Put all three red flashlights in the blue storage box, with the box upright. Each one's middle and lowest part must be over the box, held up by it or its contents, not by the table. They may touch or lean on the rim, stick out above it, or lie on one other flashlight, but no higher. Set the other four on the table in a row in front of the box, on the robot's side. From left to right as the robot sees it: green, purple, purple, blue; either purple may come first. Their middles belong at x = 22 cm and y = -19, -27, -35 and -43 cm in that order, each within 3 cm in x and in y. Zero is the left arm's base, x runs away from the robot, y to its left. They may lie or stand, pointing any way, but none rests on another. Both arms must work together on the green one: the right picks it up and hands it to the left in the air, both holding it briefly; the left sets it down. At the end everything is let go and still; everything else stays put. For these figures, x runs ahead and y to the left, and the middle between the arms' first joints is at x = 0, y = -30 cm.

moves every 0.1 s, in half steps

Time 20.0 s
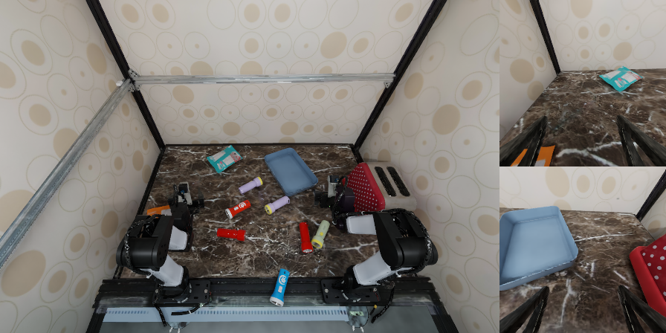C551 R585705378499548588600497502093 L429692370483516597598510516093

R474486489495496495500 L491498479485504508500
R448472477488492487500 L484498460472506514500
R399456457478482475482 L473494433447516525489
R372446447473476463482 L472514413422526535489
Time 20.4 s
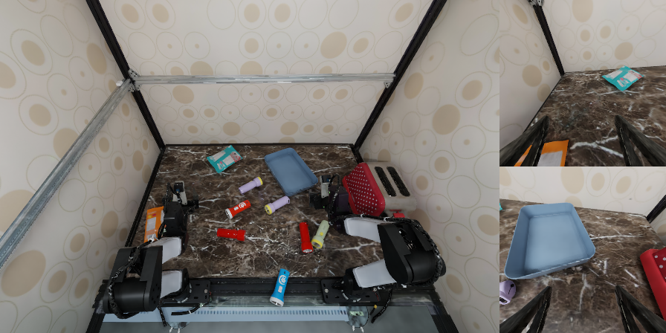C551 R573700374493552585599492512081 L425684365482520596597517514085

R360468432462470455481 L475546405396538538485
R366500417450468446490 L484568395380550541490
R376524408445462439495 L488574381372562538489
R378532406443458435500 L492562368373572531493
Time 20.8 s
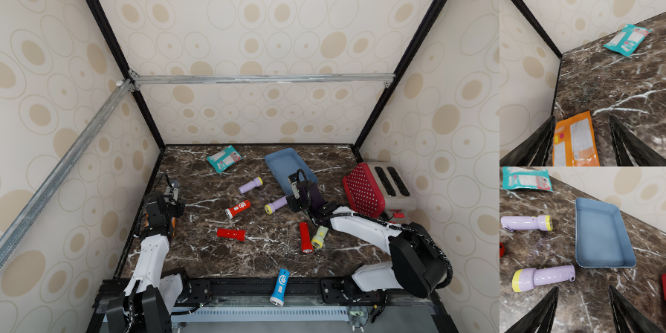C551 R543695364485568572589477540067 L417685356486555582592537490069

R380536405443450437500 L499548361380582522500
R378530406446444441500 L507544360385588514500
R378524406449438448500 L514540353393592502500
R374520402447432455500 L516526350402592495500
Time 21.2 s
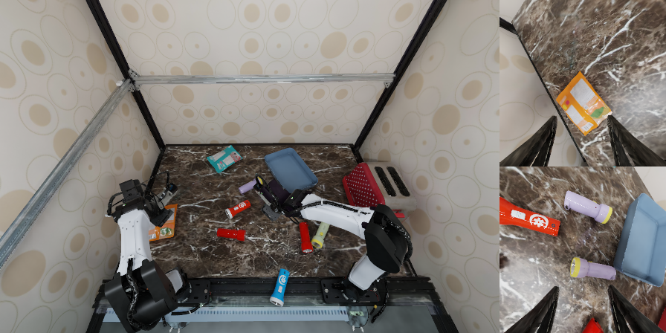C551 R517697353486586549565471570067 L410688341500590544577528443067

R369518399448428463500 L516510365424582488500
R367516397449426467500 L516500381439570484500
R367514395454428472500 L520498410460548485500
R367514395457432478500 L522496438472532490500
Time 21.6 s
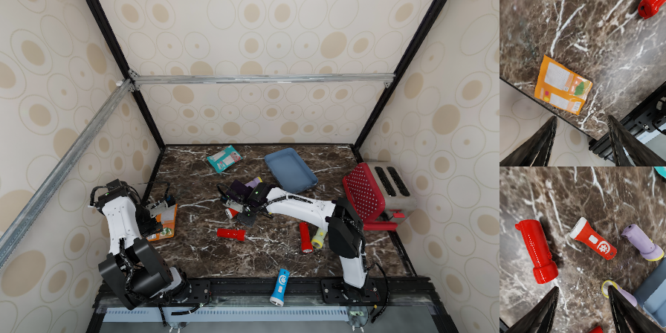C551 R490697342482595526532481593067 L409689329512598518557508418067

R396514405463444481500 L521494461485518492500
R426514417467456482500 L517494474489510493500
R476512441476472483500 L511492480491506493500
R507510461484484486500 L510492483493504495500
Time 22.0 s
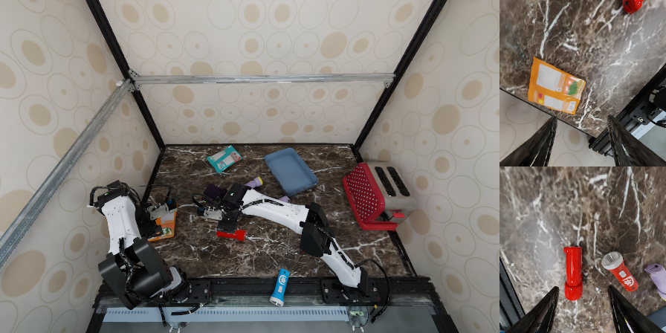C551 R474698333481598511512491599067 L411688326514598514552504415067

R524510470488492485500 L508494485493502495500
R519508477490494489500 L507498489495500497500
R514506482493496491500 L505500493
R510506485493496495500
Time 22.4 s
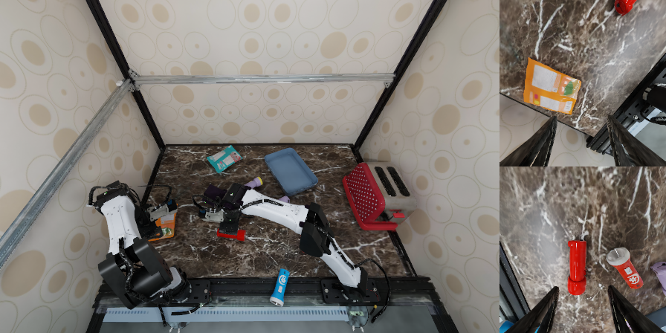C551 R476699331485599508510494599067 L412688325516598511551501414067

R506504487495496497500
R503504492
R501504494
R501504496
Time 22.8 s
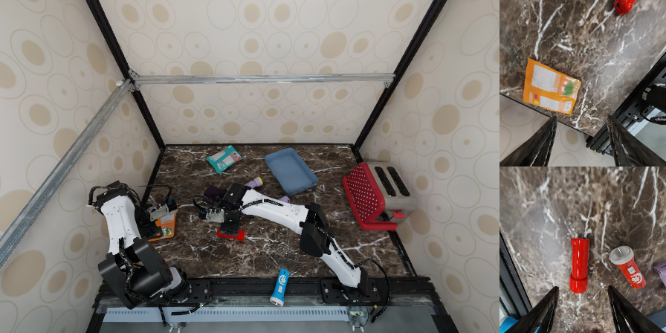C551 R477699330486599506509495599067 L412688324516598511551501414067

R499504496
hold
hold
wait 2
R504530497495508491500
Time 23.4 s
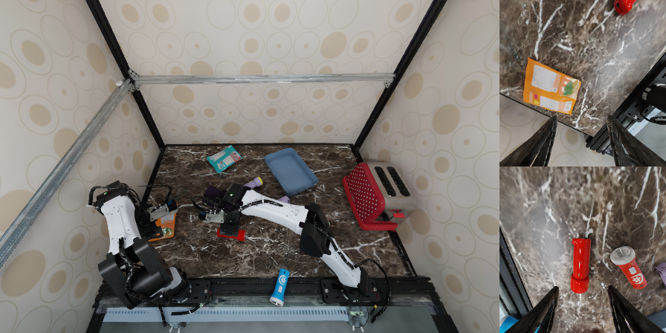C551 R477699330486599506508495600067 L412688324516598511551501414067

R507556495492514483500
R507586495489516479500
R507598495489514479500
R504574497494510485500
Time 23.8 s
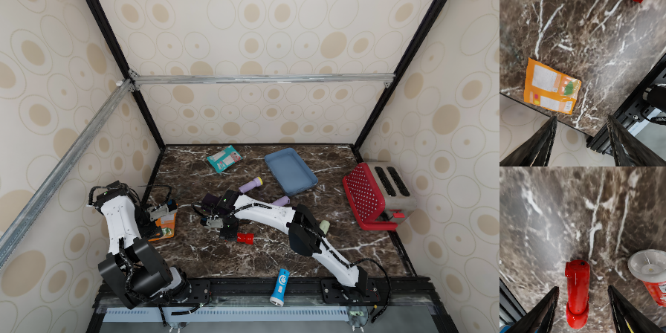C551 R478713329497600501512500599067 L412688325516598511551502414067

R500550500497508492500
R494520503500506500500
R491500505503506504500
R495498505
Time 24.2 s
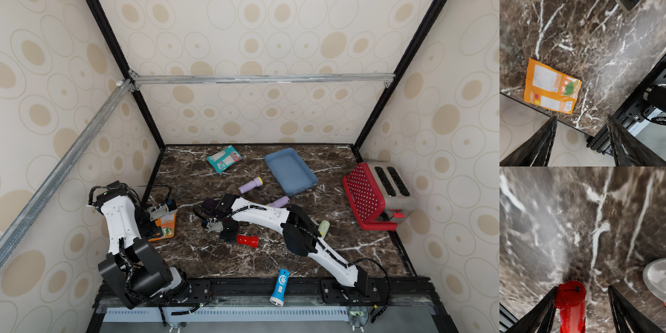C551 R478718329499600500514500599067 L412688325516598512552502414067

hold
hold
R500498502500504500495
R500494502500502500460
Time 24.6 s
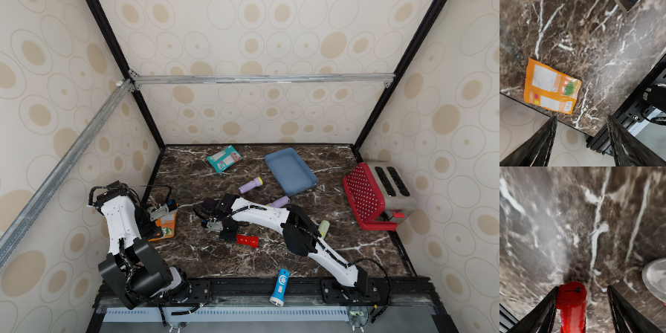C551 R478718329499600500515500599056 L412688325516598512552502414067

R500490502500502500460
R500490502500502500473
R500490502500500500482
R500490502500500500482
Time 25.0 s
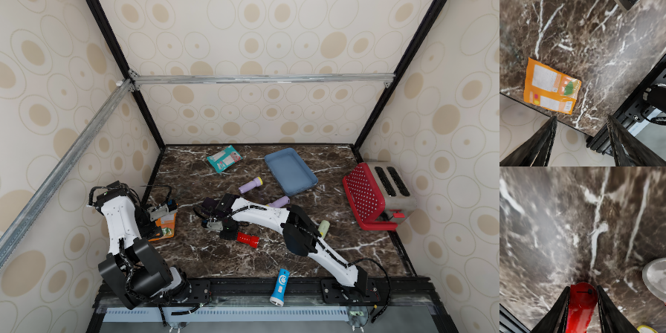C551 R478718329499600500515500599037 L412688325516598512552502414067

R500490502500500500482
R500490502
R500490502
R500492502
hold
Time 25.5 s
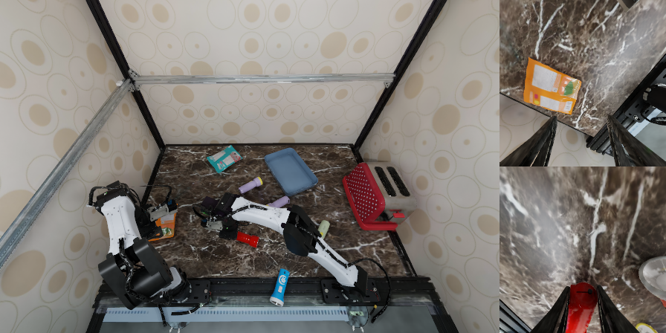C551 R478717329499600500515500599037 L412688325516598512552502414067

hold
hold
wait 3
R498470502505500507490
R498438500508500515490
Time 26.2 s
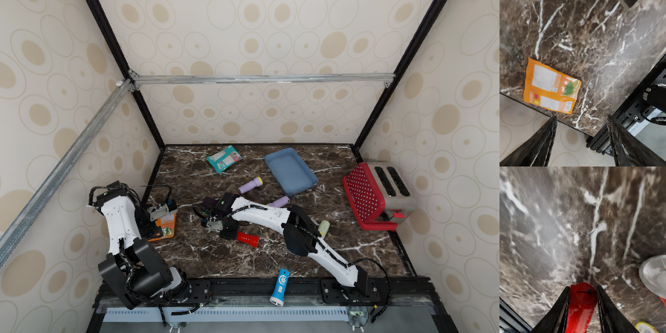C551 R478717329499600500515500599037 L412688325516598512552502414067

R516388514510496517490
R528336528515490520490
R565336564516484516490
R604362595517478508490
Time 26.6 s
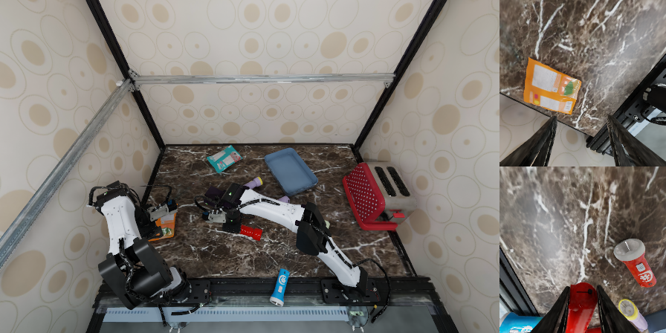C551 R482700333491600504511497599037 L412688325516598512552502414067

R641418616511474494490
R657464618508470485490
R657488612508464485490
R648488607513458490490
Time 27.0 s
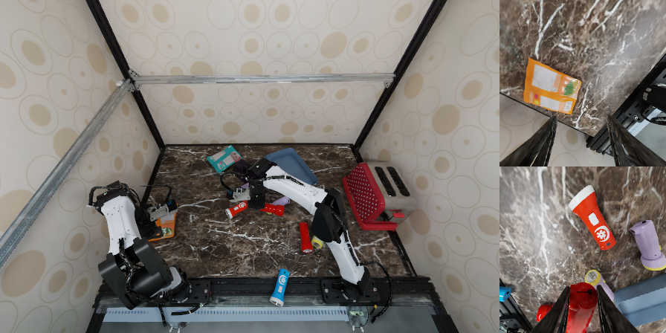C551 R506696352497600504503496600037 L412688325516598512552502414067

R642476608518454498490
R635464617523454505490
R632464621525454507490
R631470619525454505490
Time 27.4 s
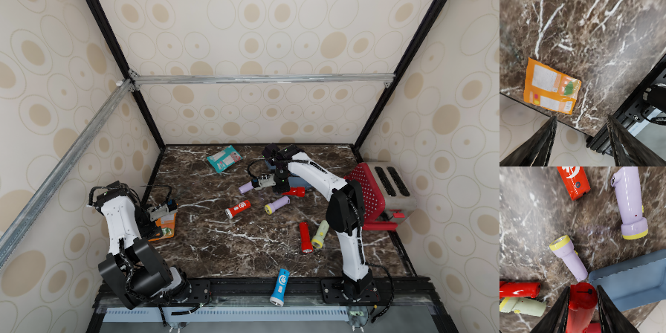C551 R530695372496600509488491599037 L412688325516598512552502414067

R631478617524454501490
R629482614522454501490
R607520606520456501490
R587564605518460502490
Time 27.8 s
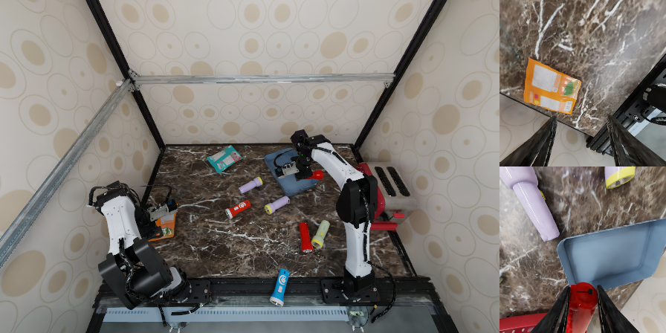C551 R553694389494598517474482595037 L412688325516598512552502414067

R544610575512466500490
R510632547508472499490
R487606526508480501490
R481570525511486505490
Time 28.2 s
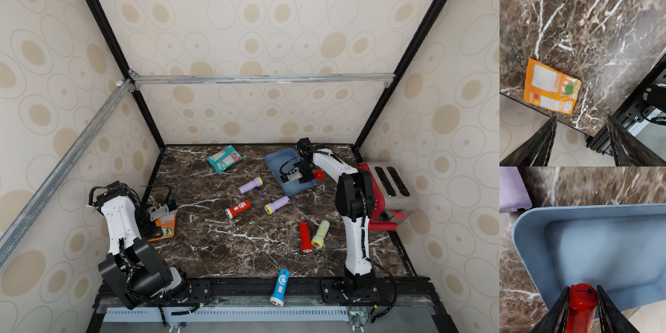C551 R558712395494598517465482592037 L412688325516598512552502414067

R485540522511490505490
R486530516506492503490
R489524508503494504490
R490522501500494502490
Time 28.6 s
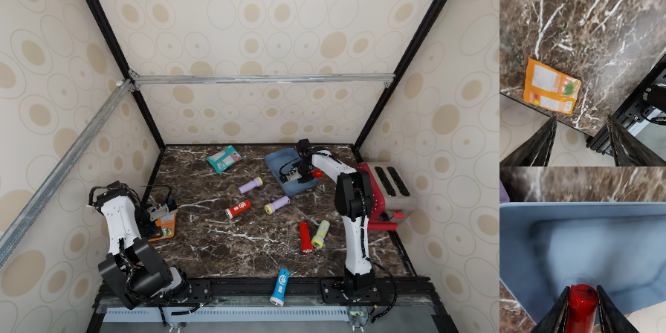C551 R557714398493598520463479591037 L412688325516598512552502414067

R492520499
R492520499
R492520497
R493516495
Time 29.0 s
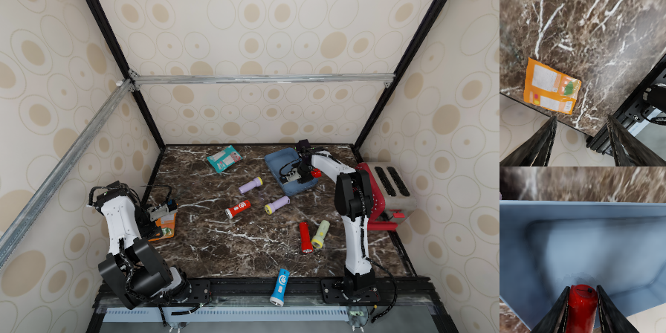C551 R557715398492597521462478590037 L412688325516598512552502414067

R495512495
R495508495
R497504494
R497504492
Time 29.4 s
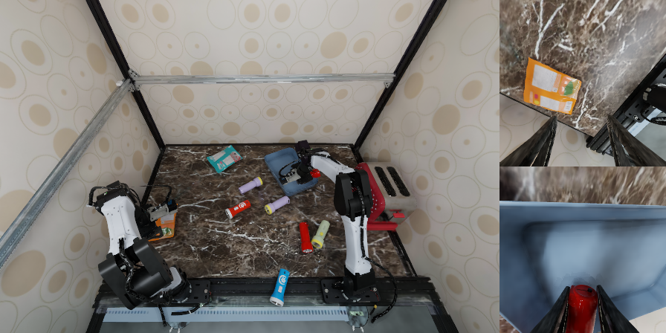C551 R556716398492597521461477589037 L412688325516598512552502414067

R499502492
R499500494
hold
R502498498
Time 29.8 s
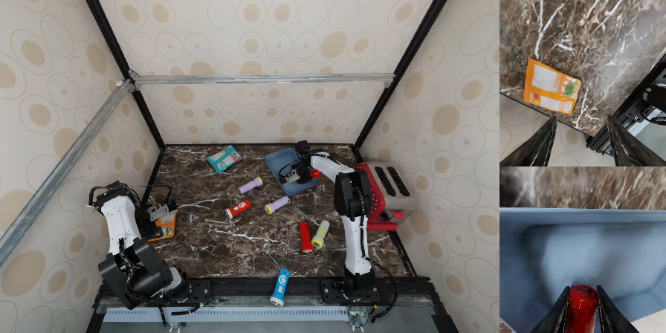C551 R556716398491597521461477589037 L412688325516598512552502414067

R502498498
R504498497
R504498497
R504498497
R504498497
R504498499
R504498499
R504498501
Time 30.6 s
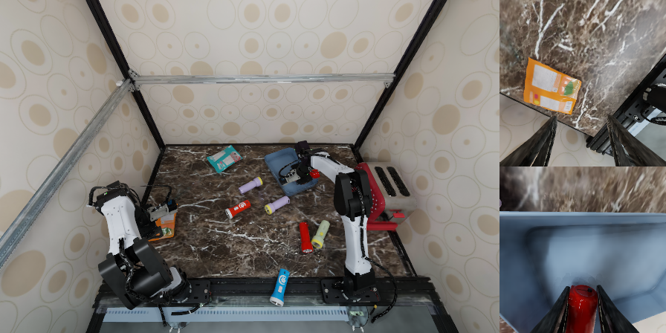C551 R556716398491598520461478589037 L412688325516598512552502414067

R504496501
R502496502
R502496502502502500517
R503494504502502500517
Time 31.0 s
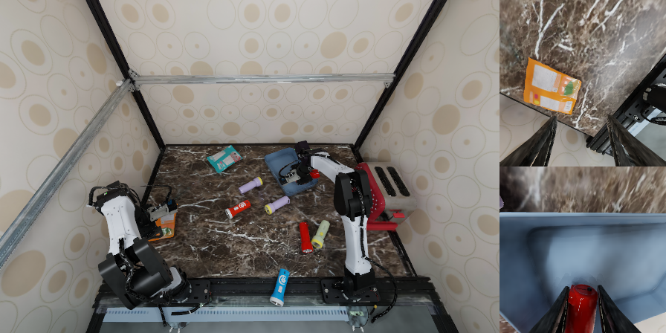C551 R556717397491598520461478589045 L412688325516598512552502414067

R504438501510502501514
R506382501519500504500
R481346478514496510500
R454320462508494517500
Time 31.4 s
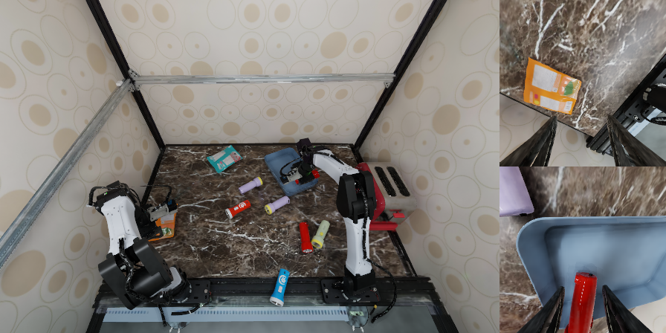C551 R556707395490598520461478590052 L412688325516598512552502414067

R404362446494488527505
R363420426478482533505
R342480410465478537510
R336512409457478540508
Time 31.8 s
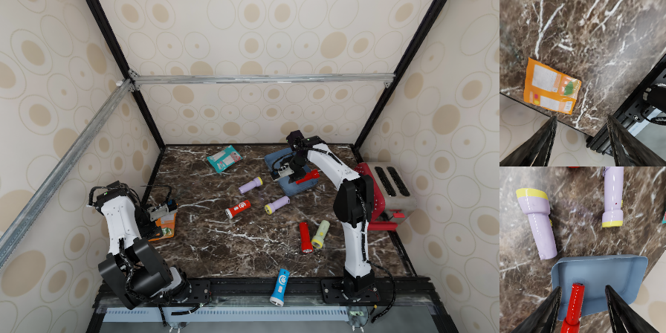C551 R536695385475596510455480587062 L412688325516598512552502414067

R337518417457480542506
R338506421462482546500
R336492425468484547500
R333484428470484548500
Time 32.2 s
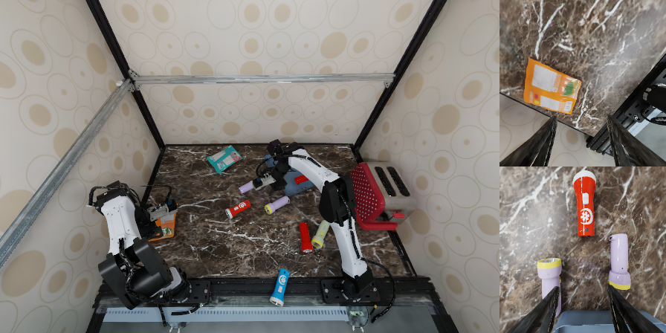C551 R512700372459590487449489585065 L412688325516598512552502414067

R357488443477488539500
R383494455480492531500
R428488477489498522500
R457482498496500519500
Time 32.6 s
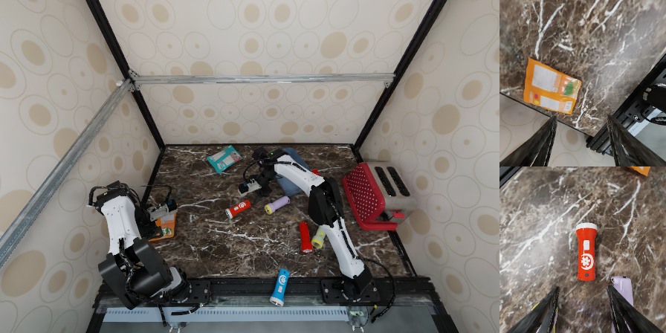C551 R497702364451583475446494584065 L412688325516598512552502414067

R477478507502502514500
R483478510504502514500
R485480510504500512500
R487480508504500512500
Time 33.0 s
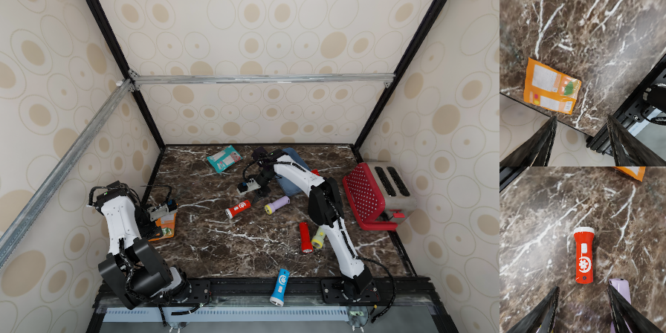C551 R495701364449582475447493584065 L412688325516598512552502414067

R491482507503500510500
R493484507503500506500
R497486505
R499488504
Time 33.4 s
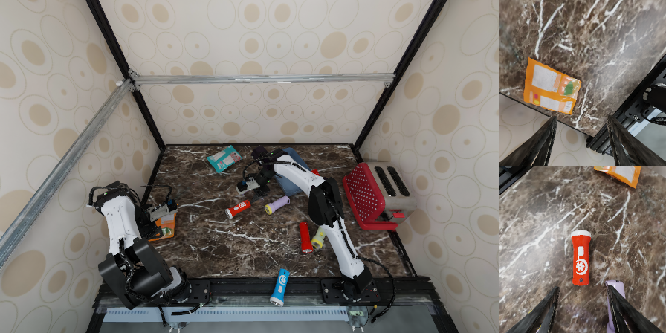C551 R494700365446581476447490584065 L412688325516598512552502414067

R500494502
hold
hold
hold
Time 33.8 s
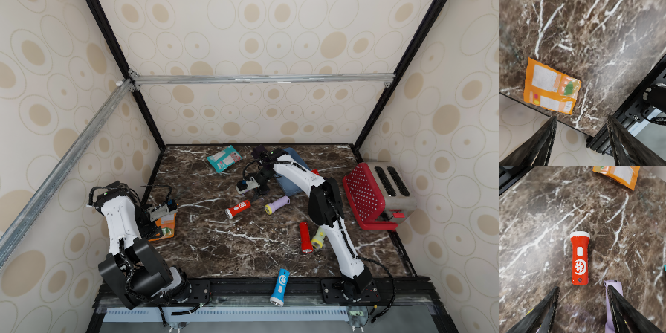C551 R494699365446580476447490584065 L412688325516598512552502414067

hold
hold
hold
hold
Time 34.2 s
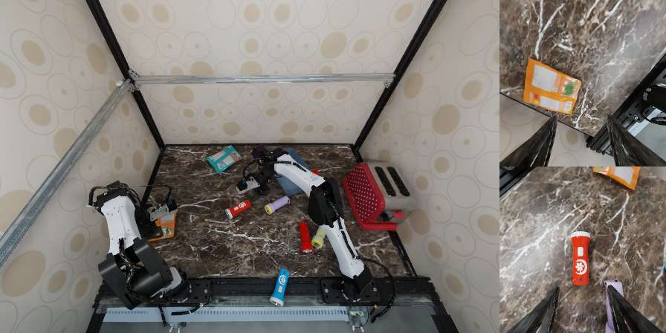C551 R494699365446580475447490584065 L412688325516598512552502414067

R487528492495500495500
R474556483490498489500
R456590472488498487500
R444620457486496484500
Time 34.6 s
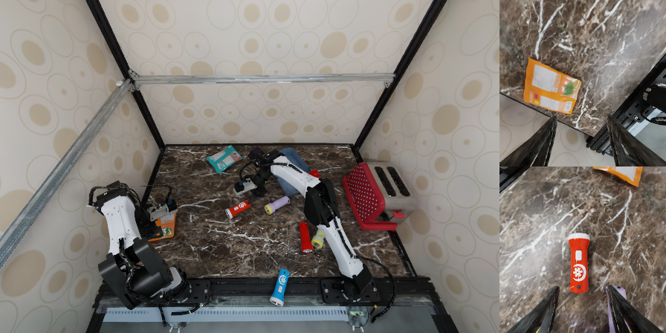C551 R490705363448581473447494584065 L412688325516598512552502414067

R452610458490498487500
R464590471495500491500
R483556490501502494500
R492538503503502495500
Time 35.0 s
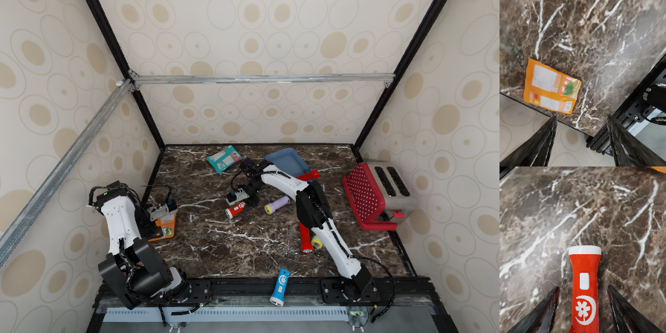C551 R484714358450581469445498584065 L412688325516598512552502414067

R498532500503502494500
R502532498501500494500
R503534495499500492500
R503532494499500492500
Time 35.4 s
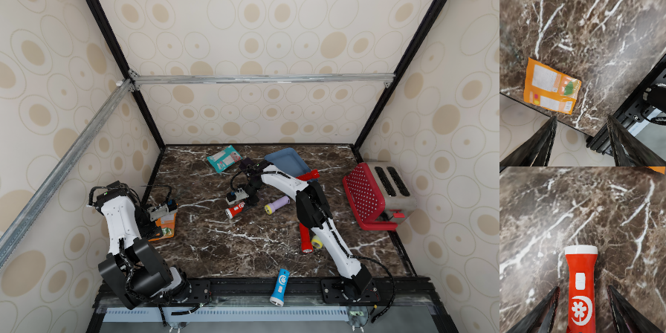C551 R484715359450581470446498584065 L412688325516598512552502414067

R503526494499500494460
R501514492499500496460
R499504496500500498472
R498500498500498498484
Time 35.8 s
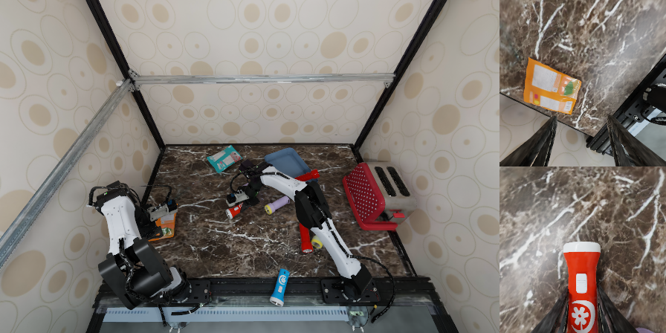C551 R484717359451582470446499584036 L412688325516598512552502414067

R498500498502498500484
R498500498502498500484
hold
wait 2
R502450502507498507490 L521502505
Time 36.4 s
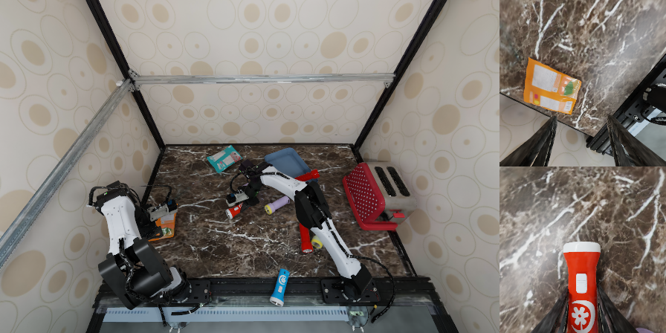C551 R484717359451582470446499584036 L412688325516598511552502414067

R507400507512498513490 L542506510
R524350517515516510490 L582514521
R540302529519534507490 L605518530
R573292559516562502490 L616520537502490500500
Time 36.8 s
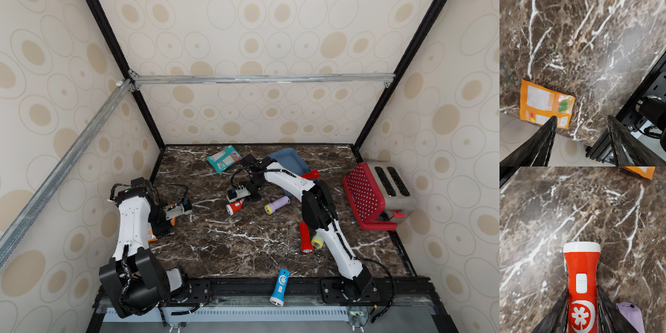C551 R487702359449583478452494587036 L427690327518598509545500411067

R600312583513582494490 L613520541502482500500
R630380607502598486490 L586518541502478500500
R643436616493608481490 L566514537504478501500
R639470616492612483490 L528510530504478501500
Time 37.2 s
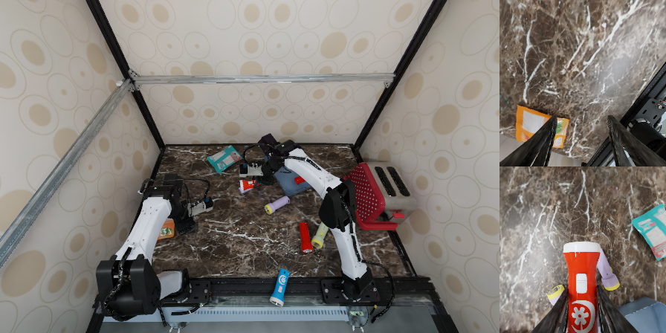C551 R504687375452588502495495600036 L443692330519598510546500411067

R633474615494612489490 L509510523502482502500
R631464615502612498490 L496508517502486502500
R630450624509612505490 L494508513501492504500
R629458634518612516490 L493508511501494504500
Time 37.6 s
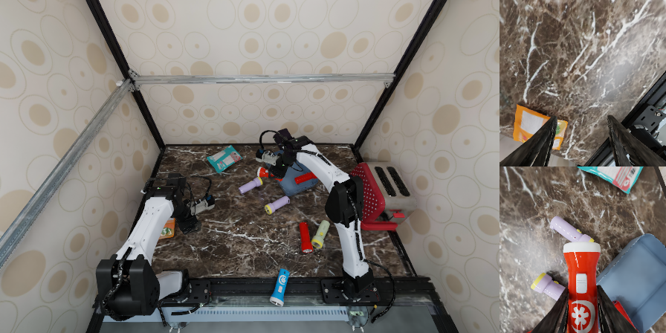C551 R524691391466592519546499589036 L444692331518598511551500414067

R624466643527612523490 L493508511
R591524637530604528490 L495506509
R559566635535596532490 L497504506
R524584616532572528490
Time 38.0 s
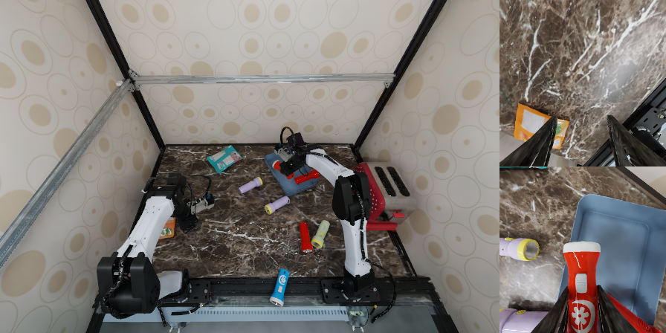C551 R540705405476590537583499556036 L443693333517598512553501415067

R496584603531550522490
R488558592528530516490
R490532572524518513490
R495502551519512509490
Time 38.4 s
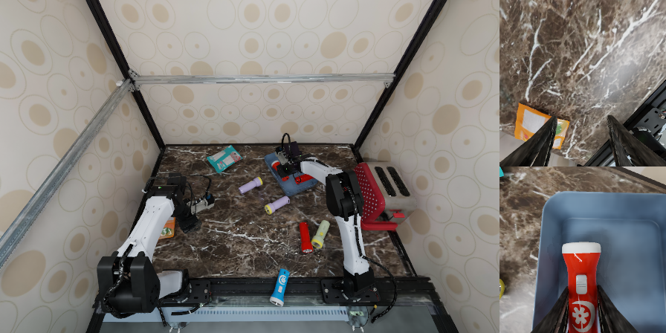C551 R538716414477585547590501543036 L443693333516598512553501415067

R499498534513508506490
R502498526509506505490
R503498524508504503490
R503498522508504503490
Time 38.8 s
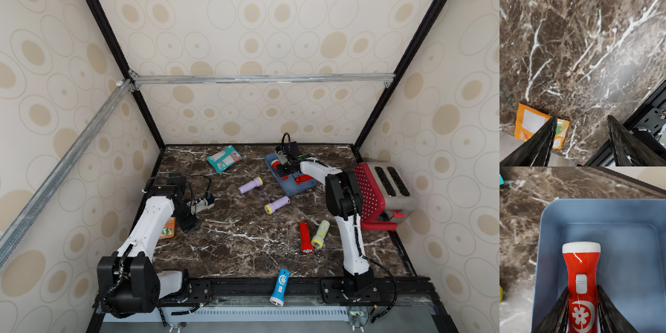C551 R538716415477584549591501542036 L443693333516598512553501415067

R503498522508504503490
R502498518506504501490
R504498514
R505498509
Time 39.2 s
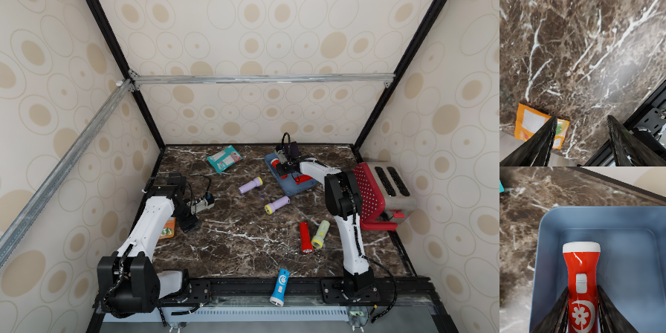C551 R537716417476582551591501541036 L443693333516598512553501415067

R507498505
R506498501
R504498499
hold
R502496500500500500518
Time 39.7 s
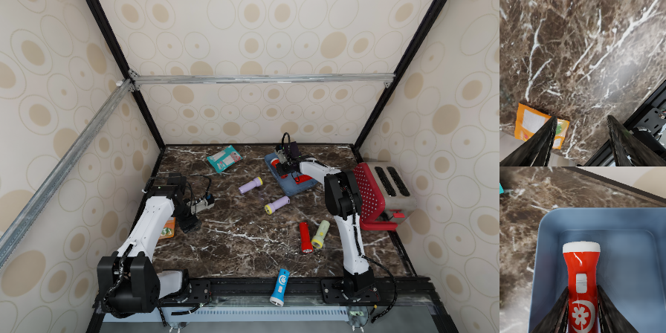C551 R537717417476582552591501541037 L443693333516598512553501415067

R502494500500500500518
R506450487504500501514 L532502510
R511402474509500505500 L561504520
R528372438499508508500 L609506542
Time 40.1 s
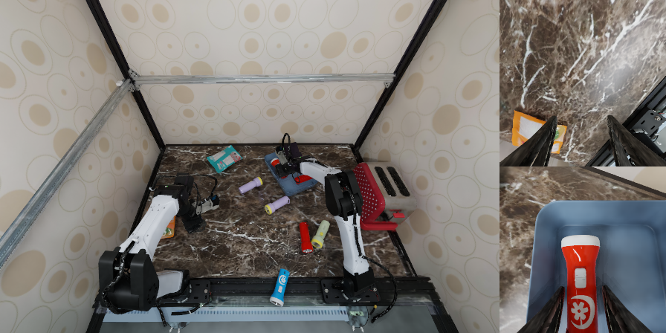C551 R539716415478584550592500540052 L450695333517598508549499413067

R540342410492516513500 L636502562504492497500
R559354383476528517506 L656498580508488497500
R571394357461538522506 L661496587512482496500
R582454333444548520510 L663496589512480496500
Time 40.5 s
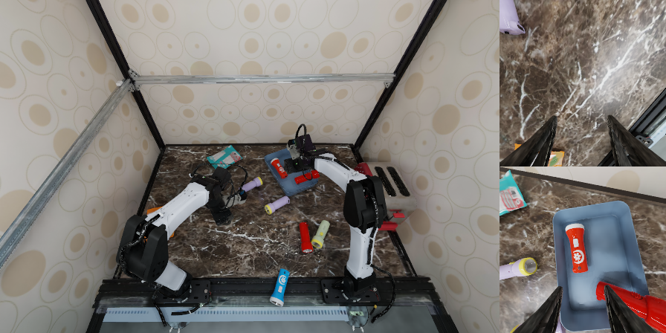C551 R548695401480586547596509526059 L476697341517598506545497411067

R582494317432554521508 L665498586510480497500
R580506314428560518506 L665498584510482497500
R576500314430564518500 L664498581508484497500
R576492316435566513500 L662498575508484497500
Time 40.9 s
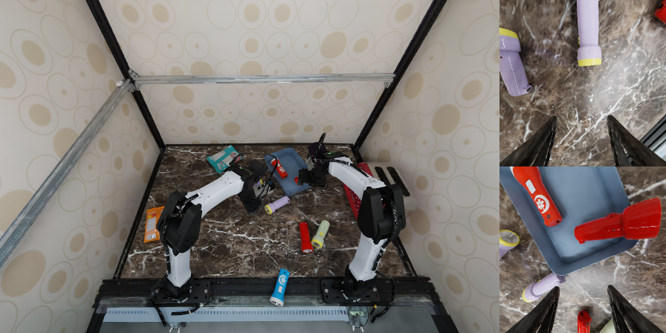C551 R562698377485597521598517491066 L504698354518598509548499412067

R576488314437566509500 L659500571506486497500
R574494314440562502500 L626502553502488500500
R572500317441558500500 L594504540500488502500
R559504341449544499500 L543502518497490506500
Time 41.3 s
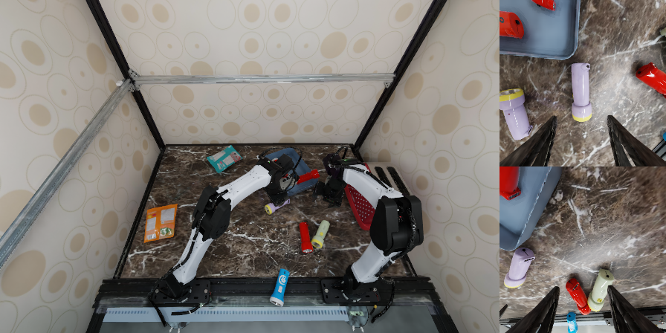C551 R576701353489599497590509456066 L528699362521597511549499413067

R544502365457534498500 L509500509499490506500
R520494412474520500500 L490500501499492506500
R506486441486510502500 L490498503501494504500
R499482462492504503500 L493498505
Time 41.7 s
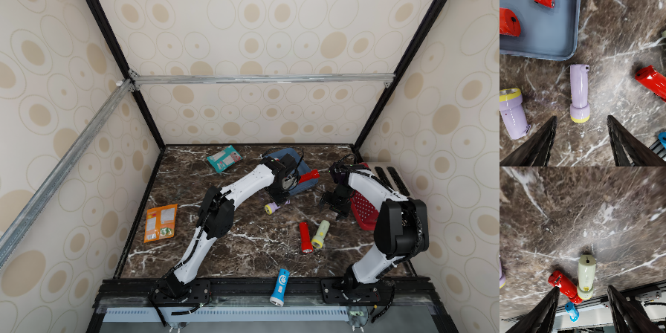C551 R580702343490599486584501446066 L528699362518598509551499414067

R498480468496502503500 L495498507
R498482468494502503500 L497498506
R498482468495502505500 L499498506
R496484472 L499498504
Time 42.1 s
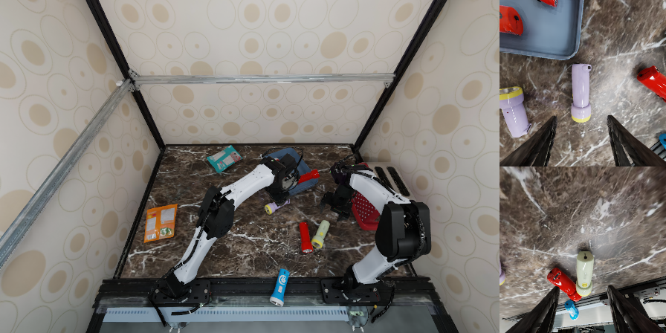C551 R580701341490598486584501446066 L528699362517598510552500415067

R497492480 L501496504
R497498490 L500498502
R497502496
hold
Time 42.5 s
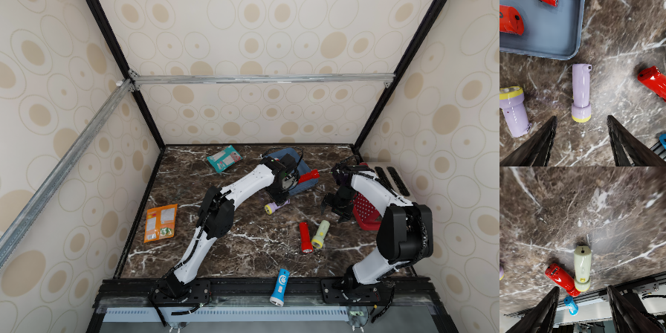C551 R580700339488598484584501445066 L528699362517598510552500415067

hold
hold
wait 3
L505524505
L508552511500498500500
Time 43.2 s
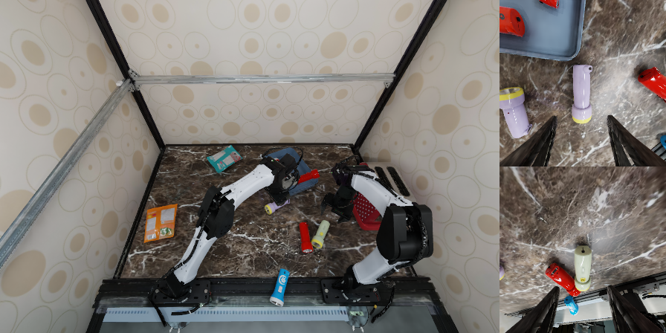C551 R580700339488598484584501445066 L528700363518598511552500415067

L514584514
L518606516
L518602514
L515588510
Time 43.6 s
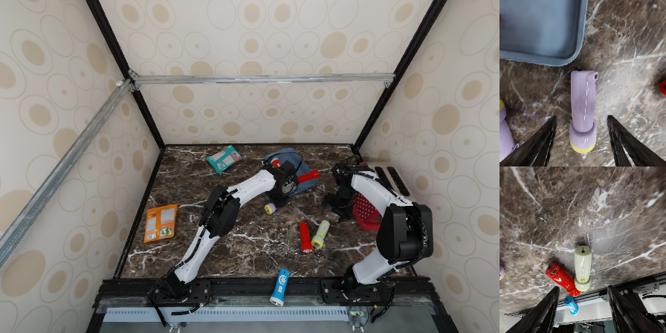C551 R580700339488598484584501445066 L530712364517598510553500415067

L513552508
L511528507
L506520501
L502522498
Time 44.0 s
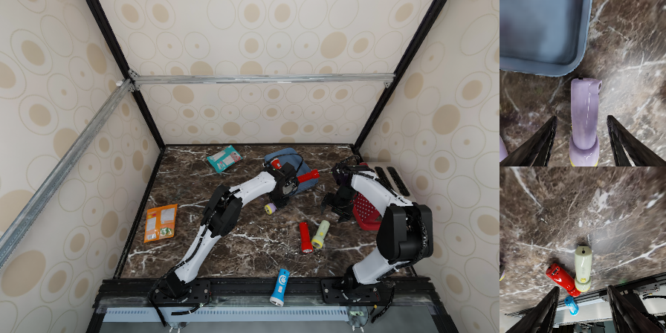C551 R580700339488598484584501445066 L531715366519598512553500415067

L499522496496500503495
L499522494497500505495
L499518494497500505460
L499508494498500502460
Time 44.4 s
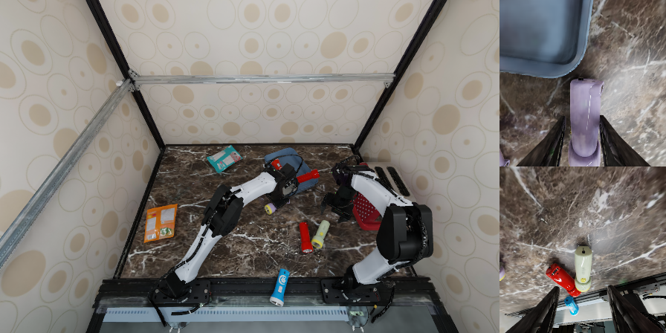C551 R580700339488598484584501445066 L531717366518598511553500415039

L499498496498500500474
L501496496500500500483
L501496496500500500483
L501496496500500500483
L499496496
L499496496
L501496496
L499496496
L500496498
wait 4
L495470497
L493442495
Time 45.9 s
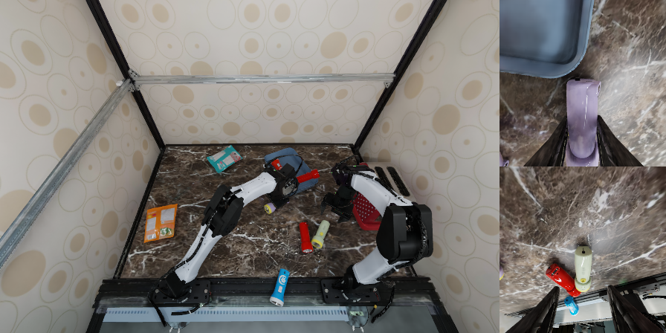C551 R580700339488598484584501445066 L531717365517598511554500416035

L489398477498480500490
L486354459498458500490
L487352431502432498490
L486370401503414495490
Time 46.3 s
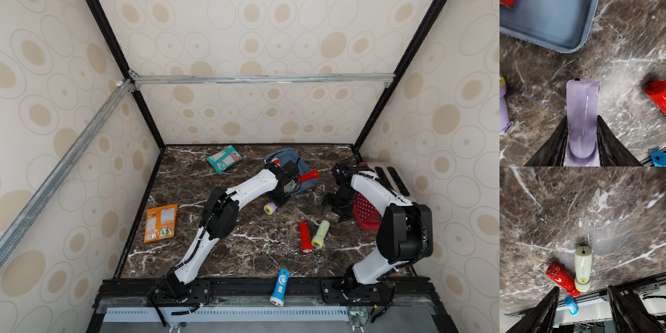C551 R580700339488598484584501445066 L529703358513599511570499428035

L478422380503402495490
L471468377502394498490
L474522397504388497490
L482554416509386495490
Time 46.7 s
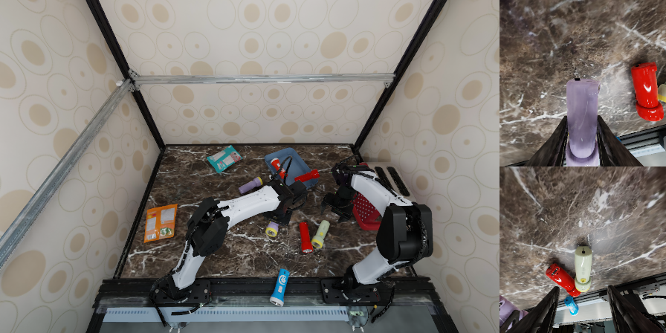C551 R580700339488598484584501445066 L523702335502599513594503467035

L497572462513410490490
L508576501515436488490
L520552530516462484490
L521542535514478486490
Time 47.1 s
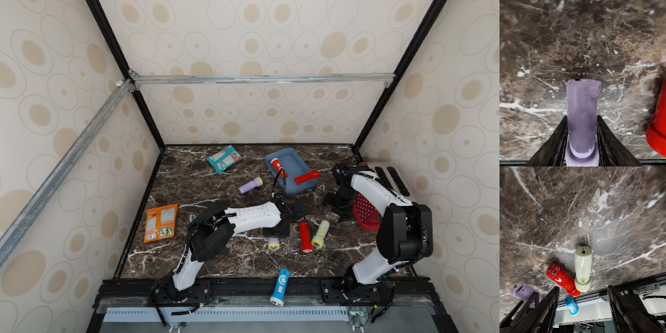C551 R580700339488598484584501445066 L522713329499599516600501496035

L516528530511488492490
L511520523508492497490
L507512519506496499490
L502508516
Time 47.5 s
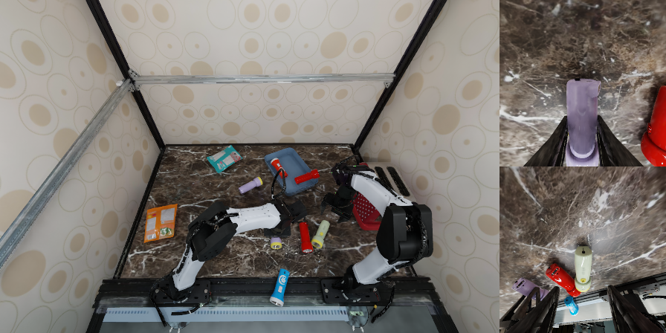C551 R580700339488598484584501445066 L524715331502598519600498499035

L500508514
L498508512
L498508512
L499504508
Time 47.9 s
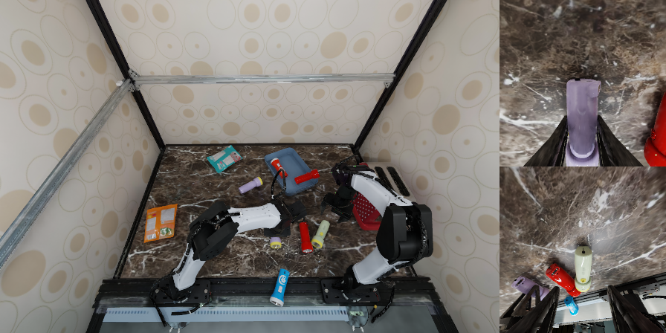C551 R580700339488598484584501445066 L524717332501598520600499500035

L501498506
L503496504
L504496501
L504496501
L504496501
L504496501
L502498502
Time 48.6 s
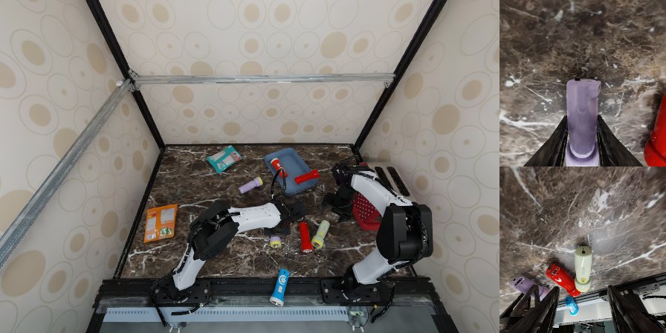C551 R580700339488598484584501445066 L524717332501598520600499500035

L502498500
hold
hold
R497524496 L500500500498500500517
R493548493 L500500498498500500517
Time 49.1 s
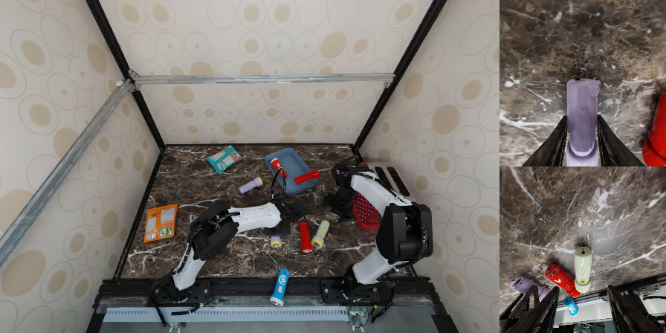C551 R580702338488598483584501445066 L524716333501598521600498500044

R491570491 L499480494498500500514
R488580498 L496462488
R489566508508502499500 L495426480
R488550514510502499500 L494396473
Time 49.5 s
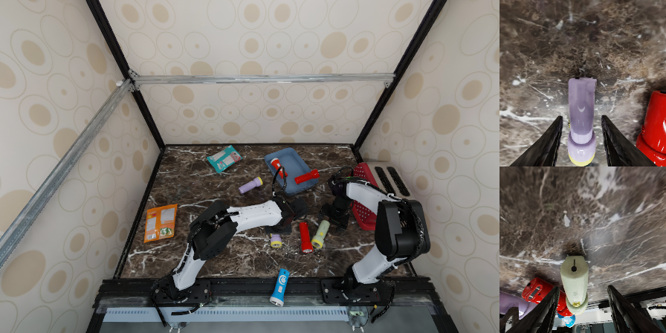C551 R580714334488597480584499445066 L525712333500598520600500500051

R489524522512502500500 L492392469
R491512519510502501500 L487396467
R492504513506502499500 L484430472
R493502509 L483460478
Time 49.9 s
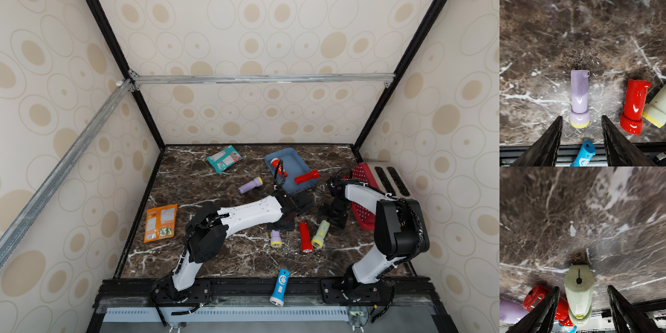C551 R579716336488598483584501445066 L525700331501598520600499500051

R493502505 L484478484
R492502503 L490480487
R494496503502500500460 L494478489
R496490503502500500460 L497478490
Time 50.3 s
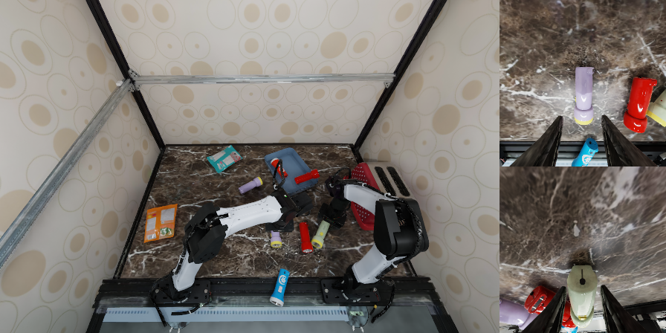C551 R578716336488598484584501445042 L524699329500598519600500500051

R498490500502500500471 L499482494
R500492500500500500484 L499492496
R500492500502500500484
R500492500502500500484 L500506498
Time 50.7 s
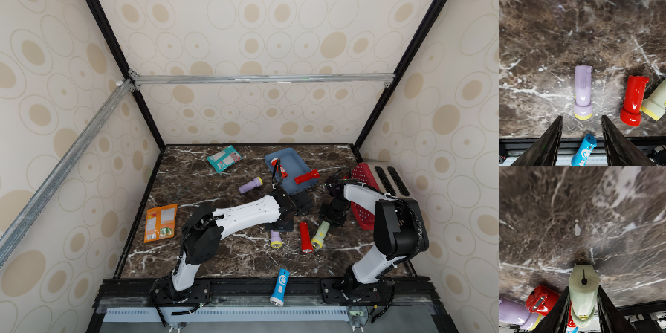C551 R578716336488598484583501445035 L524696329501598520600499501051

R500492500 L500506498
R500492500 L500506498
R500492500 L500506498
R500492500 L500506498
R500492500 L500506498
R500492500 L500506500
R502496500 L500506500
L500506500
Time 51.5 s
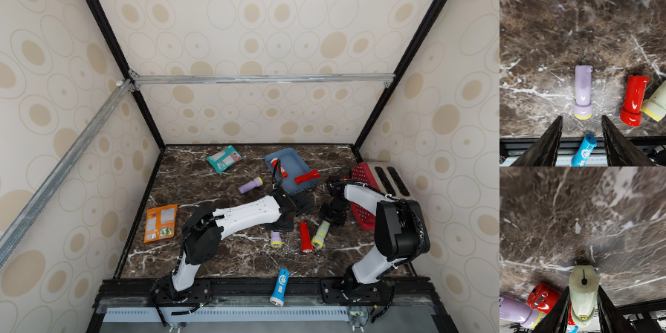C551 R578715336488598485583502445035 L524697329501598520600499501051

L500504500
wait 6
R503470504 L482492504502500486500
R503442506 L465482509502500469500
R473404512500492514490 L445460512504500439513
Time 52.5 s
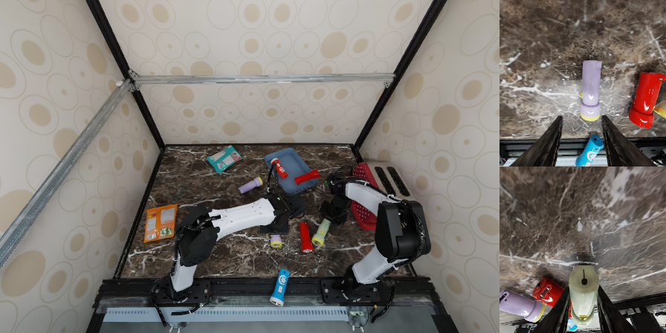C551 R578710338488598486583502445035 L517700327504598517600496502054

R445382510500484528490 L447426527508500410513
R394402504499470551490 L460412534511504389508
R350428496497458569490 L478410533514508383500
R323458492501452583490 L486416530514512383500
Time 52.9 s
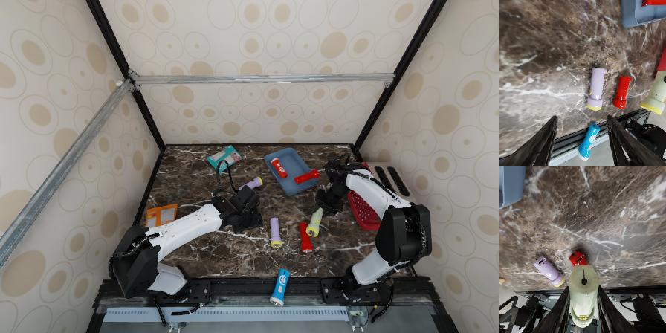C551 R564695341470595487588522458035 L501693330545587520587452510065

R312472501506452592490 L483412526516516383500
R308480514515454599490 L487408522518520397500
R304478527524456602490 L490404517520522412500
R302476529528462601490 L511414507522524438500
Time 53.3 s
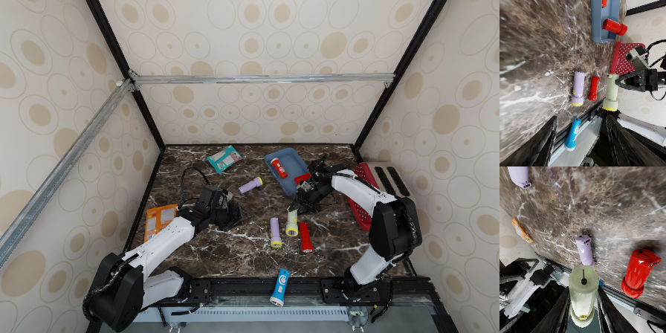C551 R537692342438576482578559480035 L494687334577559522558419513065

R302474529531466597490 L518434500521522461500
R332474527527476581490 L522450495519518477500
R363472529521484568490 L516462496518514485500
R413474526513492549490 L512468498517510490500
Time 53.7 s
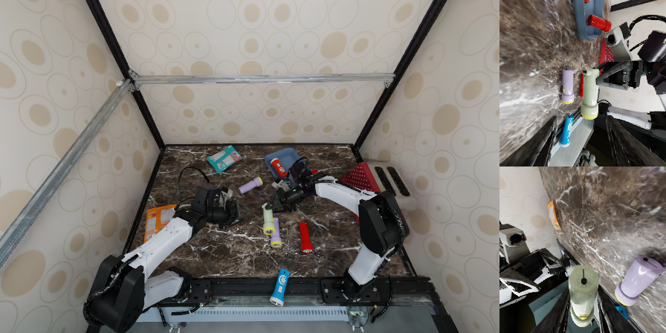C551 R514690344419555481557582497035 L495683334584551519550414508065

R450482519507494533490 L510472501517508490500
R473490510503496522490 L506476501513506492500
R482498502500496516490 L504486501509504495500
R486502498498496512490 L502494500
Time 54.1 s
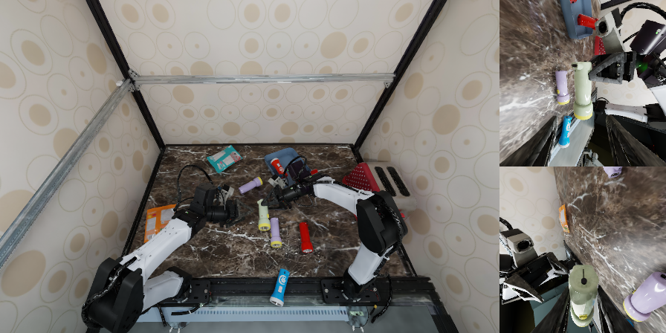C551 R511688346415550483550586500035 L496680334587546520547412501065

R487504496497494510490
R489502495497494508490
R492500497499496506490
R494498497
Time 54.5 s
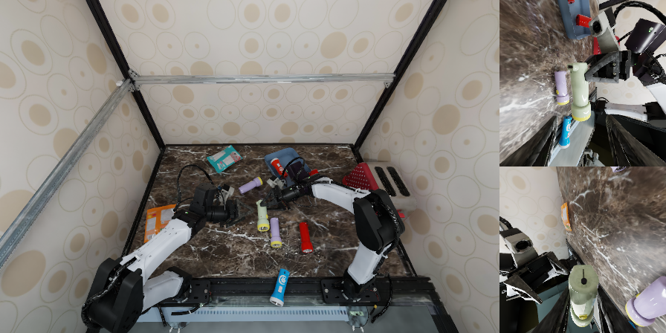C551 R509689346413546480547588499035 L496680334587545520546411500065

R498498498
hold
hold
hold
L521516505
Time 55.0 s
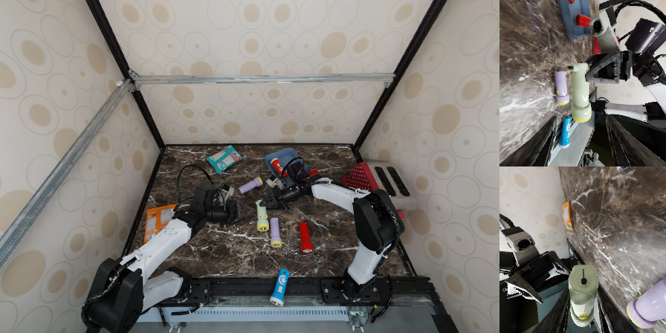C551 R509688346413545480546589500035 L496680334587545520546411500065

L544530508
L569544517
L581552529496492503500
L568536537500488500500
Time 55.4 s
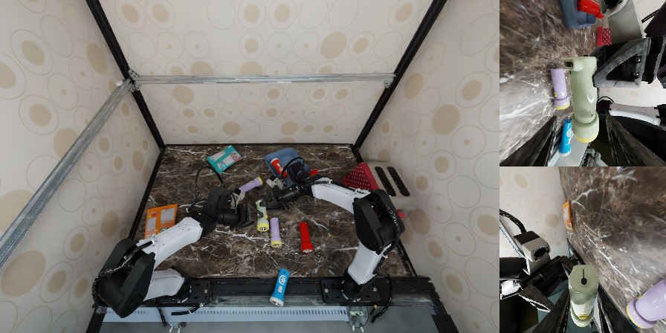C551 R509688346413545480546589500035 L507688333587548514548412500065

L552520539504486497500
L527500537505486495500
L515494532503488495500
L507494525502492498500
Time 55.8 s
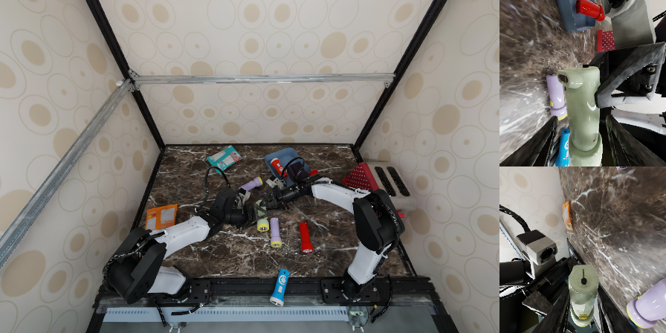C551 R509688346413545480546589499035 L511689335587546518547412499065

L507498519500492500500
L506502517498494500500
L506500517498494500500
L506498515500496500460
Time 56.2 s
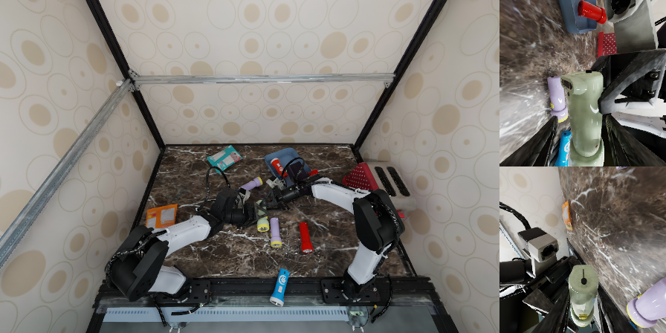C551 R509688346413545480546589499035 L512690336586547519547412501055

L506494511502496500460
L503492508502498498472
L503492506502498498477
L503492506502500498477
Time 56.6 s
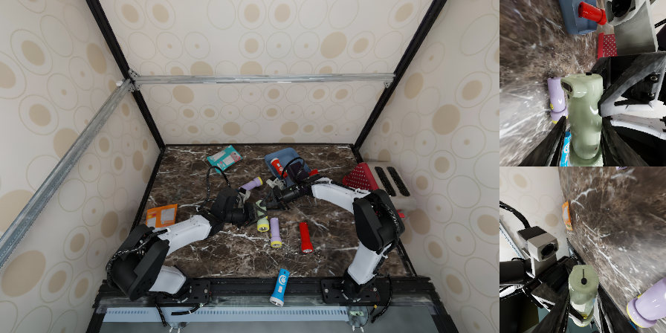C551 R509688346413545480547589499035 L512690337586547519548412501042

L503492506502500498477
L503492504
L502494502
L502492502
L503492504
L503494504
L502494502
L502494502
L503494504
L503494504
L503494504
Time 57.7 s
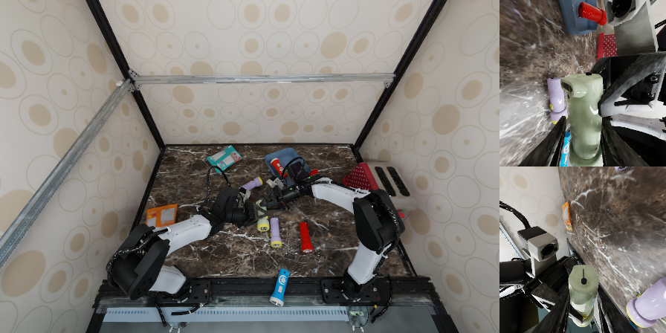C551 R509688346413545480547589499035 L512690337586547519548412502042

R498498500500500500528 L502494502
R500498500500500500528 L503494504
R523486503500500500520 L500496502
R546474510 L495514491
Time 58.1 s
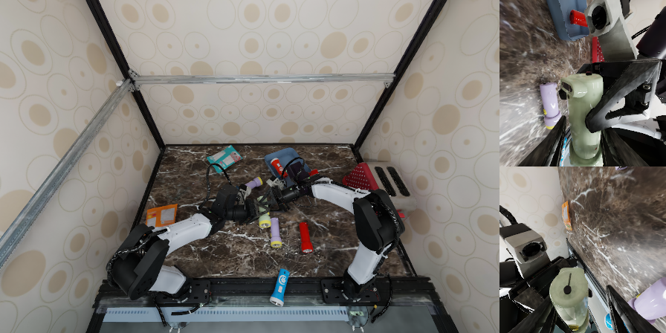C551 R510689345414546479547588500062 L514686339588543522545410498042

R589470498507508481500 L469530478493500523490
R623470485517516463500 L444536471494498541490
R630490458530524441500 L412540464495498569490
R614516432534528427500 L394538460498498591490
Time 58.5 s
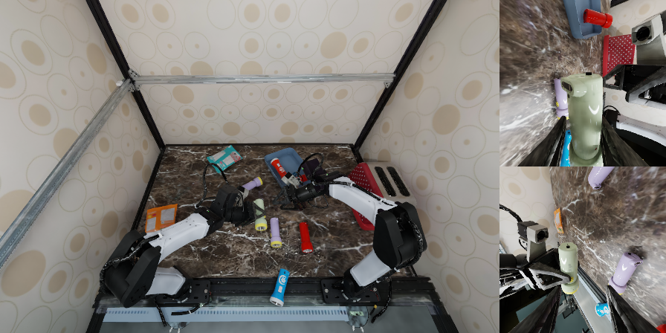C551 R526684343421561493561579506062 L508687337579557523559419500042

R597548424535534417500 L381556454497500609490
R588560434538540412500 L369582443490500622490
R587562446543550413500 L366616437486500631490
R591558457549556417500 L363632446484498633490
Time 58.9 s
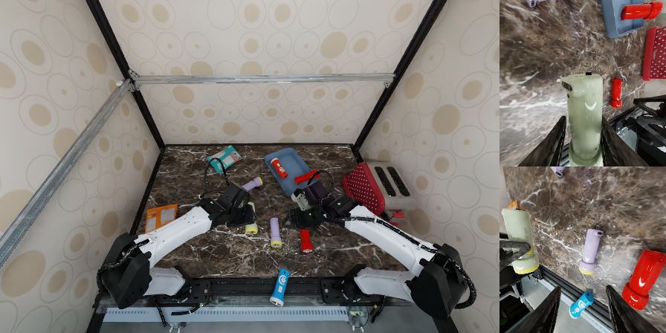C551 R536691326452586515588546514062 L498694334543587525590456499042

R598552460556562422505 L382646464485498613490
R604548464562566425505 L402638477490498586490
R601536474558562440500 L428604488495500555490
R595524487556558452500 L444582489497500535490
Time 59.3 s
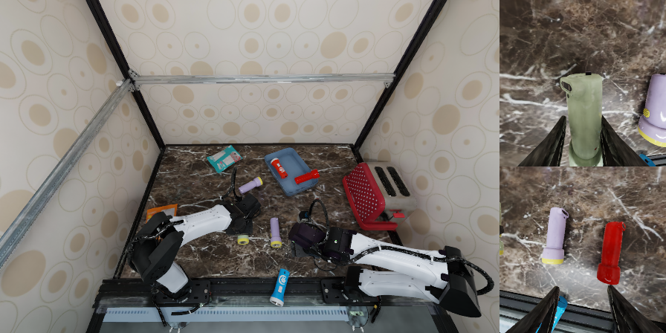C551 R546701313488590541599509508066 L489713332508597521600491501042

R574504510543550474500 L456550488497500523490
R551494521530538486500 L464530487496502517490
R534488526522528495500 L465520483496502517490
R523490521516520496500 L463520477492504517490
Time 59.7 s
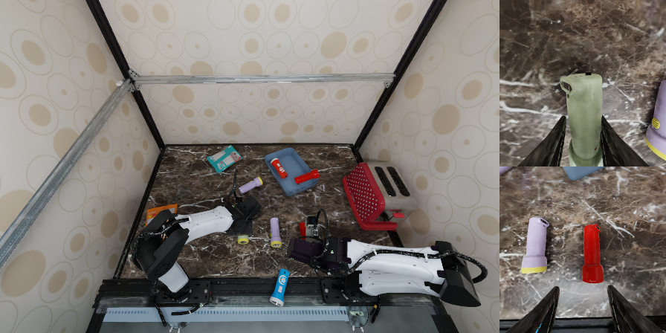C551 R551701313500585553600502496066 L489715334508597524600492502042

R518494516512516496500 L460522473493504519490
R518496514510514497500 L460522471491502519490
R514496510506510497500 L464518475490502517490
R509496507504506497500 L474510483494502513490
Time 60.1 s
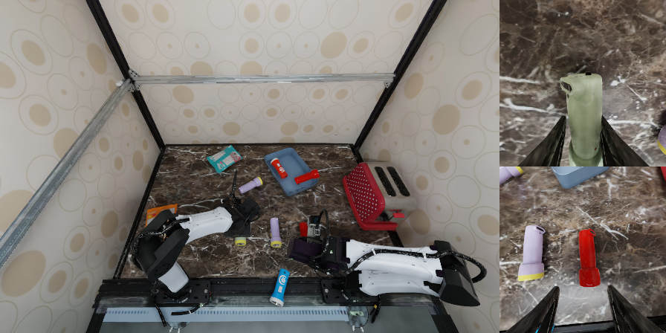C551 R553701315504583556600501491066 L486717332503597522600496501042

R505498503 L482508488495502509490
L489506491497500505490
L495504495
hold
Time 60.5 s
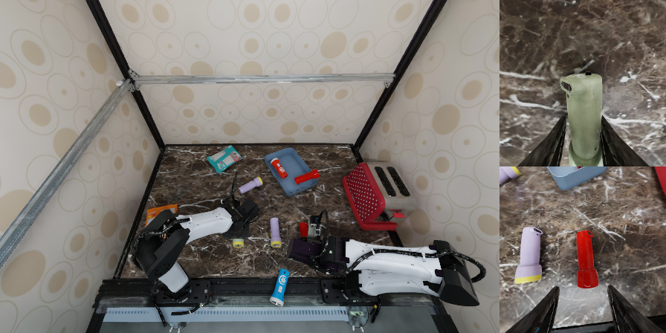C551 R553701315505582556599500490066 L484717331500598520600499501042

hold
hold
hold
R505522520500492502500 L502500500500500500514
R511546539500486500500 L502498500500500500514
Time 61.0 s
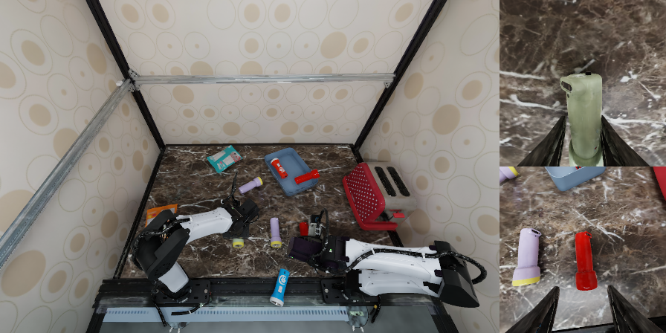C551 R555702317507582557599500489066 L484717331500598520600500501048

R514576557500482500500 L501468494500500500512
R496590563499476504500 L500436488
R473574556499476508500 L509396525500518498500
R458554546502476512500 L521362566501536496500
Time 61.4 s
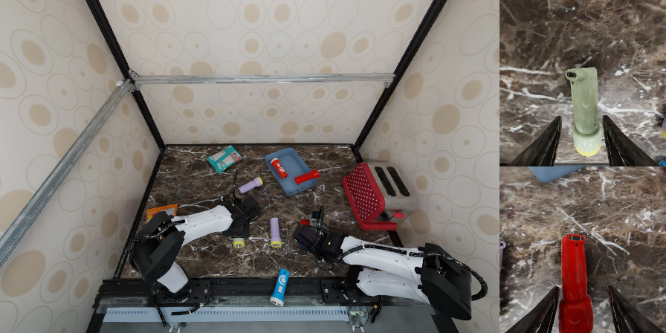C551 R561715326509583556599496490066 L485709332500598520600501497054

R463532523501478510500 L528390619499564496506
R464512515502484514500 L525436640494584503506
R469502508502488512500 L524490648489602510508
R478504503501492510500 L530506649489614508506
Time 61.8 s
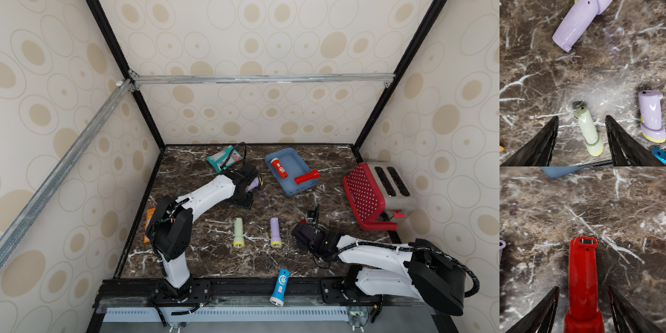C551 R558717328505582557600497495066 L489699358505598519594502465063

R484506500499492508500 L539494656496616501500
R486506498499494506500 L544484660501614494500
R490502497499494504460 L538484628501596494500
R492494497499496504460 L529490593499576494500
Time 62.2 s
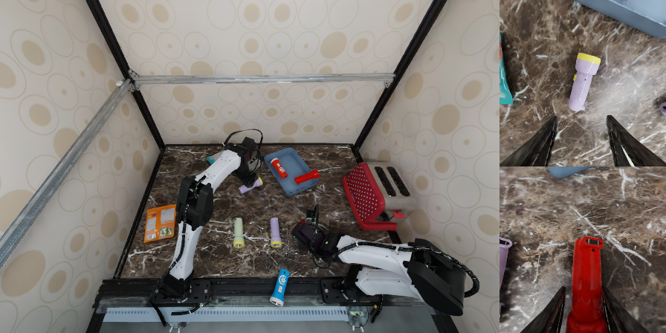C551 R556718329502582557600500498045 L494699387513598518568504426065

R496494499498498502471 L517494534494552497500
R496494499498498502477 L510494501492532497500
R498496498500500502477 L506494483491518495500
R498496498498500502477 L507492489495510493500
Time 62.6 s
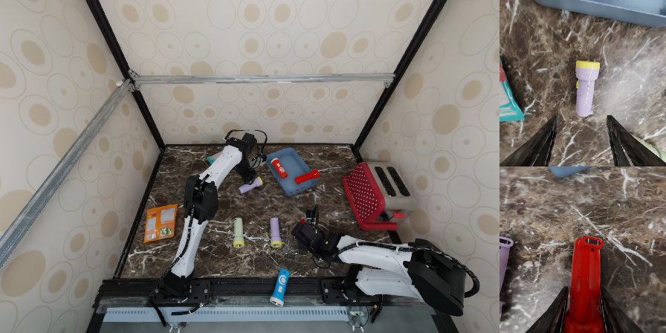C551 R556718329501582557600500498042 L495699389513598513556503417065

R498494498 L510492497497508492500
R498496498 L510490499499506492500
R498496498 L508490501499504492500
R498496500 L506496503
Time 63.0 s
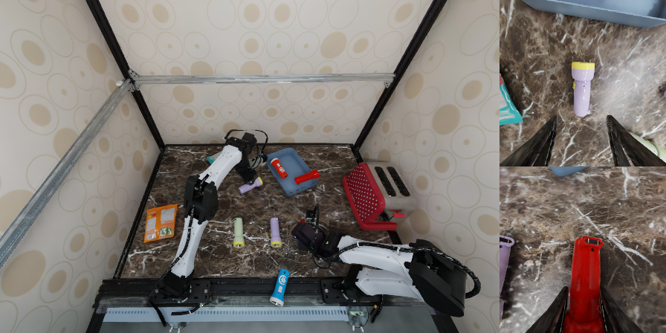C551 R556718328501583556600500499042 L496698389516598511553501415065

R498496500 L503496504
R498496500
R498496502
R498496502
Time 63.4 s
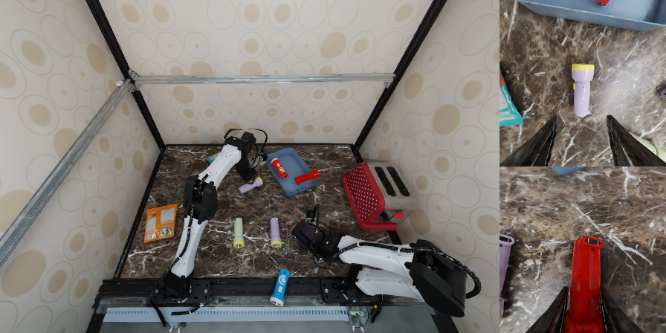C551 R556718328501583555600500499042 L496698389518598511553500415065

R498496502
R498498502
R499498504
R499498504
R499498504
R499498504
R495448509513500506490
R492398513522500511490
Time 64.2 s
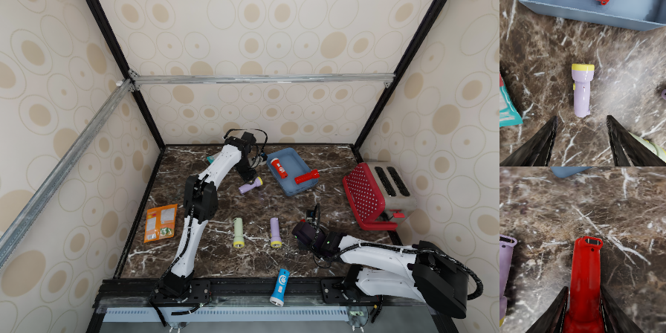C551 R556714328498582557600503499042 L496698389518598511553500415065

R497354521519496509490
R507342525512494500490
R520394560496488484490
R525450593484482474490
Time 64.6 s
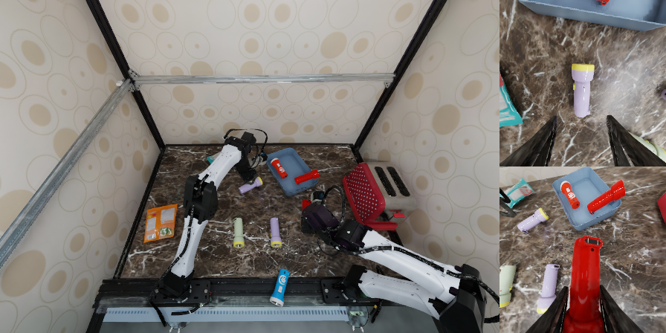C551 R555687338492574566599512498042 L496698389518598511553500415065

R515498625480474472490
R493516638481462478490
R476508649490456489490
R468488662502454498490
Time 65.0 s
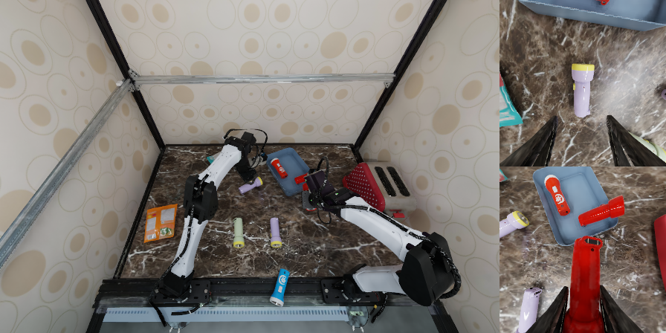C551 R559690361497583556600500504042 L496698389518598511553500415065

R465484670506456501490
R467490672506456501490
R469494670506458501490
R470496668504460501490
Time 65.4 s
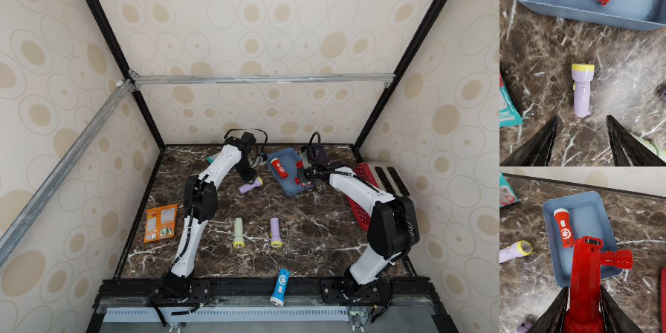C551 R557687390489582556598500519042 L496698389518598511553500415065

R472504663504462501490
R475514657500464500490
R479564628498466498490
R480610602494468499490
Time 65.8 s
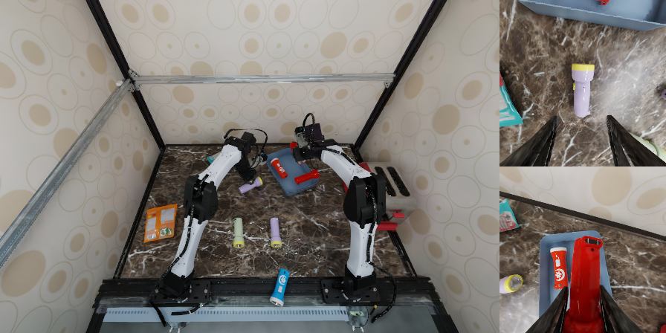C551 R555688418482579558595499531042 L496698389518598511553500415065

R482654547488474498490
R481668521488480500490
R481626507496484501490
R483588506503488504490
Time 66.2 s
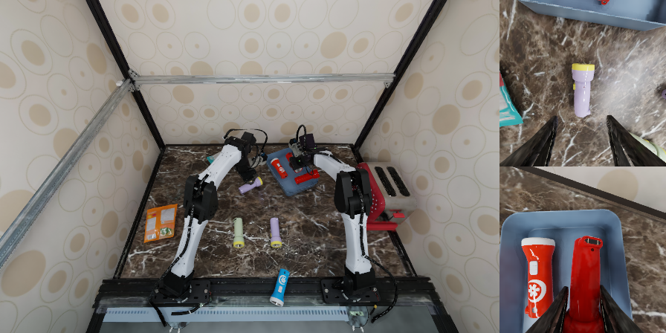C551 R555711421480584550593500537042 L496698389518598511553500415065

R483546510506490503490
R485526510506492503490
R487524506503494504490
R488528500501494504490
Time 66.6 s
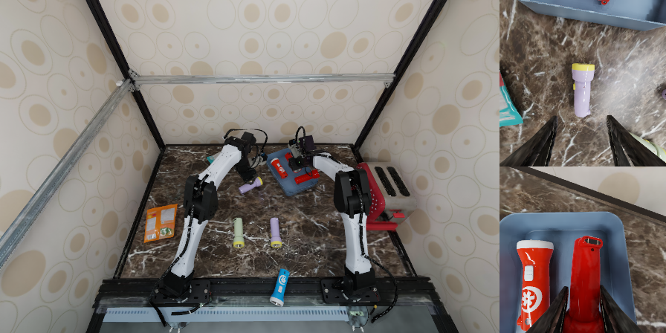C551 R554712422479582553592499538042 L496698389517598511553500415065

R488530498498494502490
R489530495496494503490
R489528495496494503490
R493522495
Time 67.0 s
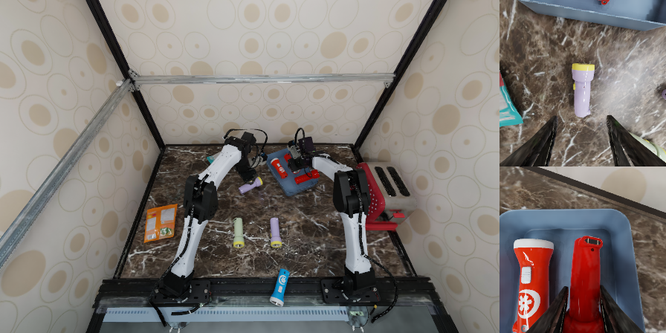C551 R553714422478582552592500540042 L496698389517598511553500415065

R495512497
hold
hold
hold
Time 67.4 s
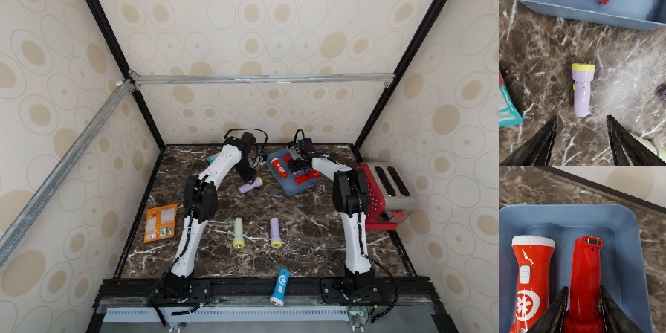C551 R553716422476582552591501541042 L496698389517598511553500415065

hold
hold
R500498500500500500514 L505528503500502500500
R500498500500500500514 L507558505500506500500
R506466487502500500512 L511592507500506502500
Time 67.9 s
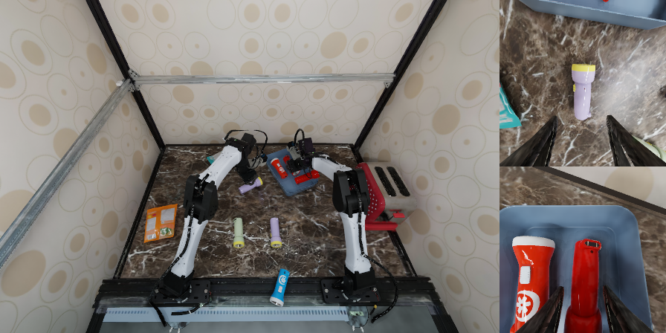C551 R553715422476582552591501541054 L496702389517598511553500415065

R511438476504500499500 L517612510500506502500
R522408451 L520594513502506500500
R530372435504502499500 L518572516504504497500
R530372441 L515538510506504497500
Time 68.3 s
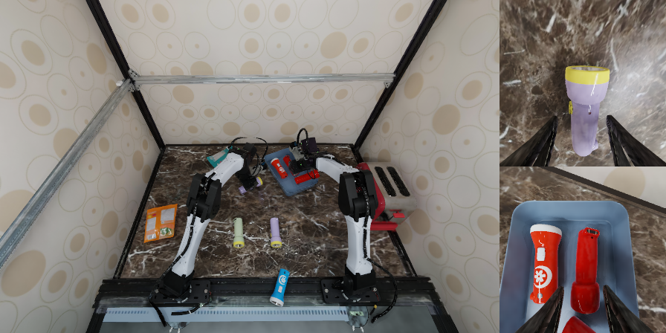C551 R555707415477582552591500541054 L496716391516598509552499415065

R527396450502502500500 L513516504506504497500
R519448463 L510508499
R512486468492500499500 L507508495
R508500473492500499500 L505506493
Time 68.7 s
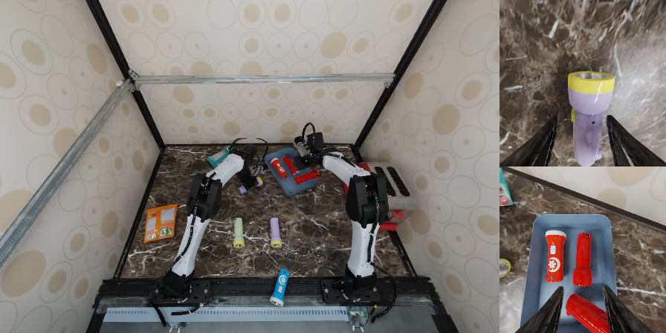C551 R557698412477581553591500540054 L497717392517598511552501415065

R507494479494500499500 L505506493
R506486485 L505498493498504500460
R506482487 L504490497500504500460
R505480491 L502490498500502500472
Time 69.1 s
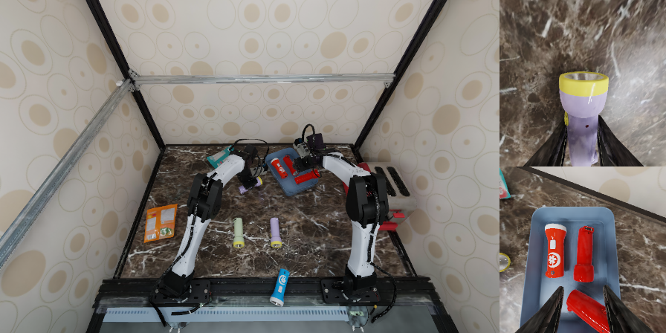C551 R558699410477583551591500541054 L498718391517598511551500414036

R503480495 L502490500500500500483
R502484498 L502490502502500500483
R500492500 L502490502502500500483
L502490502
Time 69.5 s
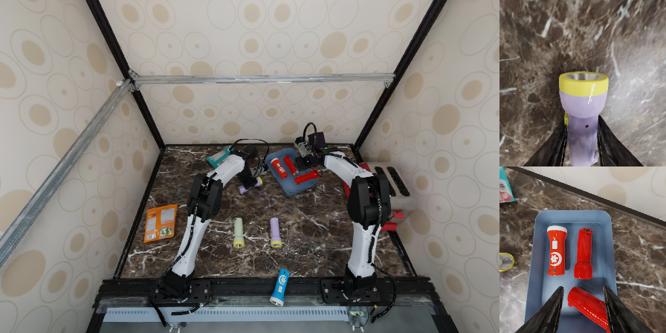C551 R558697410477582552591500540054 L498718391517598511551501414036

L502490500
L502490502
L502490502
L502490502
L500490502
L499490504
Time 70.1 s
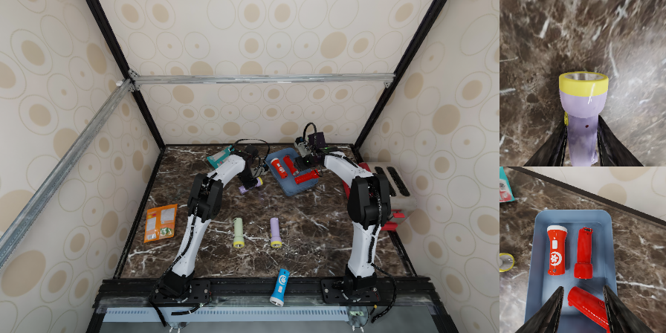C551 R558697410477583551591500540054 L498718391517598510551501414036

L499490504
L501492504
L501494504
L500494502
L500494502
L500496502
L500496502
L500496502
L502496502
L502496500
L500496500
L500496500
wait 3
R492502471496502501500
R486504441494506503500
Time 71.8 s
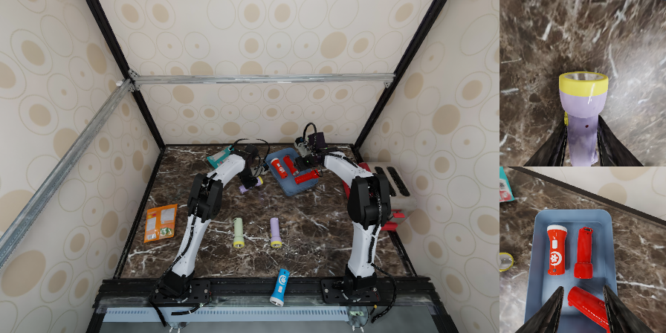C551 R558698408477583551592501540054 L498717391517598511551501414036

R476506386486514504508
R459492350482520504508
R449480335481526507508
R451482331479532507505 L498504498
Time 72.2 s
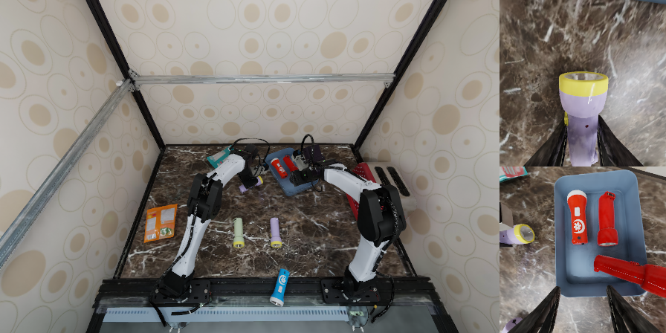C551 R551698386477587544593507535064 L498717391517598511551501414036

R464498323472538504500 L498504498
R471512318466544501500 L500504498
R475516314462546499500 L497474496
R479516313461550497500 L495446495
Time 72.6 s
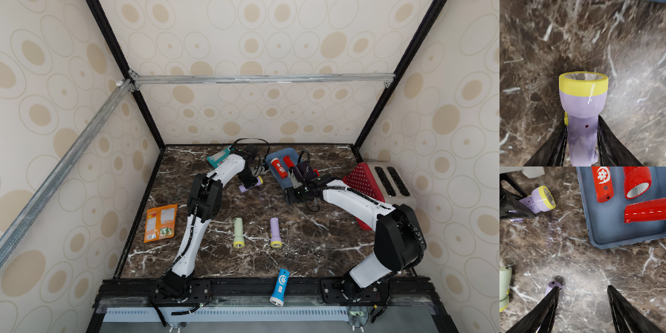C551 R542697358480592534597513521066 L498716390517598510551501414036

R482516311461552495500 L496402470498486500490
R486516308461554493500 L499364450500470498490
R490516310462554489500 L503380401498446500490
R494516311462556487500 L509416358496430501490
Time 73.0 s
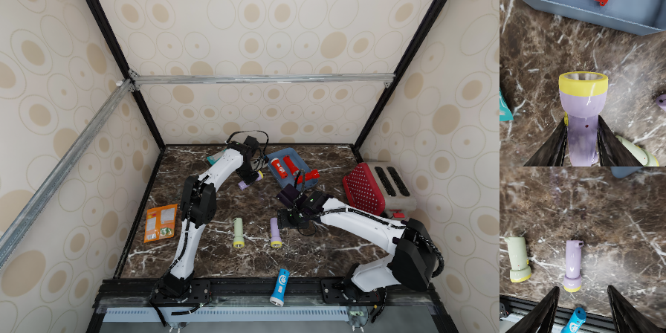C551 R533697329484597520599516502066 L498697381516598514562501421036

R499516312466556485500 L511474329490414503490
R501514314467558482500 L516508338494404503490
R501512318471556480500 L519520356500396500490
R500510322473554479500 L518520364506392497490
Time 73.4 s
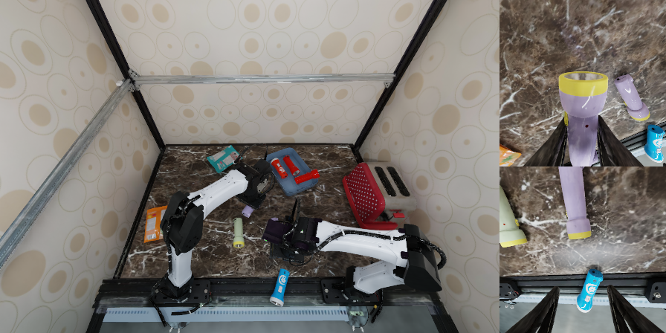C551 R526698299490599507598511484066 L501695348507599512586500450036

R504508354477548481500 L516542381510394497490
R505506386483542482500 L516570395511398494490
R514506440490534485500 L509600446510418497490
R521504473496524486500 L505616491510440497490
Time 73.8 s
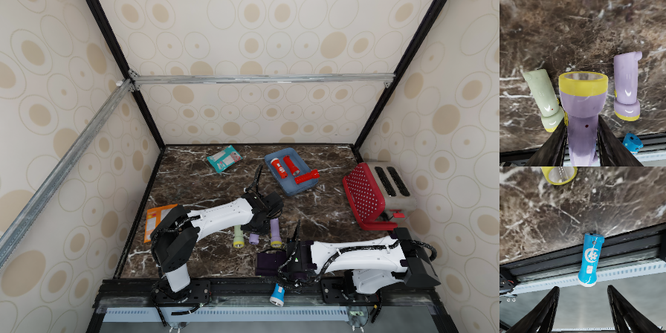C551 R523698281493600500595507470066 L503705328502599515599500486036

R525504493498518486500 L506594529512458496490
R526504496500510486500 L509582535510474499490
R526504496500506486500 L506558529506484501490
R524504499500504488500 L499540522505490503490
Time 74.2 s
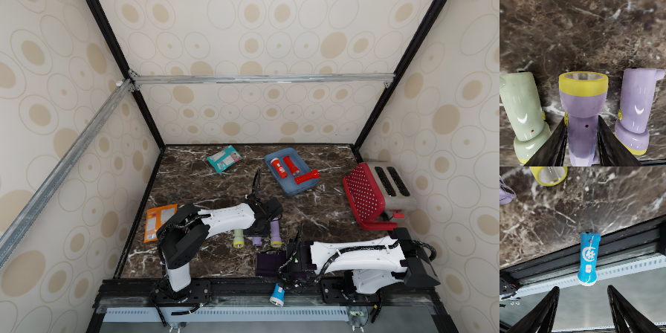C551 R524698281495600499593505465066 L505713331504598519600496497036

R522504497501502490500 L494530517503492506490
R514502498501500492500 L489530512501494508490
R510502499 L485530510501494510490
R504502501 L485530508500494512490
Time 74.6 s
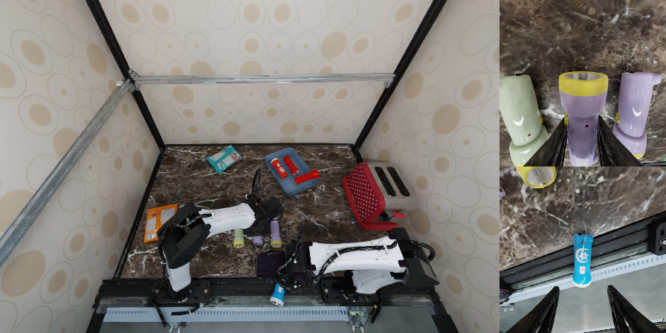C551 R526699281499600499593500464066 L505714332504598520600496499036

L485528506499496510490
L490516503501498506490
L494504503
hold
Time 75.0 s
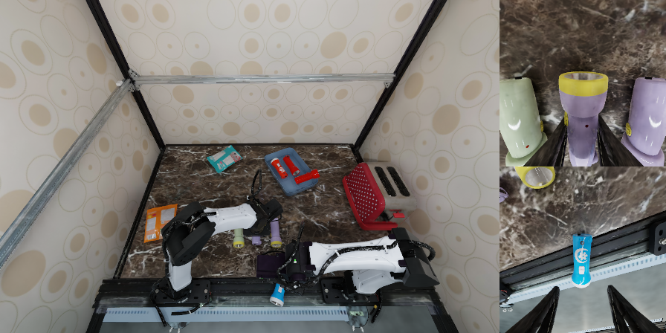C551 R526699281499600499593500464066 L504717332501598520600499500036

hold
hold
hold
R494526499500504502500 L500498498500500500517
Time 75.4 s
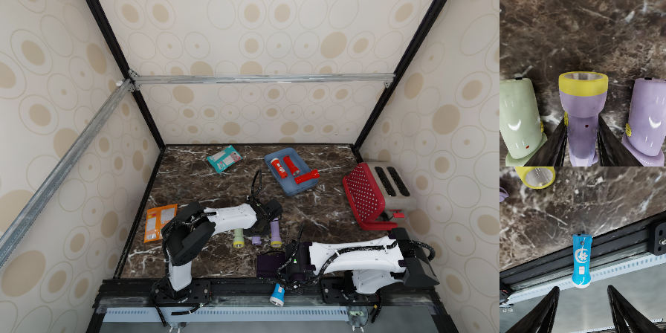C551 R526699281499600499593500464066 L504717332501598520600499500037

R491554495500508502500 L500498498500500500517
R493586493500508500500 L501474494500500500514
R495606493500506500500 L500450488
R490590497501506504500 L487404482
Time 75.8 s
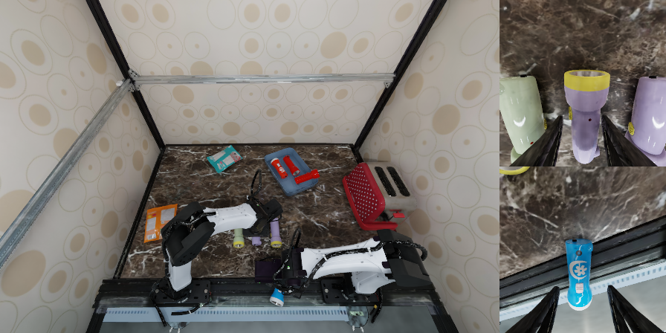C551 R527711280503600499592497462066 L503715332499598519600501501051

R486566500501504508500 L477364479
R482536500501504510500 L435364483
R488520500501502508500 L395388484
R496512499 L383434486495502507500
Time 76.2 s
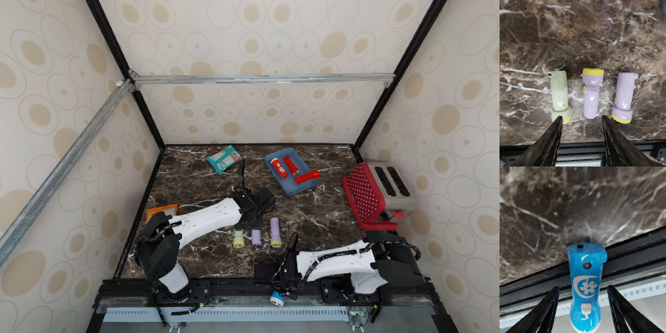C551 R524716280499600499592501461066 L495695332504597524600495504051

R504512499 L393468484491506511500
R508512499 L439492480491510509500
R510512499 L471500482491512507500
R510506499500502498460 L492500485494512503500
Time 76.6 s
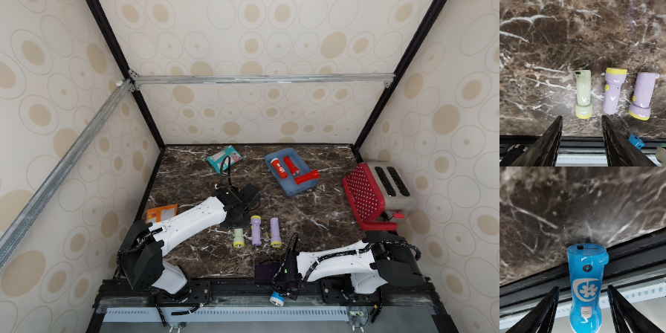C551 R525717280498600499592501461057 L484693331500598522600499504051

R506498499500502498460 L498498488496508501500
R502494500500500500471 L501498490496506499500
R500494500500500500483 L501496490496506499500
R502494500500500500483 L501496490496506499500
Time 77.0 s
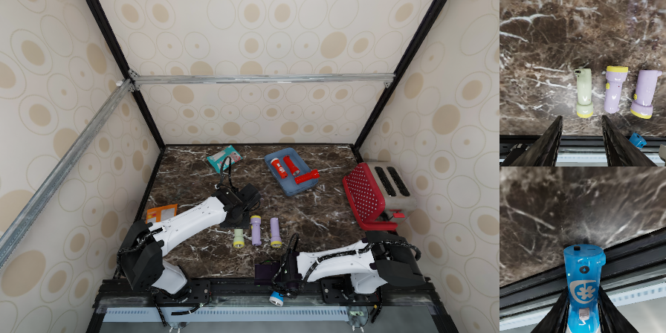C551 R525717280499600499592501461036 L484693330500598521600500502051

R500494500500500500483 L501496492
R500494500 L501496496
R502494500
R502494500
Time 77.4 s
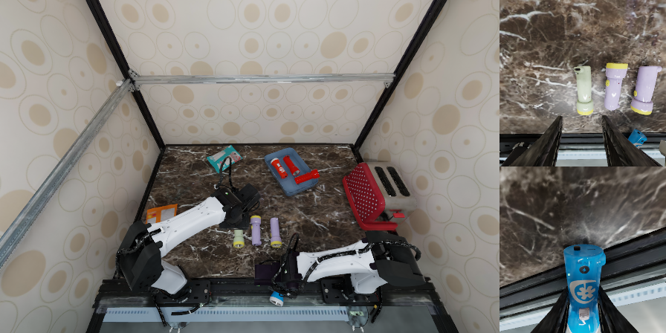C551 R525717280499600499592501461036 L484693329500598520600500500051

R500494500
R498494500
R496494501
R496496501
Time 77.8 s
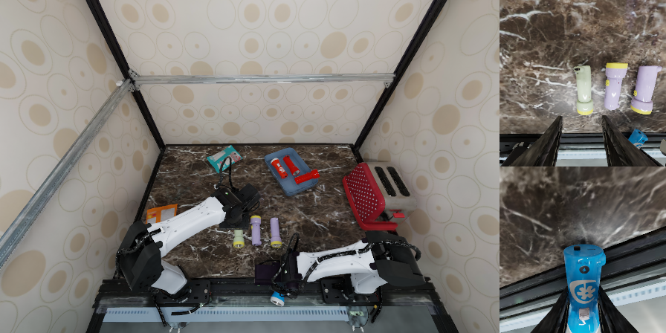C551 R526717280500600499592500461036 L484693329501598520600499500051

R494496501
R494496501
R494468501
R496444501
R507406519500494502490
R522386539500490498490
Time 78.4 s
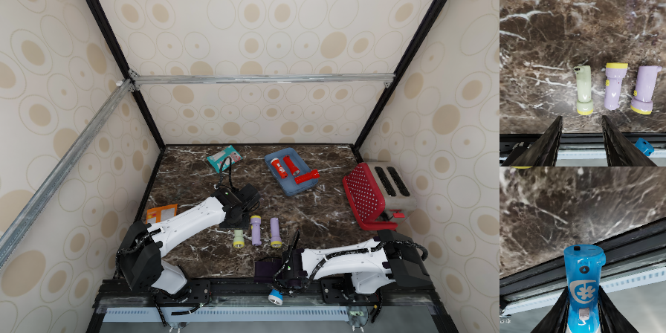C551 R523707281495600500592504461036 L484693329501598520600499500051

R548406584501480494490
R569438622501472490490
R584478640500460486490
R580496641500450486490
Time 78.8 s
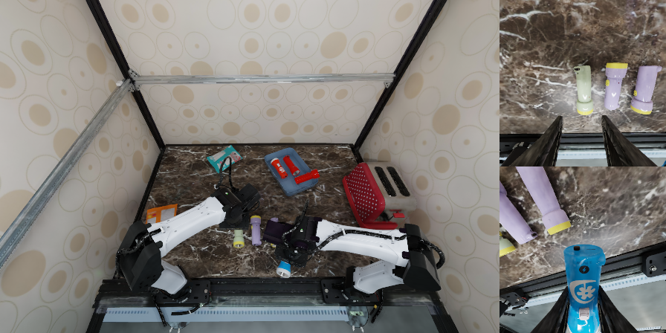C551 R532696301496600501594504465036 L484693329501598520600499500051

R565504638501442492490
R556508642501440494490
R546546631499442496490
R539578620499444496490
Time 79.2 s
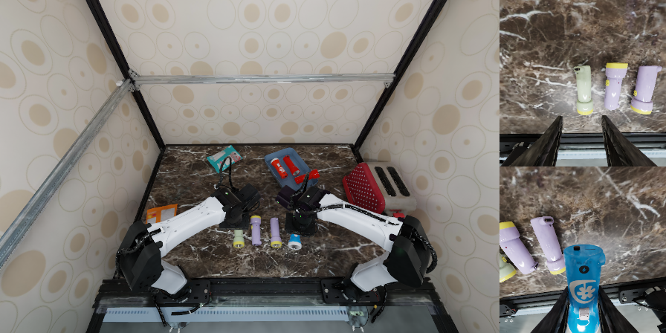C551 R542697324499600500598501483036 L484693329501598520600499500051

R518602576500454498490
R504612542500464502490
R494596517500476502490
R490576515503486506490
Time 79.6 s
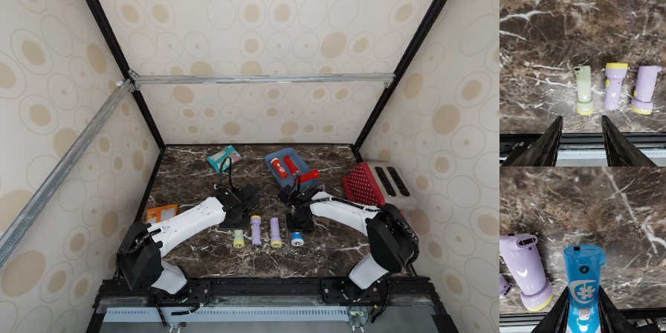C551 R545711329501600499600499497036 L484693329501598520600499500051

R486548516503492508490
R491532511503494506490
R495522507
R498522502
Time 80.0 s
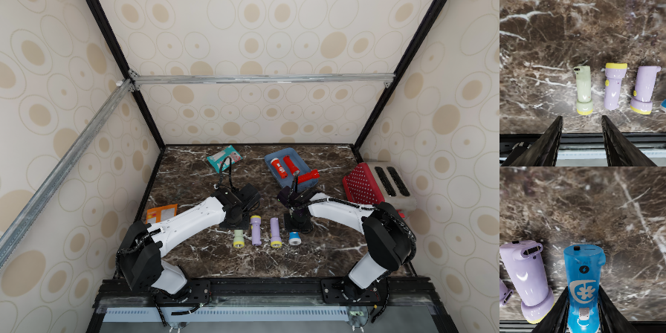C551 R543714331499600502600501499036 L484692329501598520600499500051

R502522500
R504522497
R503518495
R502512498
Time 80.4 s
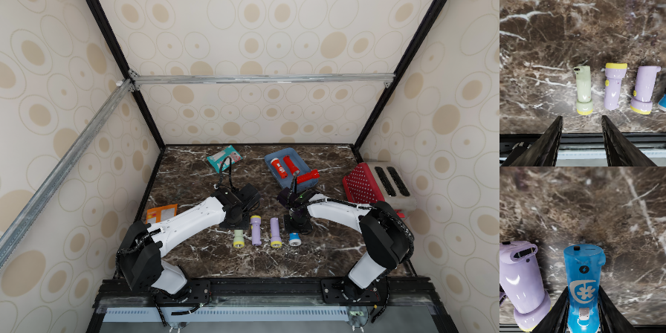C551 R544716331499600501600501501036 L484692329501598520600499500051

R498504500
hold
hold
hold
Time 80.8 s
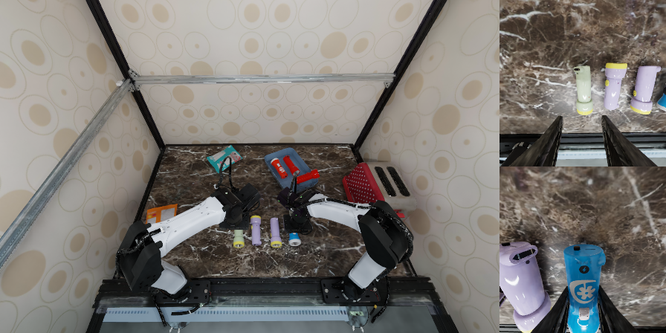C551 R543716331499600501600501501036 L484692329501598520600499500051

hold
hold
R502500500500502500517
R502498500500502500517
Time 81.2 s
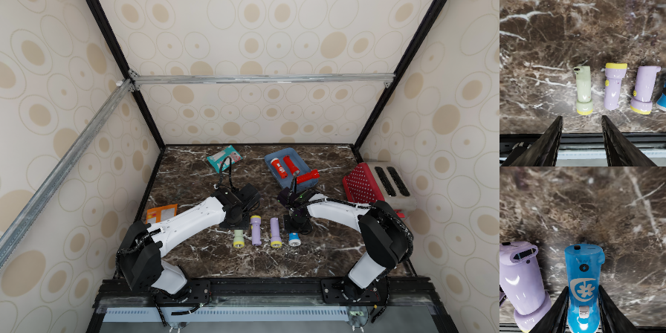C551 R543716331498600501600502501045 L484692329501598520600499500051

R502466500500500500514
R502432498
R532386498
R560348498
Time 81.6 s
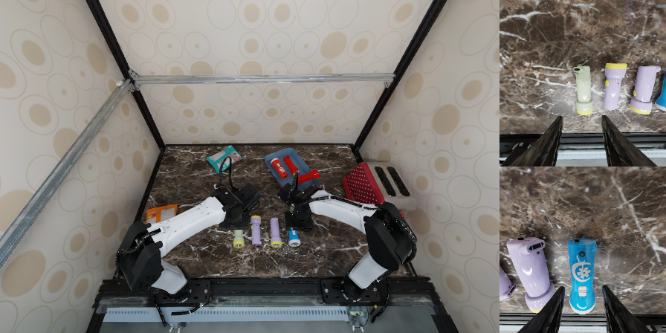C551 R545708332498600500600502500052 L484692329501598520600499500051

R589370490
R600408478
R571460470493494493500
R537482475491492493500
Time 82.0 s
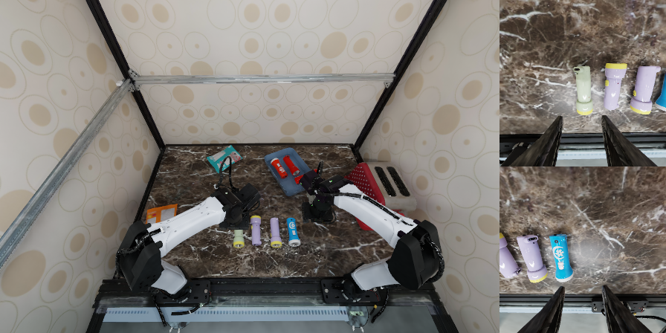C551 R558694332498600502600503497052 L484692329501598520600499500051

R510492483495492497500
R503492490500494498500
R501492494
R501492494
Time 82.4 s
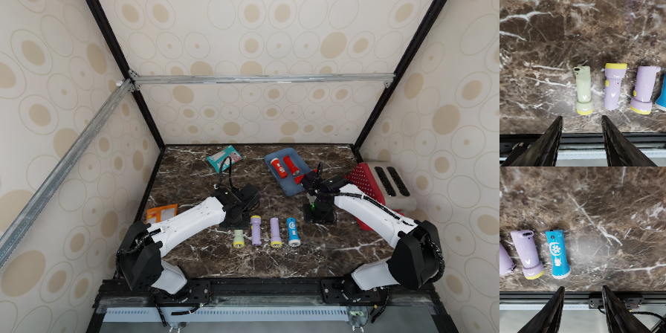C551 R559694331499600500600501498052 L484692329501598520600499500051

R501492496
R499492496
R500494498
hold
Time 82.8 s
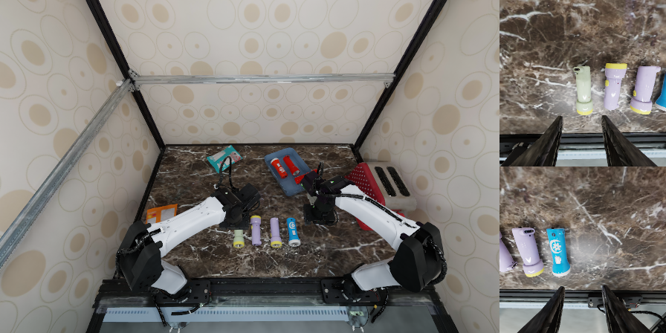C551 R559693330498600500600502500052 L484692329501598520600499500051

hold
hold
hold
hold
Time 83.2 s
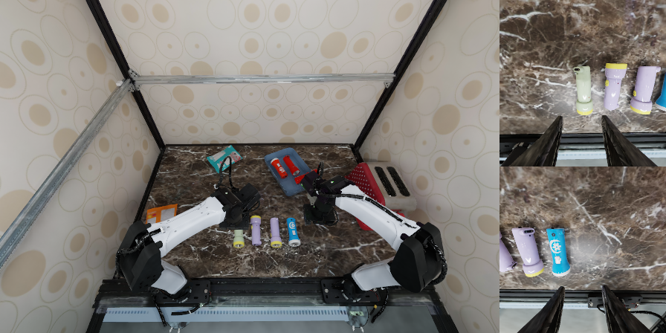C551 R559693330499600500600501500052 L484692329501598520600499500051

hold
hold
hold
hold
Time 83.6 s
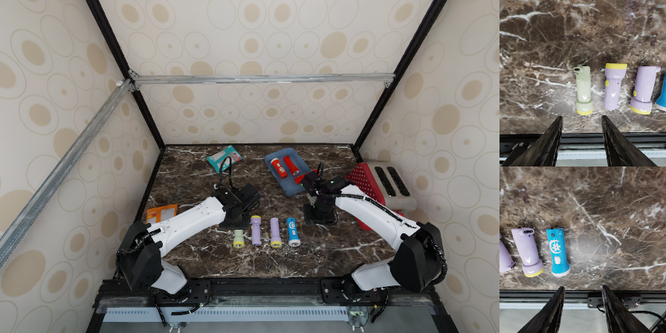C551 R559693330499600501600501500052 L484692329501598520600499500051

hold
hold
hold
hold
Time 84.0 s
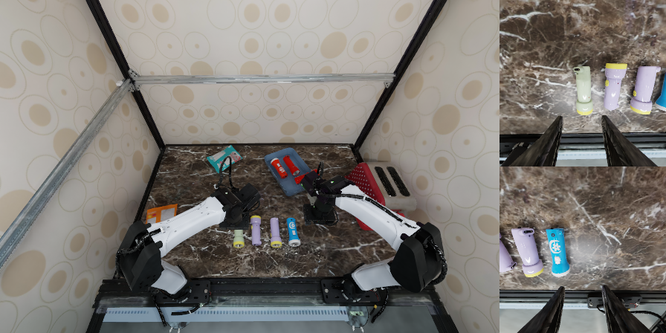C551 R559693330499600501600501500052 L484692329501598520600499500051

done
